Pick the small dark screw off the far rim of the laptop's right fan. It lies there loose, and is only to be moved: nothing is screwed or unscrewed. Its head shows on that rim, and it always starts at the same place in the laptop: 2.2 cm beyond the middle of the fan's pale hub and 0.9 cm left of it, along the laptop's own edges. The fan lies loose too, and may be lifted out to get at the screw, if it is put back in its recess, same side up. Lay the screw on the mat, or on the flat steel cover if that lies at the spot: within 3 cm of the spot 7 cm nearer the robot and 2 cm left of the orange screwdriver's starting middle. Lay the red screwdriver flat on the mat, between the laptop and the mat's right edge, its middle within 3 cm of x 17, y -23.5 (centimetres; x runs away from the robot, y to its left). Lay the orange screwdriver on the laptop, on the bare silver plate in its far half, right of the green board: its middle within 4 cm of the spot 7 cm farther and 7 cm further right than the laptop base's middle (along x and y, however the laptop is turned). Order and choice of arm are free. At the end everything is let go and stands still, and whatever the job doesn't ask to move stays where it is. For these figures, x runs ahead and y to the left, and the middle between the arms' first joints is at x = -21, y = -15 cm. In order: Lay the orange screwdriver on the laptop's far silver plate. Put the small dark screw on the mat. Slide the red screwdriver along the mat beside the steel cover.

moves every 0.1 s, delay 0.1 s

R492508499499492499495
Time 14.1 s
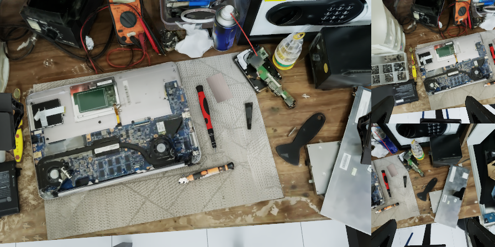C576 R571616279504588548600501491092 L431617284502588547600500497093

R483516499499484498495
R475521498499477497494
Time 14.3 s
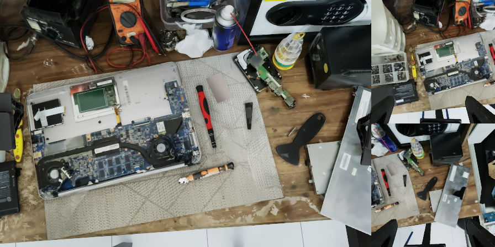C576 R570620278502589545600500495088 L431617284502588547600500497093

R471517498501474497500
R469515497502472498494
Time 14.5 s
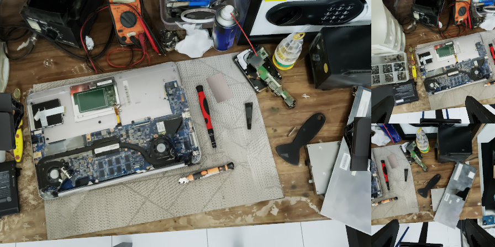C576 R566625278498590543600498507085 L431617284502588547600500497093

R469515498502471498500
R468516498501471498494
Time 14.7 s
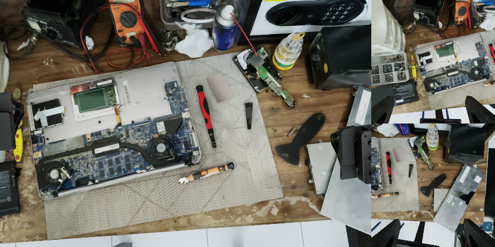C576 R562628277494591541598497520081 L431617284502588547600500497093

R468517498501471499500
R469517497502471499494
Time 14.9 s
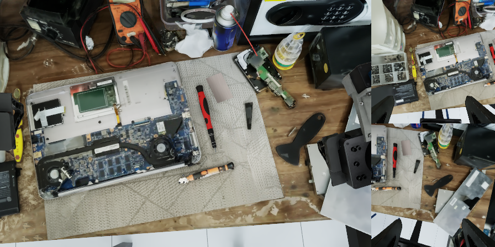C576 R557632277489592538594497534077 L431617284502588547600500497093

R469517497502471499500
R468516497502471499494
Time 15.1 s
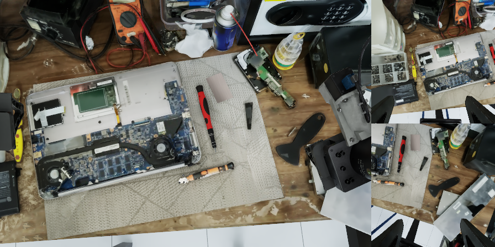C576 R553636277485592535589497546073 L431617284502588547600500497093

R468516497502471499495
R469517497502471500494
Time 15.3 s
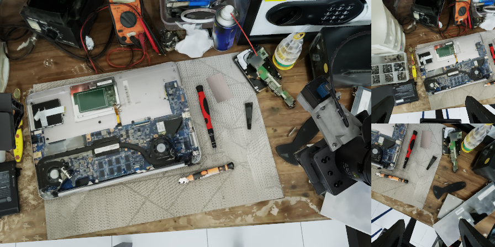C576 R549640276482593532581496558069 L431617284502588547600500497093

R469518497501471500500
R469519498500471500494
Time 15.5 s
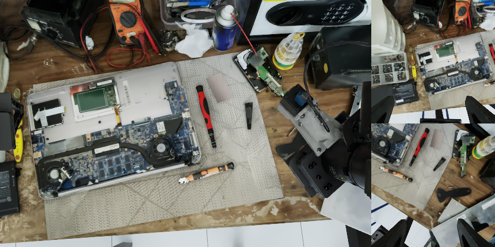C576 R545643275478593530573495568066 L431617284502588547600500497093

R469521498500471500495
R469523498499471500494
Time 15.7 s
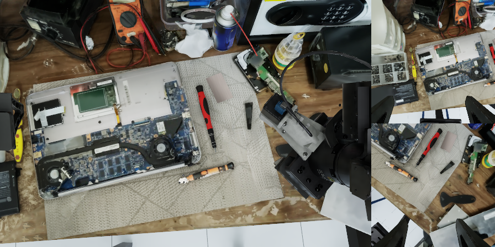C576 R540647275476594526562495578061 L431617284502588547600500497093

R469523497499471500500
R469523497499471500494
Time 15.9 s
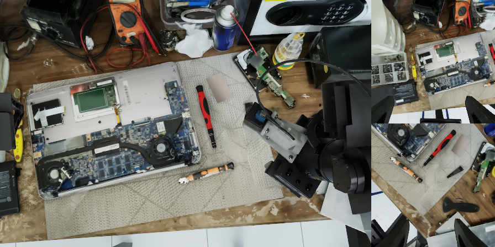C576 R536651275474594521551495586058 L431617284502588547600500497093

R470523497499472500495
R470522496498472500494
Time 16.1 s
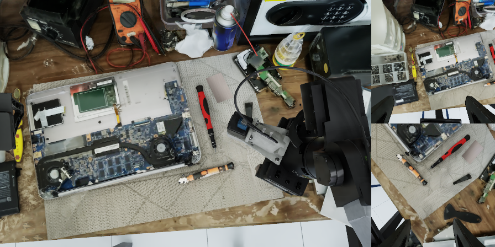C576 R532655274473595516538496592054 L431617284502588547600500497093

R470522496498472500500
R470523496498472501494
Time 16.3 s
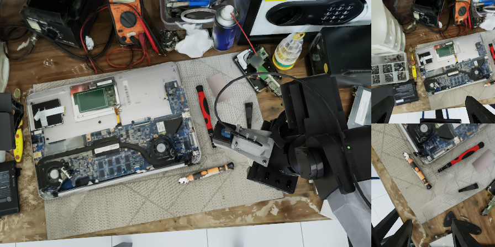C576 R528658274473596510525497597050 L431617284502588547600500497093

R470523496498472501495
R471523495498472501494
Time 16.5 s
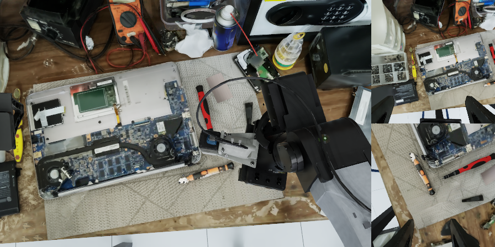C576 R523662273473596505512499599046 L431617284502588547600500497093

R470523495498471501500
R473524495498472501494
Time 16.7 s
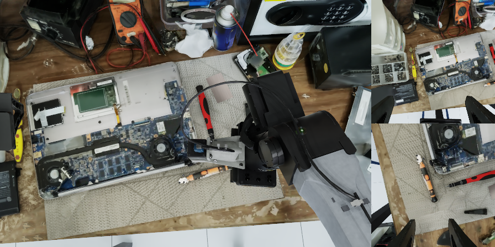C576 R519667272474597499498500600043 L431617284502588547600500497093

R476523497498473501495
R483515498500480502500
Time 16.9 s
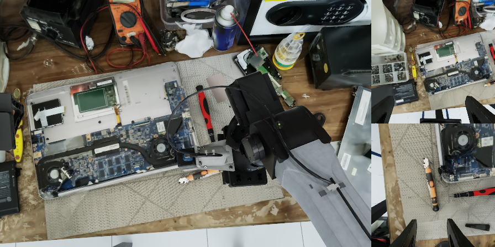C576 R516671271476597493485503599038 L431617284502588547600500497093

R487512500501487503500
R489511501502492504500
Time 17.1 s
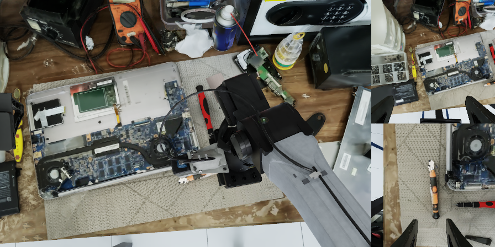C576 R515673272476597493478502598038 L431617284502588547600500497093

R491515498500495503500
R492515495498496502500
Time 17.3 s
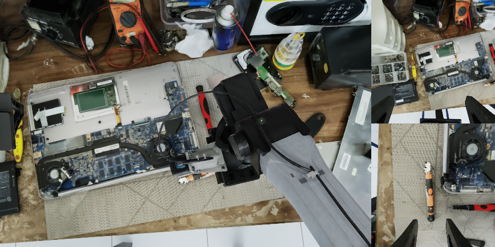C576 R514675272476597494476500597038 L431617284502588547600500497093

R493512495498497502500
R493511496498497502500
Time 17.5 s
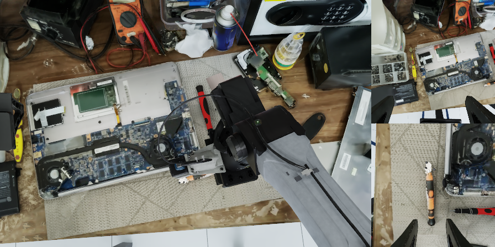C576 R514677272476597493475501597038 L431617284502588547600500497093

R493511496498498502500
R493511496498498502500
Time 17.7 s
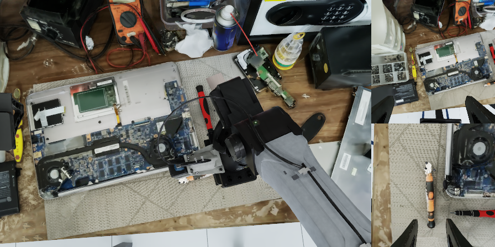C576 R514679272476597493475501597038 L431617284502588547600500497093

R493509496499498502500
R494506496499498502500
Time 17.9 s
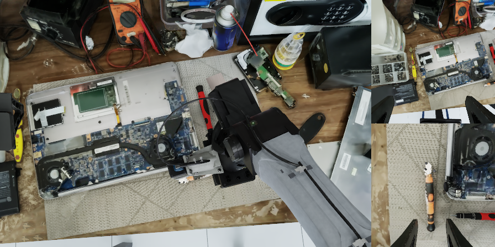C576 R513680272476597493475501597038 L431617284502588547600500497093

R495504496498498502500
R495503497498499502500
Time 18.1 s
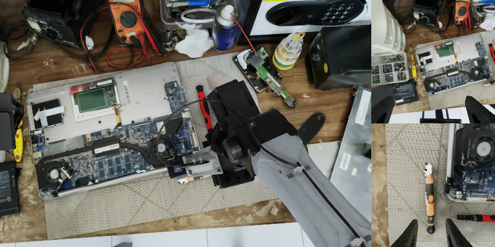C576 R513680272476597493475501597038 L431617284502588547600500497093

R495503497499499502500
R495502497499499503500
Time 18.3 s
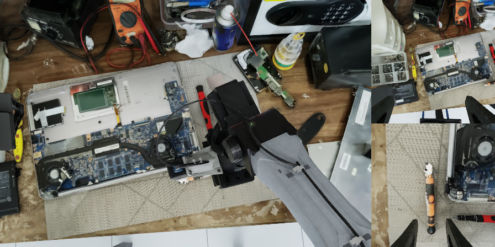C576 R513681272476597493475501597038 L431617284502588547600500497093

R495502497499499502500
R495501497499499502500
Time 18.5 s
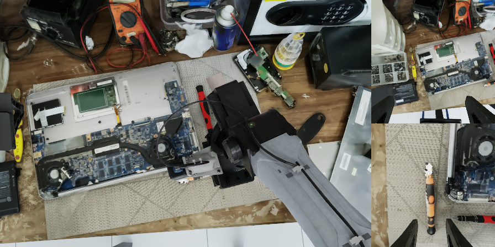C576 R513681271476597492474501597038 L431617284502588547600500497093

R496500498
R497501499
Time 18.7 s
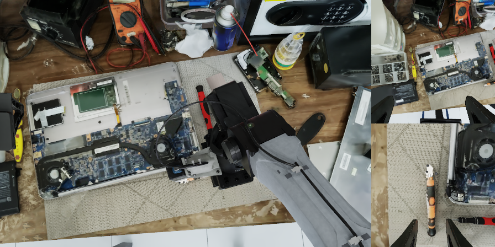C576 R512681271475596492474501597038 L431617284502588547600500497093

hold
hold
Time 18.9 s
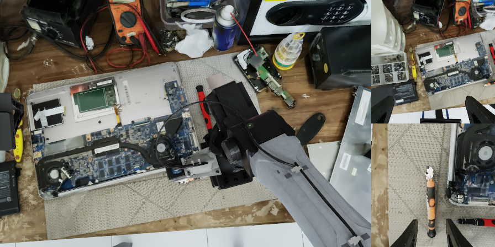C576 R512681271474596492474501596038 L431617284502588547600500497093

hold
hold
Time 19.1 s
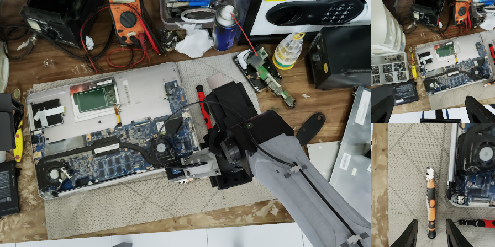C576 R512681271474596491474502596038 L431617284502588547600500497093

hold
R503507500500499500486
R504513501500498500486
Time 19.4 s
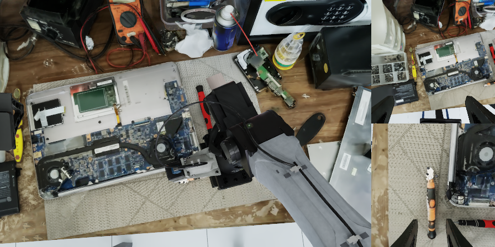C576 R512682271474596492474501596031 L431617284502588547600500497093

R506516500499497500493
R505511500
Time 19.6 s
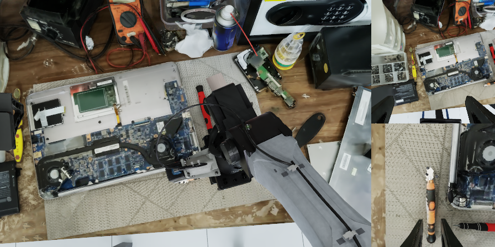C576 R512685271474596491472502596024 L431617284502588547600500497093

R504508501
R504507503
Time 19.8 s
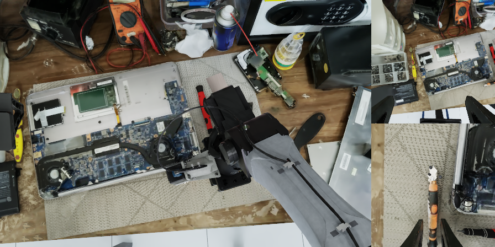C576 R512686270475596490471502596024 L431617284502588547600500497093

R504509502
R505509502
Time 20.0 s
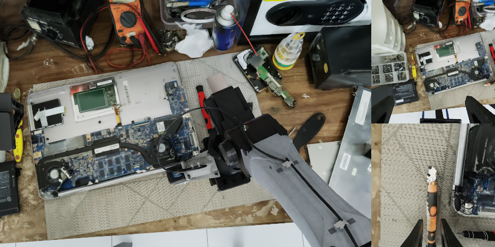C576 R512688270474596490470502595024 L431617284502588547600500497093

R504507502
R504506502
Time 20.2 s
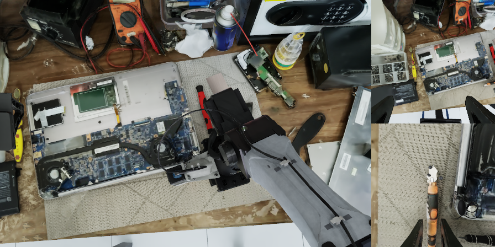C576 R512689270474596490470502595024 L431617284502588547600500497093

R504506502
R505505502
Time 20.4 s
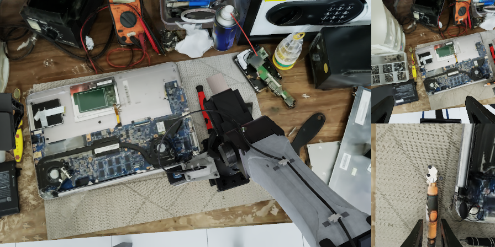C576 R512690270474596490470502595024 L431617284502588547600500497093

R504502502
R504500502
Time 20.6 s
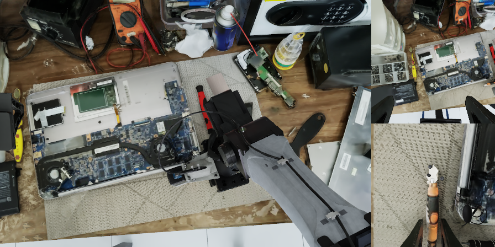C576 R512691270475596490470502595024 L431617284502588547600500497093

R504500503
R504500503
R504500503
R504500503
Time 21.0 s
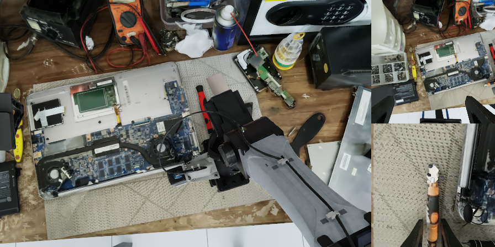C576 R512691270474596490470502595024 L431617284502588547600500497093

R502500502
hold
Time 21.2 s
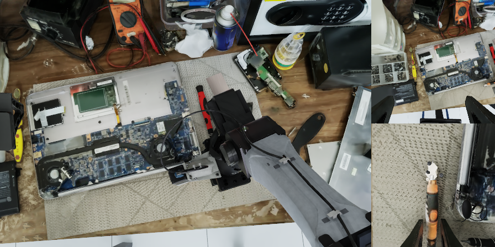C576 R513691271474596490471502596024 L431617284502588547600500497093

hold
hold
R500500501500500500475
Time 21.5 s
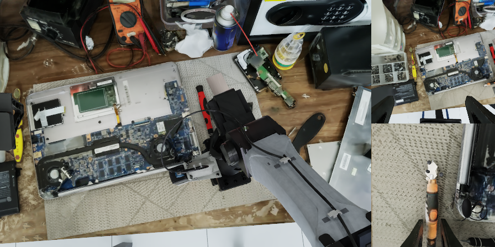C576 R513691271474596490470502596024 L431617284502588547600500497093

R500500501500500500475
R500499501500500500487
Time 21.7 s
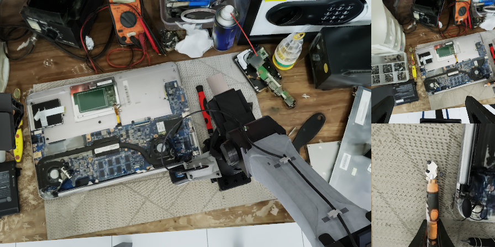C576 R513691271474596490471502596013 L431617284502588547600500497093

R500499500500500500487
R500499501500500500487
R500486501
R500473501
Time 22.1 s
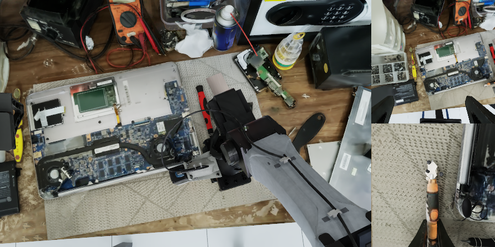C576 R513691270475596489471503596013 L431617284502588547600500497093

R497461505
R494453512506500502490
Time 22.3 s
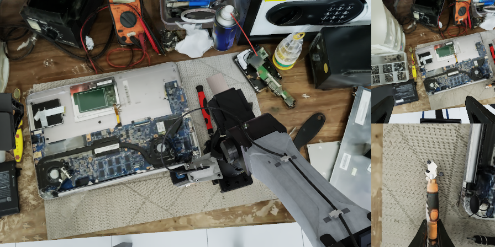C576 R514688269477596485471508595013 L431617284502588547600500497093

R488457521507507502490
R483466526507515502490
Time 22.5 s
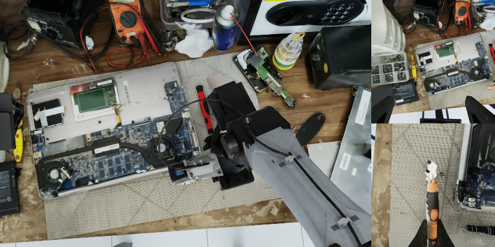C576 R513681271475596487471505596013 L431617284502588547600500497093

R478478528505522501490
R475486528502526500490
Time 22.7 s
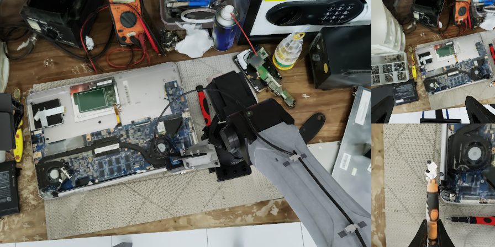C576 R510678276473596492480502598013 L431617284502588547600500497093

R472492530501528499490
R472495532500529499490
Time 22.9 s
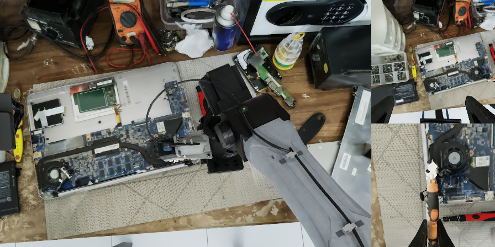C576 R506677280472596496492502600013 L431617284502588547600500497093

R473495532500530499490
R472494533501530499490
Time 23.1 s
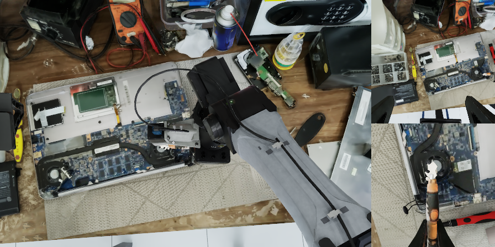C576 R502678285472596499506503600013 L431617284502588547600500497093

R472494533501531499490
R472494533501531499490
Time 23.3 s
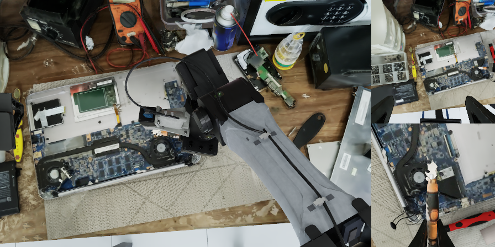C576 R498678290473596503519503598013 L431617284502588547600500497093

R472494533501531499490
R472493534502531499490
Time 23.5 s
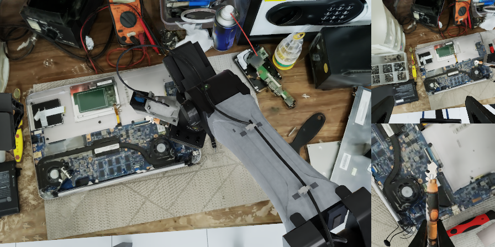C576 R494678295474596506533503594013 L431617284502588547600500497093

R473495533502528499490
R474498532502526499490
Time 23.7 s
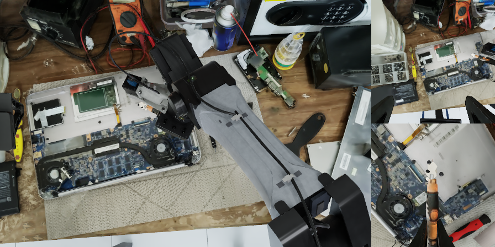C576 R489678301475596510545503589013 L431617284502588547600500497093

R475504529501518498490
R478507525501512498490
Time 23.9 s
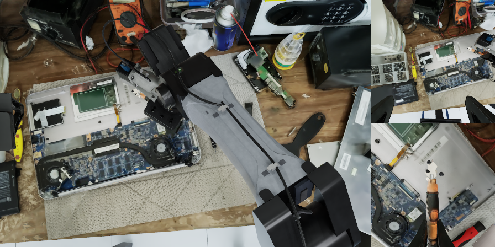C576 R486679306476596513554502584013 L431617284502588547600500497093

R483505517502507498490
R486504513502504499490
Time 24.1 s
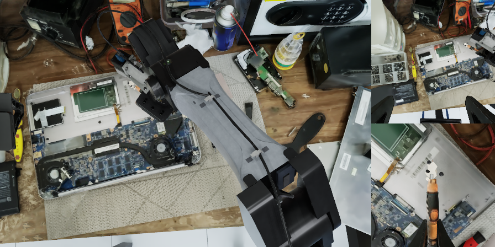C576 R483682309477597513557503582013 L431617284502588547600500497093

R487502511502502499490
R487503510
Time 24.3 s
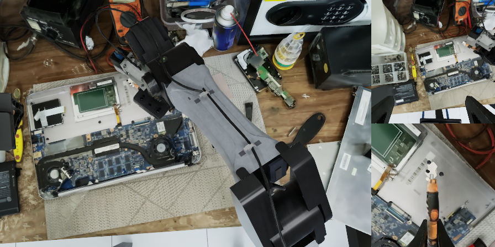C576 R482683311477596513558502582013 L431617284502588547600500497093

R488503506
R490503503
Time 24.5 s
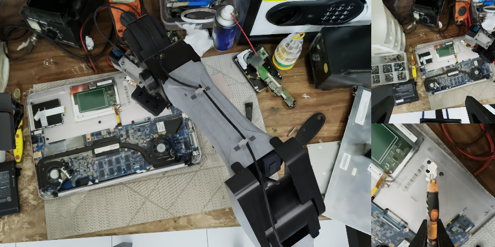C576 R481685312477597513558503581013 L431617284502588547600500497093

R491501502
R492501502503501499490
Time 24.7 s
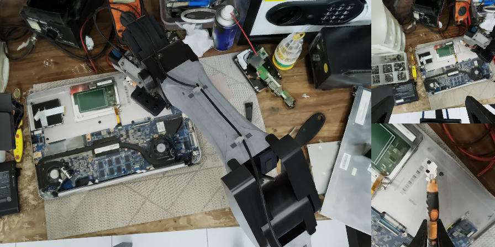C576 R481687312478597512558503582013 L431617284502588547600500497093

R492501503503502499490
R493503502503502499490
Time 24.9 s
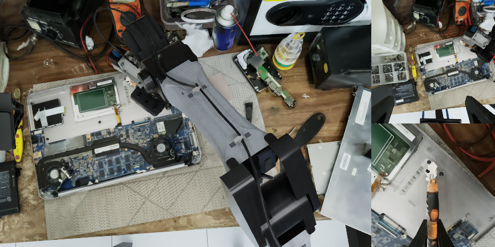C576 R481687313477597513558503581013 L431617284502588547600500497093

R493506500
R494505498
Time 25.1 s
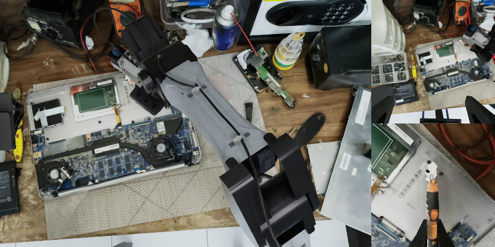C576 R480687314477596515558502581013 L431617284502588547600500497093

R496506496
R497505495
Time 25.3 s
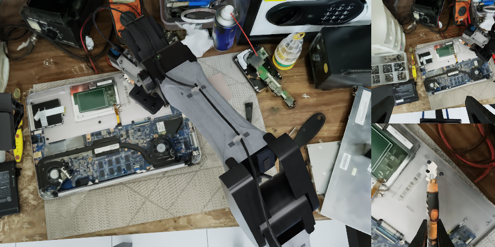C576 R480687314477596515558502581013 L431617284502588547600500497093

R497505496
R497504496
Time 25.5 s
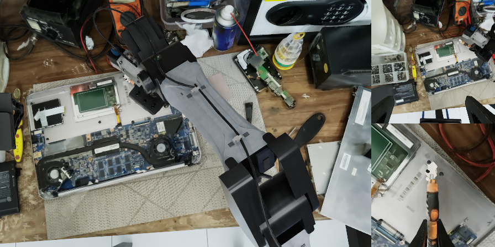C576 R480687314477596515558502581013 L431617284502588547600500497093

R496504496
R497503496
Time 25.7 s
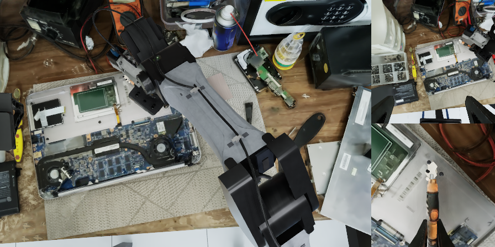C576 R479687313478596515559501581013 L431617284502588547600500497093

R498503498
hold
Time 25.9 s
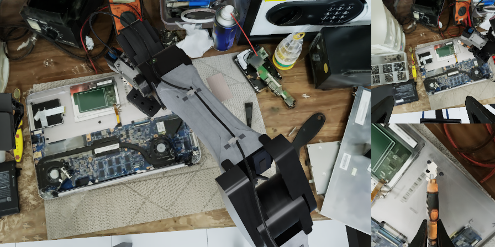C576 R479688313478596515559501581013 L431617284502588547600500497093

hold
hold
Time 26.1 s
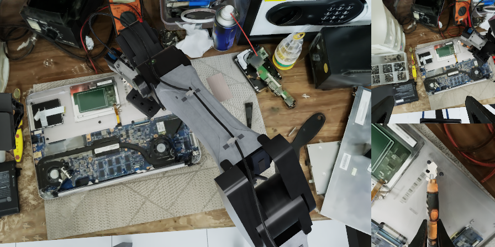C576 R479688313479597515559500581013 L431617284502588547600500497093

hold
hold
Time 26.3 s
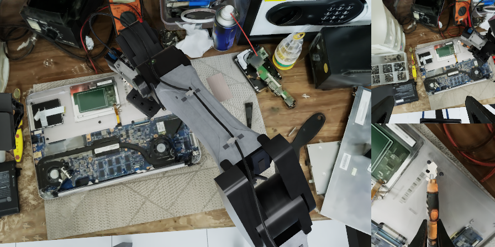C576 R479688313479597515559500580013 L431617284502588547600500497093

R500499500500499500519
R500499500500499500519
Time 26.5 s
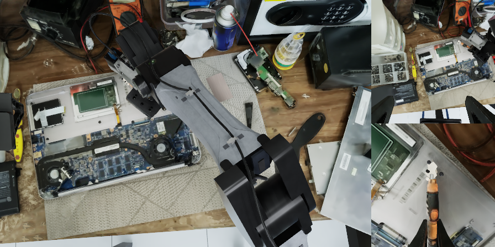C576 R479688313479597515559500580016 L431617284502588547600500497093

R500499500500499500515
hold
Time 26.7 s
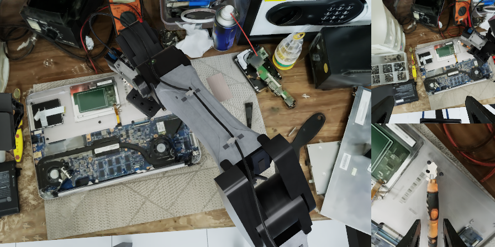C576 R479688313479597515559500580031 L431617284502588547600500497093

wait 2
R500488500
R500478500
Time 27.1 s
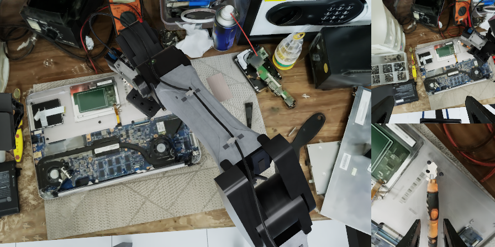C576 R479688312480597515559500580031 L431617284502588547600500497093

R499468500500501501500
R496462502502502502500
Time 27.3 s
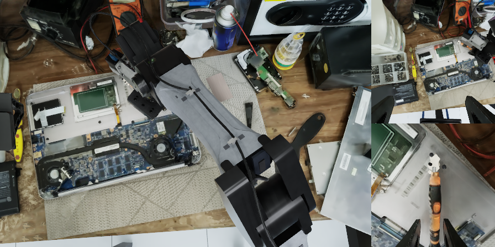C576 R480686311481597512559501580031 L431617284502588547600500497093

R497468495500510501500
R498473489499517499500
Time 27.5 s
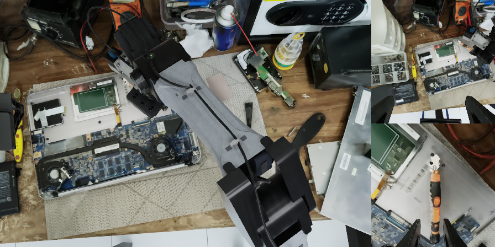C576 R480684310483598510561502579031 L431617284502588547600500497093

R499475483498523498493
R499474482498526498493
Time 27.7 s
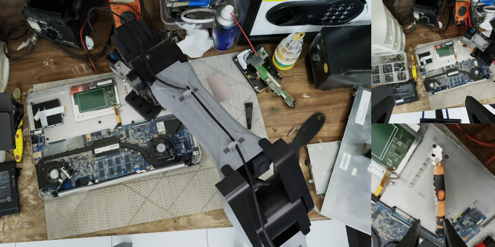C576 R481685306487599507568503574028 L431617284502588547600500497093

R501474481499528498492
R503474480499529498500
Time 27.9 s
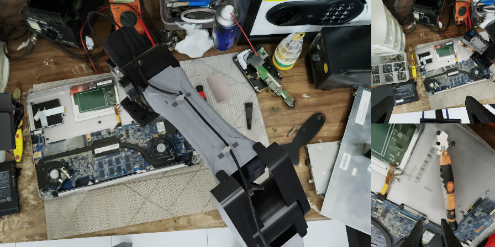C576 R480684303491599505576504565022 L431617284502588547600500497093

R505476478498529497494
R506479477497528497500
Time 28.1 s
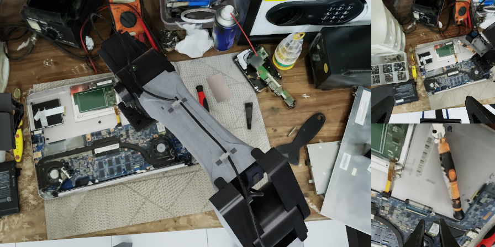C576 R481683299494600503584503555019 L431617284502588547600500497093

R504481486499521498500
R503482488500521498500
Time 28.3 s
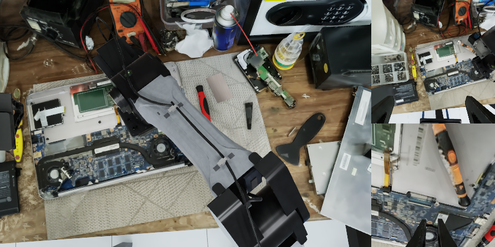C576 R482683295497600501589502545017 L431617284502588547600500497093

R503482488500520498500
R502483488500519498500
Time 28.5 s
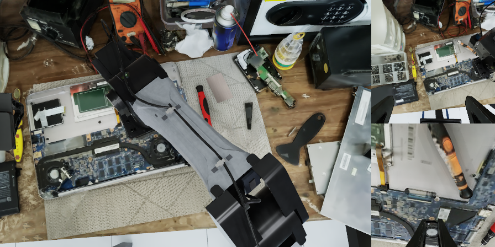C576 R482683293500600499593501537017 L431617284502588547600500497093

R502486492501514500495
R502489495502510501495
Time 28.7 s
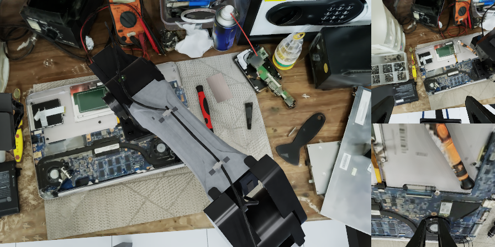C576 R482683292501600497595500530015 L431617284502588547600500497093

R503491495502507500500
R501490497503505501500
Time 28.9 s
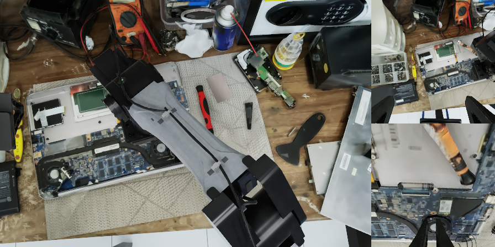C576 R484685290503600495596499527012 L431617284502588547600500497093

R499489498504504502500
R499489498504504502500
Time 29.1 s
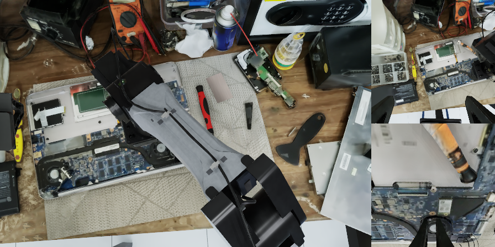C576 R484686289503600495597498525012 L431617284502588547600500497093

R499486500504503502500
R498482502505502502500
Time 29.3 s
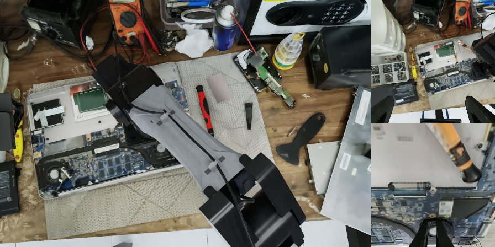C576 R484688289504600494597498524012 L431617284502588547600500497093

R498481503505502503500
R498481503505502503500
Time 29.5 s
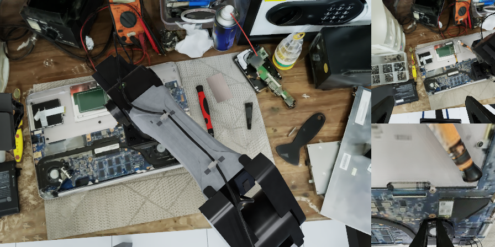C576 R484688289504600494597498524012 L431617284502588547600500497093

R498481503505502503500
R498484502504501502500
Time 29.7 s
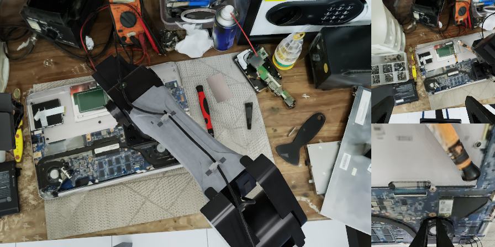C576 R484685289502600496597499523012 L431617284502588547600500497093

R499490501
R500498500
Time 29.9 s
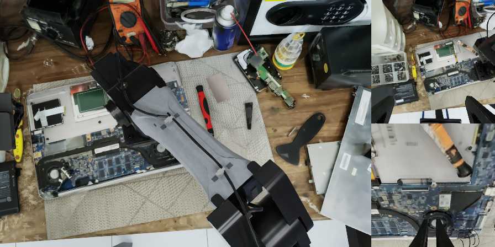C576 R483683289501600498597500523012 L431617284502588547600500497093

hold
hold
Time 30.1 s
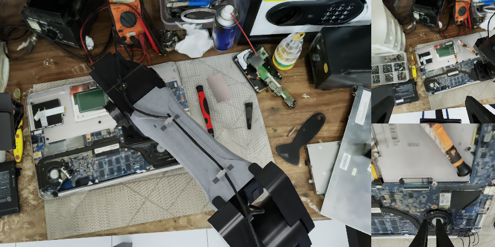C576 R483683290501600499597499522012 L431617284502588547600500497093

hold
R501506499
R501509498
R501511498
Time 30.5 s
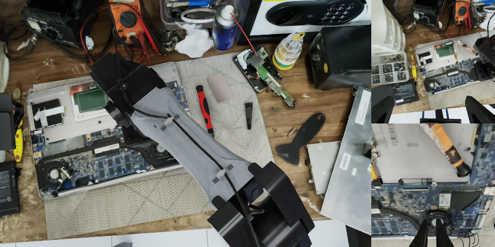C576 R484684289501600499597499522012 L431617284502588547600500497093

R500509498
R500508498
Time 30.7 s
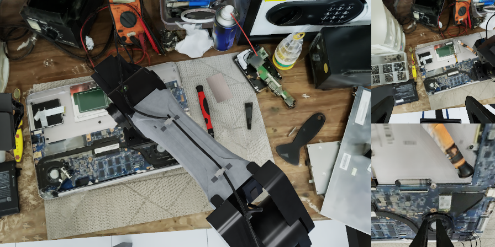C576 R484685289501600499597499522012 L431617284502588547600500497093

R500508498
R500509499
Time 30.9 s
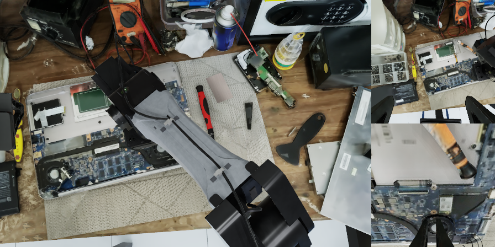C576 R484686289501600499597499522012 L431617284502588547600500497093

R500509500
R500507499
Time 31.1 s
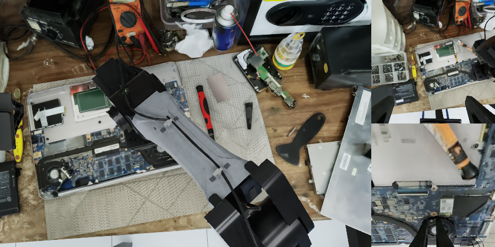C576 R483687289501600499597500522012 L431617284502588547600500497093

R501506499
R501505499
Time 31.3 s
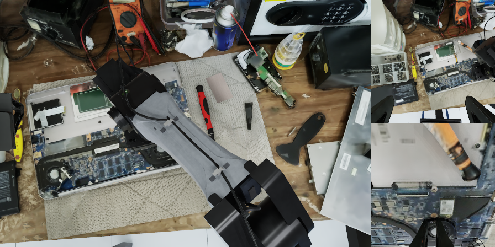C576 R484687289501600499597499522012 L431617284502588547600500497093

R500505499
R500505499
R500504499
R501504499
R500504499
R500504499
R500503500
R501503500
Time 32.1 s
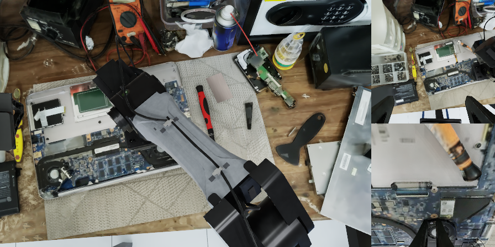C576 R483687289501600499597499522012 L431617284502588547600500497093

R501503500
R501503500
R501503500
R500503500
R500503500
R500503500
hold
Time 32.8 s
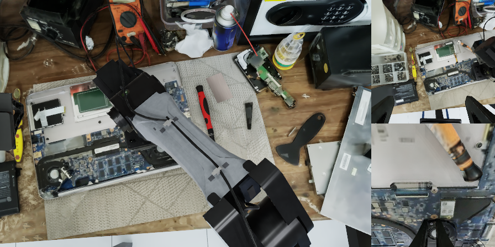C576 R484688289501600499597499522012 L431617284502588547600500497093

hold
R500502500
R500503500
R500503500
R500503499
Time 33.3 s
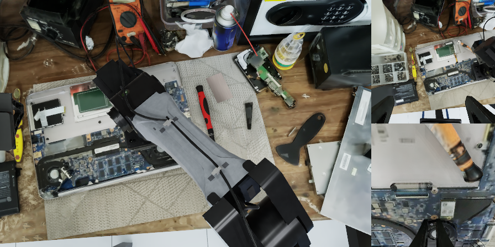C576 R483688289501600499597499522012 L431617284502588547600500497093

R501502499
R501502499
R501502499
R501502499
R500502499
R501502499
R501502499
R500502499
R501502499
R501502499
R500502499
R500502499
R501502499500500500487
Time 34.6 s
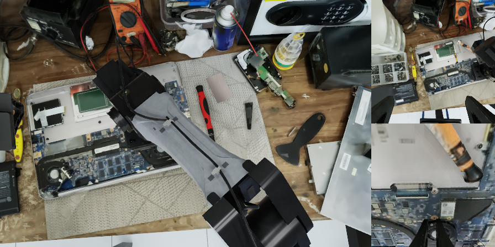C576 R483688289501600499597499522012 L431617284502588547600500497093

R501502499500500500487
R503502499
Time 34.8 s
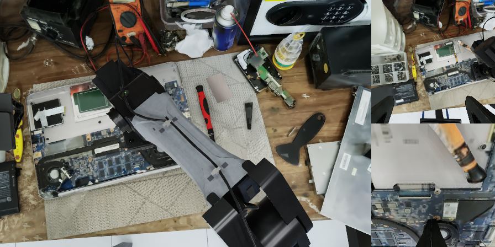C576 R483688289500600499597500523003 L431617284502588547600500497093

R503502499
R503502499
R503502499
R503502499
R503502499
R503502499
R503502499
R503502499
R503502499
R503502499
R502494500
R501486501
R506470495
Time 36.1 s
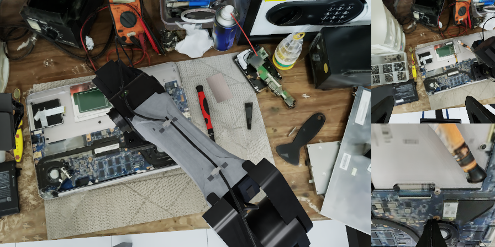C576 R483688289501600498597500523003 L431617284502588547600500497093

R509454490
R515456481503500502497
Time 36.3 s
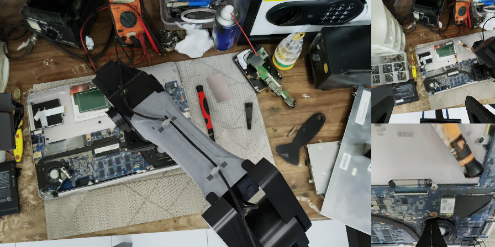C576 R486687286506600493597496523003 L431617284502588547600500497093

R515458478507500506497
R519463472507500506497
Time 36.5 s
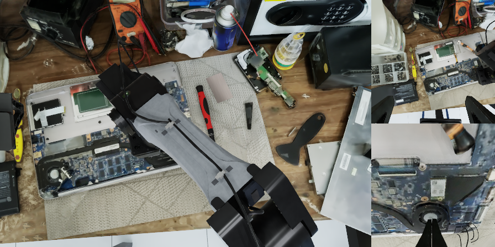C576 R490684281506600493597496523003 L431617284502588547600500497093

R511469480507500506497
R512474479506500505497
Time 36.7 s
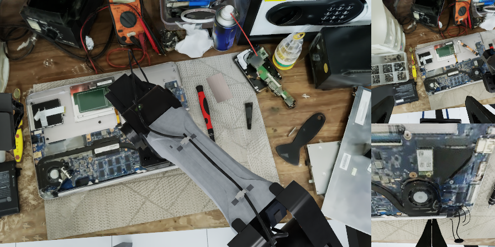C576 R494682276506600493597496523003 L431617284502588547600500497093

R514477476506501505497
R519477470506501505497
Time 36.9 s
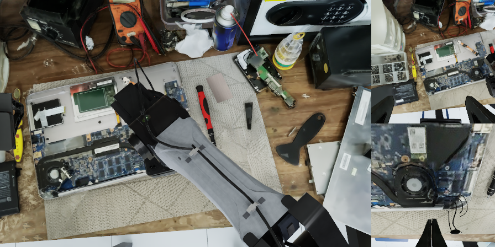C576 R497682271506600493597495523003 L431617284502588547600500497093

R511476481507501506497
R511482481507501506497
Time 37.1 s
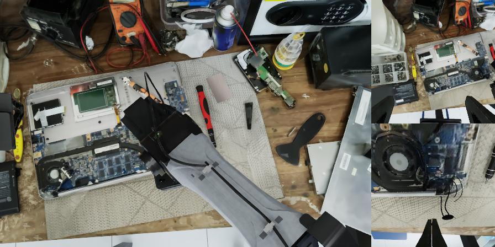C576 R501681266506600493597496523003 L431617284502588547600500497093

R513490479507501506497
R516494474505500505497
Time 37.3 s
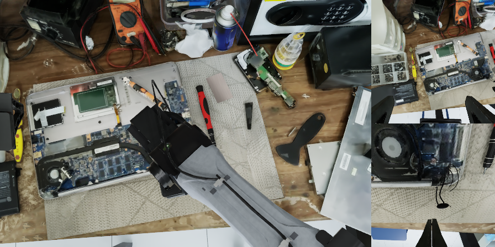C576 R504682262505600494597496523003 L431617284502588547600500497093

R509498484506500505497
R502502494506501505497
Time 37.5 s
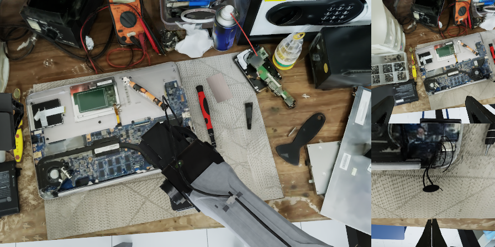C576 R507684258505600494597496523003 L431617284502588547600500497093

R499504498505501505497
R498498500505501504497
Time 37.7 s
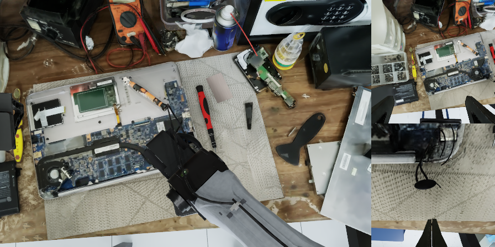C576 R508687257505600495597497523003 L431617284502588547600500497093

R496497502505500504497
R494496504505500504497
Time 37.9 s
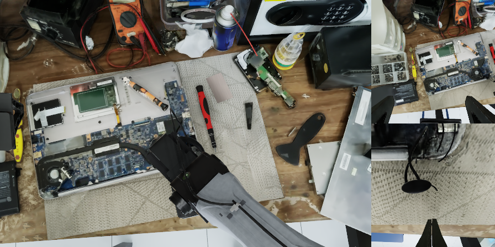C576 R508689257504600495597497523003 L431617284502588547600500497093

R495497504504500504497
R496495504504500503497
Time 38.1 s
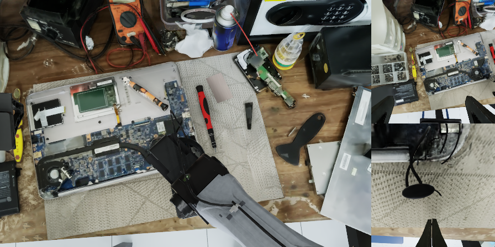C576 R508690257504600496597497523003 L431617284502588547600500497093

R496497503503500503497
R496499503503500503497
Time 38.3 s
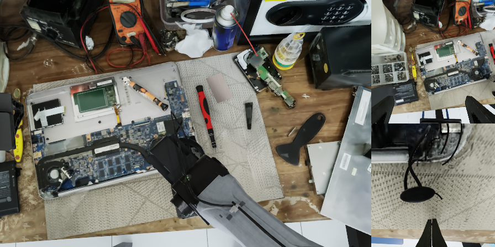C576 R508690257503600496597498523003 L431617284502588547600500497093

R496499503503500503497
R497498503503500502497
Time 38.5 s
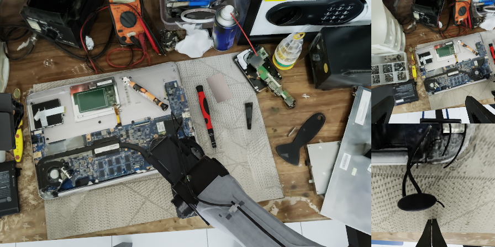C576 R508691257503600496597498523003 L431617284502588547600500497093

R497499503503500502497
R497499503503500502497
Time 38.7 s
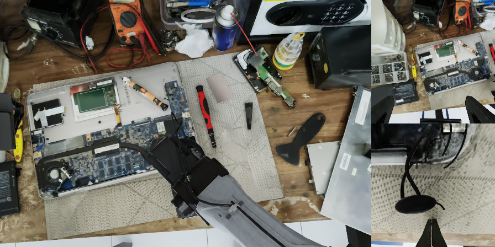C576 R508691257503600496597498523003 L431617284502588547600500497093

R497499503503500502497
R497498503503500502497
R497498503503500502497
R497498503503500502497
R497499503503500502497
R497498503503500502497
R497498503503500502497
R497498503503500502514
R497498503503500502513
R497499502502500503510
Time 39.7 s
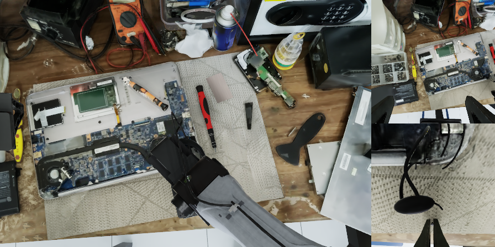C576 R509691258504600498597496523015 L431617284502588547600500497093

R495499501501500503500
R495499500501500503500
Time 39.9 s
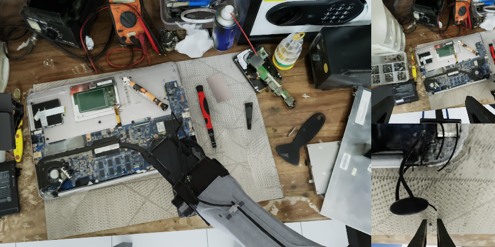C576 R509691258505600498597496523015 L431617284502588547600500497093

R495499501501500503500
R495486501501500503500
R495473501501500503500
R494461508503500504500
R490451519506500507500
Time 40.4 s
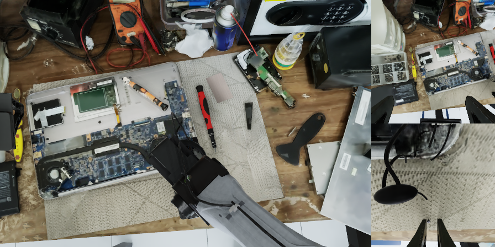C576 R511689256509599494597493523016 L431617284502588547600500497093

R489455537511500510507
R493463547513500510507
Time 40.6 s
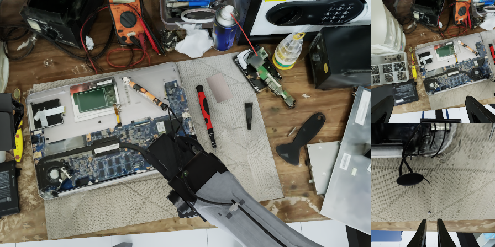C576 R509685259506600496597495523019 L431617284502588547600500497093

R499471552513500509500
R499476539511498506500
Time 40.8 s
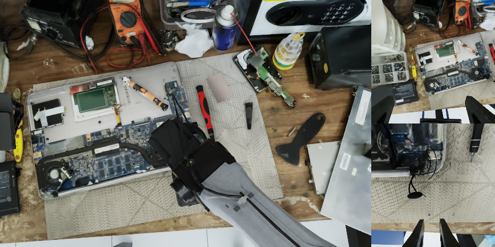C576 R509682265503600500598497521022 L431617284502588547600500497093

R500481541511498505506
R501483546511498504506
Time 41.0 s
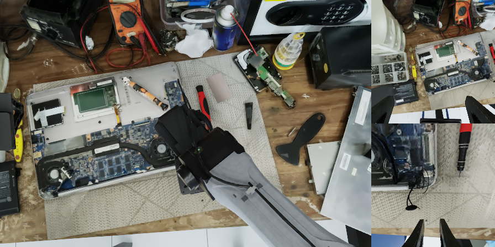C576 R509681269502600502598498521025 L431617284502588547600500497093

R503482555513499505500
R502481542511498504500
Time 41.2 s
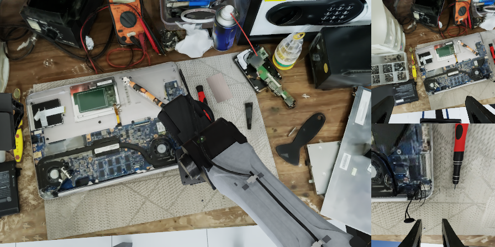C576 R510682277500600506598499520028 L431617284502588547600500497093

R502480542511497503506
R502480545512498503506
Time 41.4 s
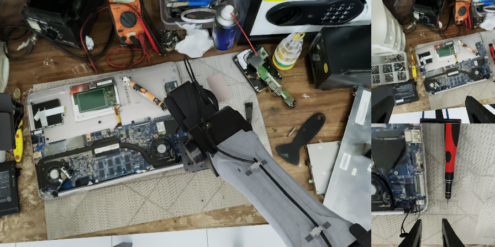C576 R510681281500600508598499521031 L431617284502588547600500497093

R503480549513499504500
R504480543512499503500
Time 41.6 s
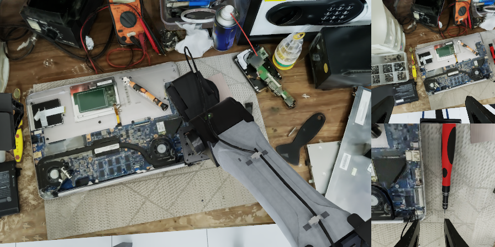C576 R511681287498599512598499521033 L431617284502588547600500497093

R503483536510498503505
R502486532509498503505
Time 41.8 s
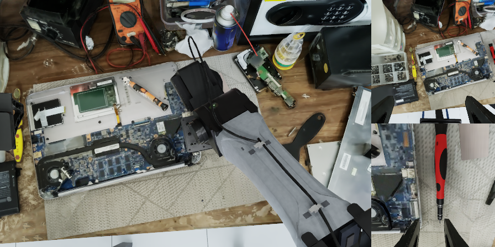C576 R511681291498599514598499521036 L431617284502588547600500497093

R502488528509499503500
R501487526509499503500
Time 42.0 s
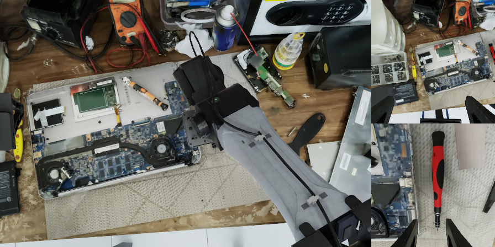C576 R512683294497599515598499521038 L431617284502588547600500497093

R500486523508499502500
R501486522507499502500
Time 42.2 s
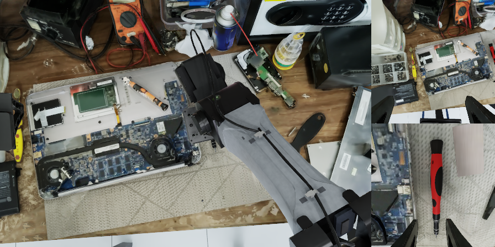C576 R512684296497599516598499522038 L431617284502588547600500497093

R501485522508500502500
R501484524509500503500
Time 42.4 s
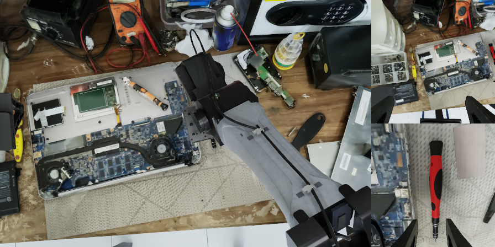C576 R512685297497599516598499522038 L431617284502588547600500497093

R501483523508500503500
R501483519507500502500
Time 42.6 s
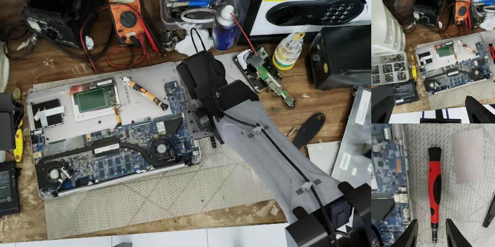C576 R512685298497598518598499522038 L431617284502588547600500497093

R500482517507500502500
R499480516507499502500
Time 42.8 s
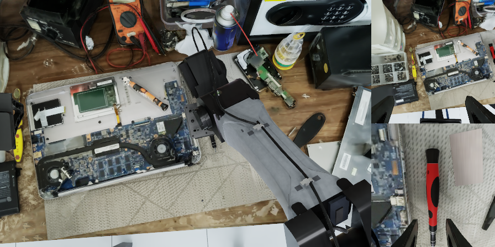C576 R512686298497598517598499522038 L431617284502588547600500497093

R499479516507499502500
R499480516507500502500
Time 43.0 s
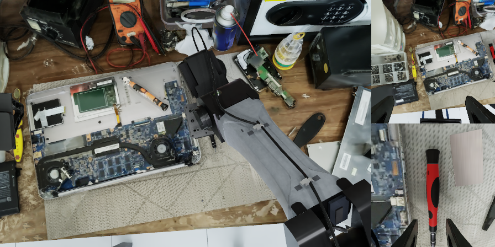C576 R512686298497598518598499522038 L431617284502588547600500497093

R499480516507500503500
R500483512506500502500
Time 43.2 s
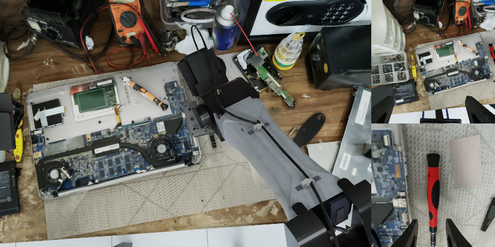C576 R512684300496598520598499522038 L431617284502588547600500497093

R500486508504500502500
R499488505504500501500
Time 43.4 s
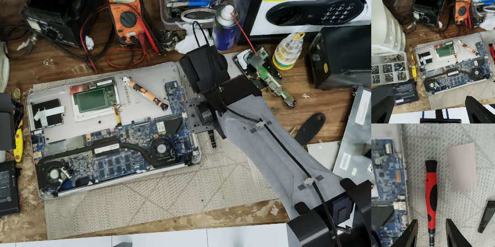C576 R512684301496598521598499522038 L431617284502588547600500497093

R499489504503500501500
R499491502
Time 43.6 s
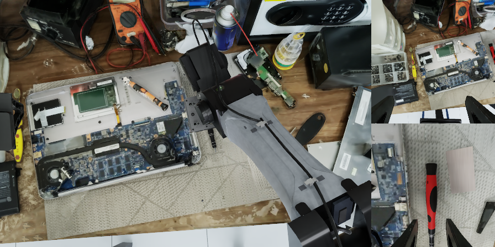C576 R512683302496597522598499522038 L431617284502588547600500497093

R499493501
R500496500
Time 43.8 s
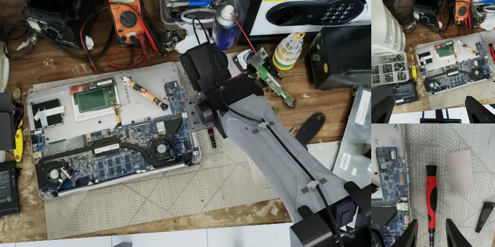C576 R512681303495597523598500522038 L431617284502588547600500497093

hold
hold
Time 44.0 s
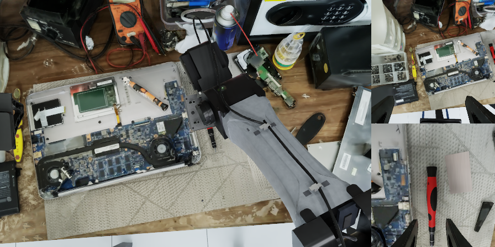C576 R512681303495597524598500522038 L431617284502588547600500497093

hold
R500508497500501500495
R501514496500502500495
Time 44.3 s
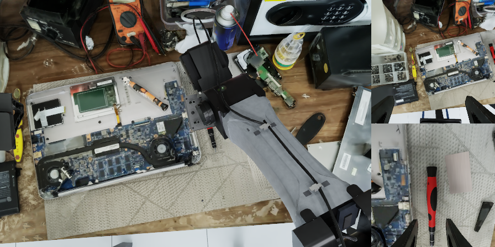C576 R512681303495597524598500522036 L431617284502588547600500497093

R502519493
R504519488496502499500
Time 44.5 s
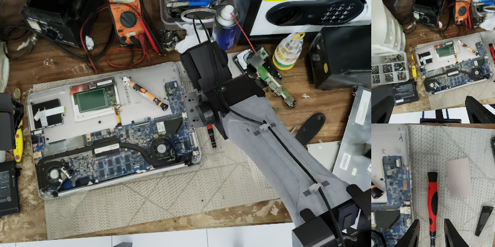C576 R511682304494596527598500522033 L431617284502588547600500497093

R503519489496502499500
R502519491497502499500
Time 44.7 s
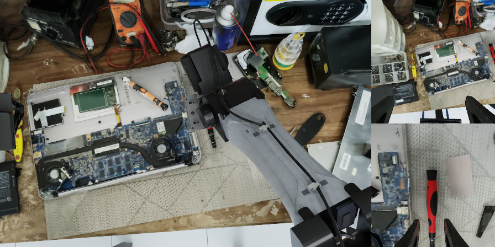C576 R511683304494596527598500522033 L431617284502588547600500497093

R502522490496502499500
R503523489495502499500
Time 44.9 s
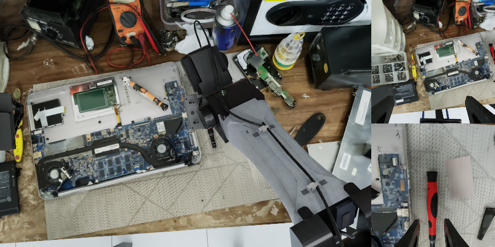C576 R511683304493596528598500522033 L431617284502588547600500497093

R503522489495502499500
R503524488495502498500
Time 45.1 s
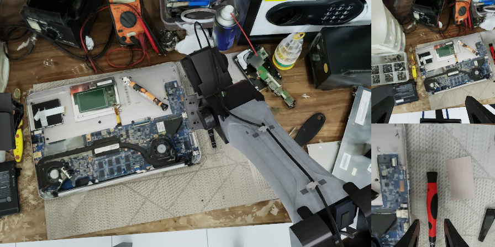C576 R511684304493596528598501522033 L431617284502588547600500497093

R503526488495502498500
R503524488494502498500
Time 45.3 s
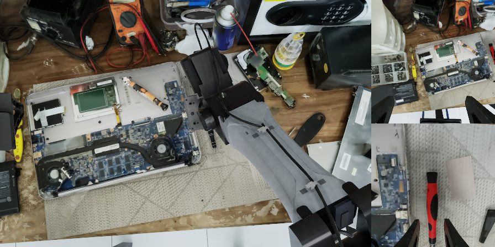C576 R511684304493596529598501521033 L431617284502588547600500497093

R503523487494501498500
R503522488494501498500
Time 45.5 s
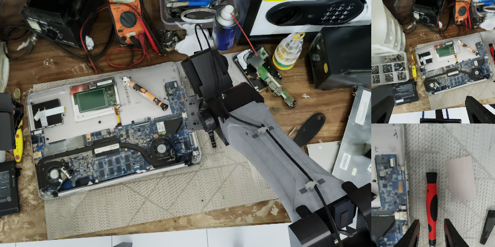C576 R511685304493595529598501521033 L431617284502588547600500497093

R503522488494501498500
R503522488494501498500
R503522488494501498500
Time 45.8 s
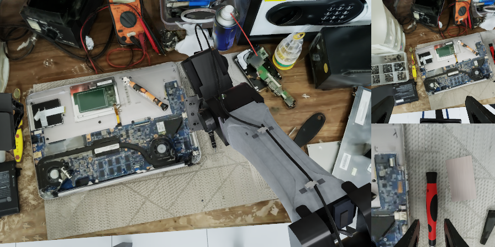C576 R512685304493596528598501521033 L431617284502588547600500497093

R502519490494501498500
R500513493496501499500
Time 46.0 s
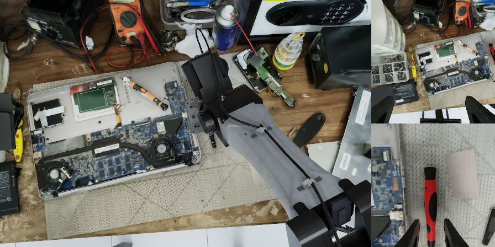C576 R512688302495597525598500521033 L431617284502588547600500497093

R499506496
R500502498
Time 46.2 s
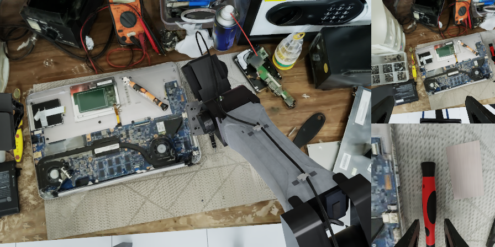C576 R513690302495597524598500520033 L431617284502588547600500497093

hold
hold
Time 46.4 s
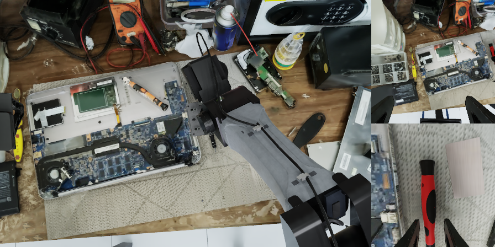C576 R513690302495597524598500520033 L431617284502588547600500497093

hold
R499500500500500500466
R499500500500500500466
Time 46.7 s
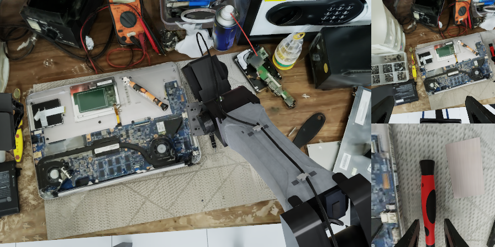C576 R513690302495597524598500520014 L431617284502588547600500497093

R499500500500500500486
R500500500500500500486
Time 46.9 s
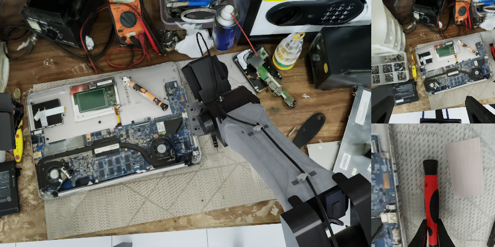C576 R513690302495597524598500519014 L431617284502588547600500497093

R499500500500500500486
R500490500
R501479500
R504476502500493500490
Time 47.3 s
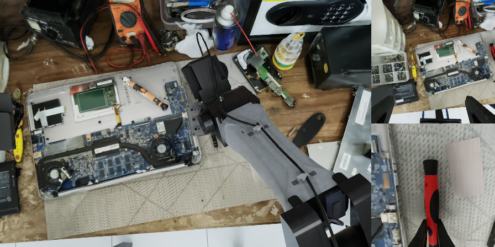C576 R513690301496597522598499519014 L431617284502588547600500497093

R506474507503486502490
R508475510504479503490
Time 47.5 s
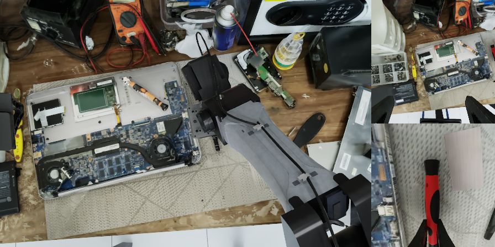C576 R514689300497598520597498523014 L431617284502588547600500497093

R511475511504474503490
R511476511505471503490
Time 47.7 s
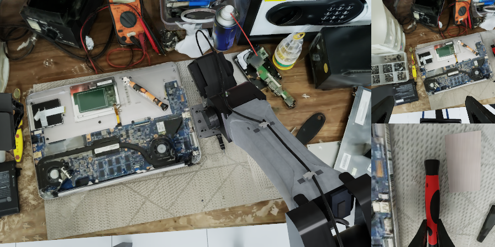C576 R517689300495598518595499532014 L431617284502588547600500497093

R509477511506469504490
R508481510506471504490
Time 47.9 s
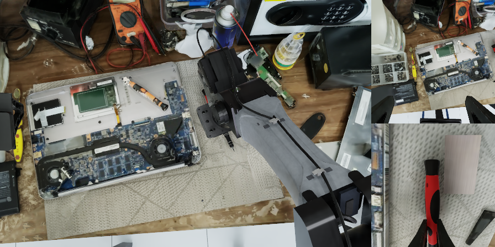C576 R519689301492598517590500544014 L431617284502588547600500497093

R506484509505473504490
R502484507505480504490
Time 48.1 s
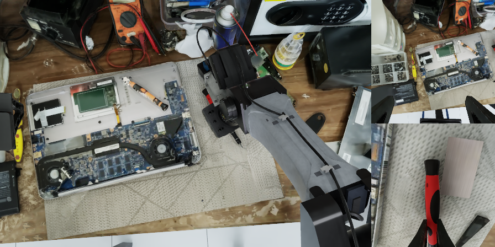C576 R521689302489598516584500555014 L431617284502588547600500497093

R500487507505487503490
R499491506505492503490
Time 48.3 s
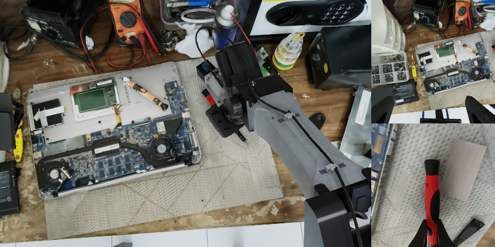C576 R521689302488598515579501561014 L431617284502588547600500497093

R499494506504495503490
R501497504503496503490
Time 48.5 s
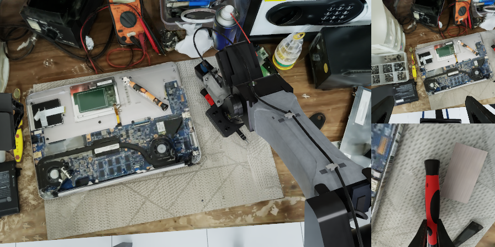C576 R521689303487598517578500562014 L431617284502588547600500497093

R501496502502497503490
R501499502501498502490
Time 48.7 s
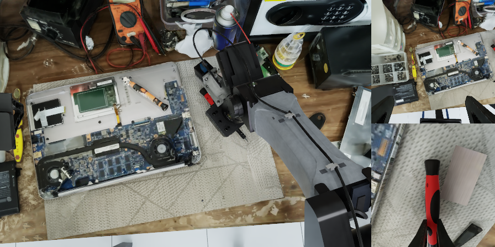C576 R521689303487598517578500563014 L431617284502588547600500497093

R501500502501498502490
R501500502501498502490
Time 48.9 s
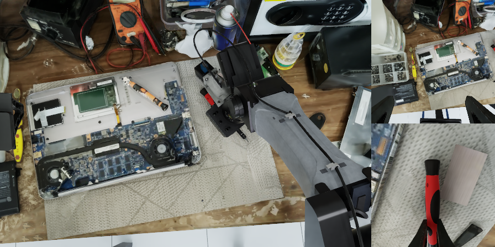C576 R521689303486597518578499563014 L431617284502588547600500497093

hold
hold
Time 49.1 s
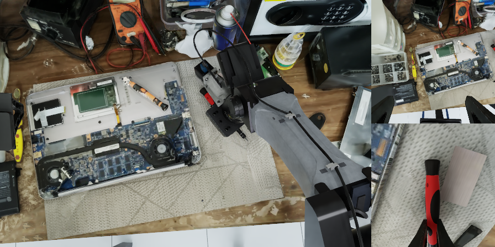C576 R521690303486597518578499563014 L431617284502588547600500497093

hold
hold
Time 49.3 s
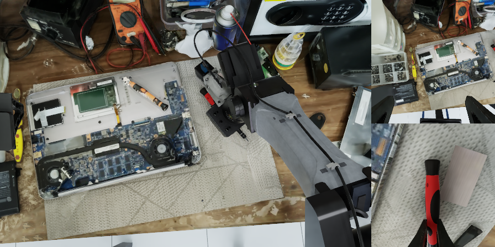C576 R521690303486597518577500564014 L431617284502588547600500497093

hold
hold
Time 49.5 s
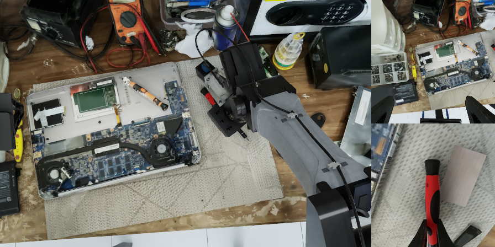C576 R521690303485597517577500564014 L431617284502588547600500497093

hold
hold
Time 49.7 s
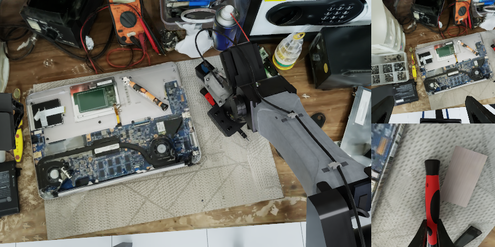C576 R521690303484597517576501565014 L431617284502588547600500497093

hold
R500499500501501500514
R500499500501501500514
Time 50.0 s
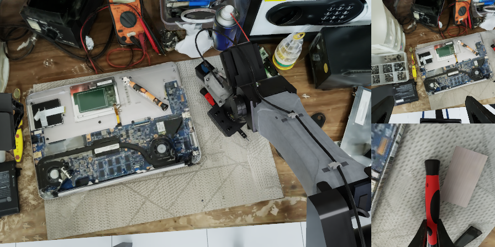C576 R521690303484597518576501565015 L431617284502588547600500497093

R500498500500501500511
R500498500
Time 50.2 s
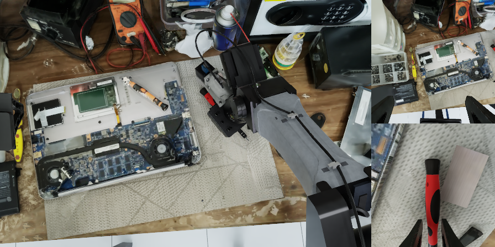C576 R521690303484597518576501565026 L431617284502588547600500497093

R500497501
R500497501
R500487501
R500476501
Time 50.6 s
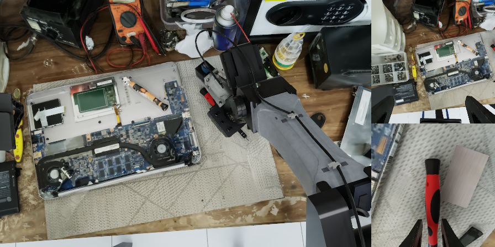C576 R521690302485598516576501565026 L431617284502588547600500497093

R500465502503500501506
R499454507506500502506
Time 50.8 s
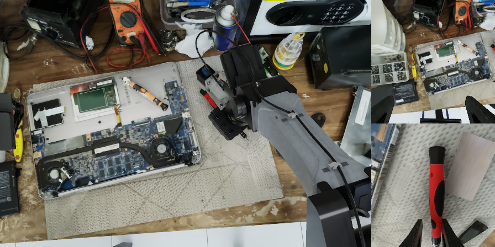C576 R522689300486598513576503564029 L431617284502588547600500497093

R504448493507500503523
R509448481508500503521
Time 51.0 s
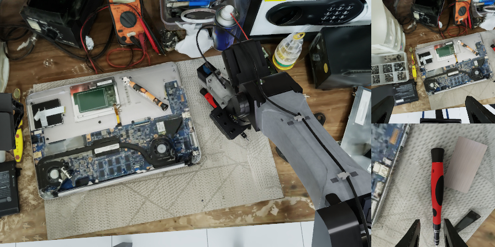C576 R522682299485598514577502564042 L431617284502588547600500497093

R514451468507500503530
R517458459504500503520
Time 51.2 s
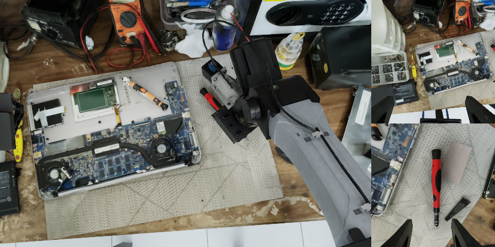C576 R525672295484597519577501563063 L431617284502588547600500497093

R517463456503499502529
R516465457503498502520
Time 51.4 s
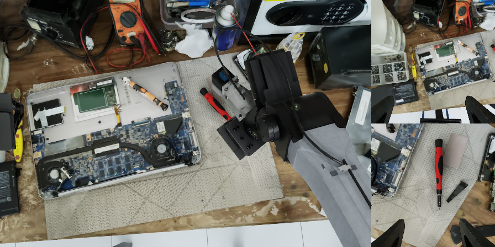C576 R528666287483596520578501563082 L431617284502588547600500497093

R509476472503498502510
R504489488502498501500
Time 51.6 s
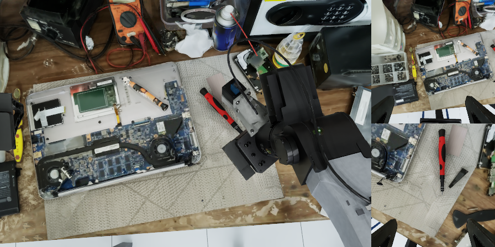C576 R531660282482596523578500563091 L431617284502588547600500497093

R501500495
R501504495
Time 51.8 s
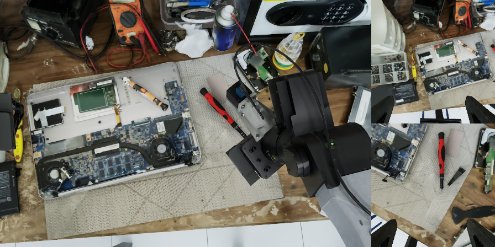C576 R531659282481595524578500563091 L431617284502588547600500497093

R500503496
R500503496
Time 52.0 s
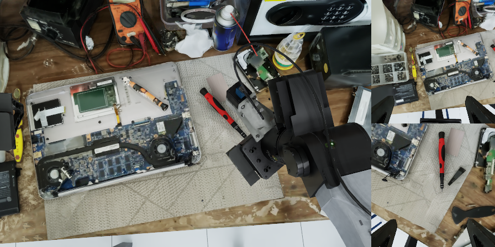C576 R531659281481595523578500563091 L431617284502588547600500497093

R500502497
R500501498
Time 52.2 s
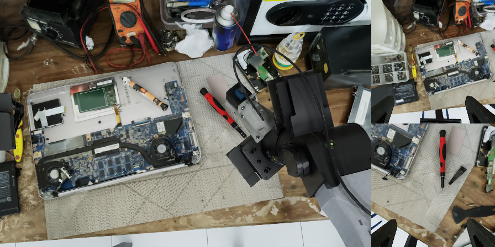C576 R531660281481596523577500564091 L431617284502588547600500497093

hold
hold
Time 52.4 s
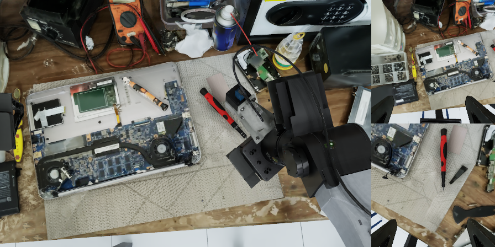C576 R531660281481596522577500564091 L431617284502588547600500497093

hold
hold
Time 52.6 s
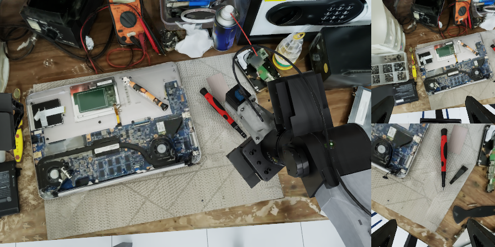C576 R531660281481596522577500564091 L431617284502588547600500497093

hold
hold
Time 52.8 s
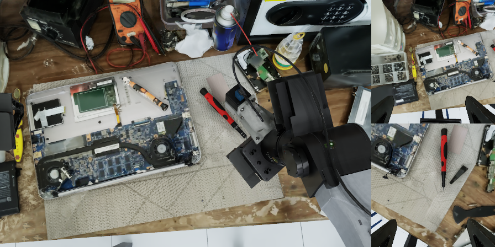C576 R531660281481596522577500564091 L431617284502588547600500497093

hold
hold
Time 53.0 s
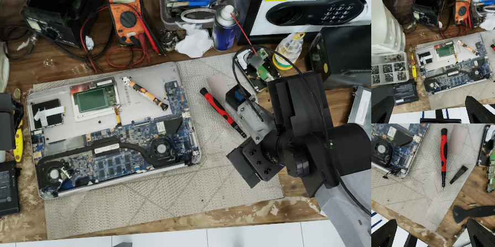C576 R531660281481596522577500564091 L431617284502588547600500497093

hold
hold
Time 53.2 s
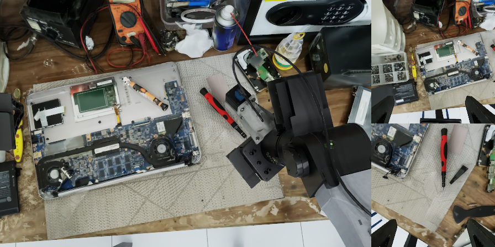C576 R531660281481596522577500564091 L431617284502588547600500497093

hold
hold
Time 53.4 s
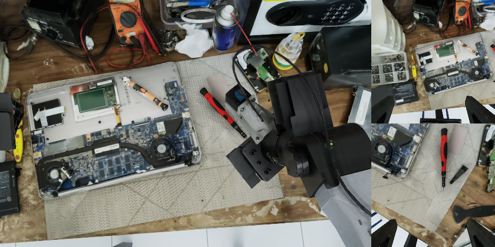C576 R531660281481596522577500564091 L431617284502588547600500497093

hold
hold
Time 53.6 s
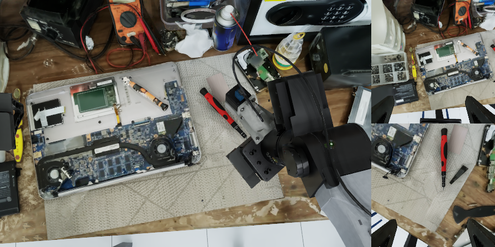C576 R531660281481596522577500564091 L431617284502588547600500497093

done
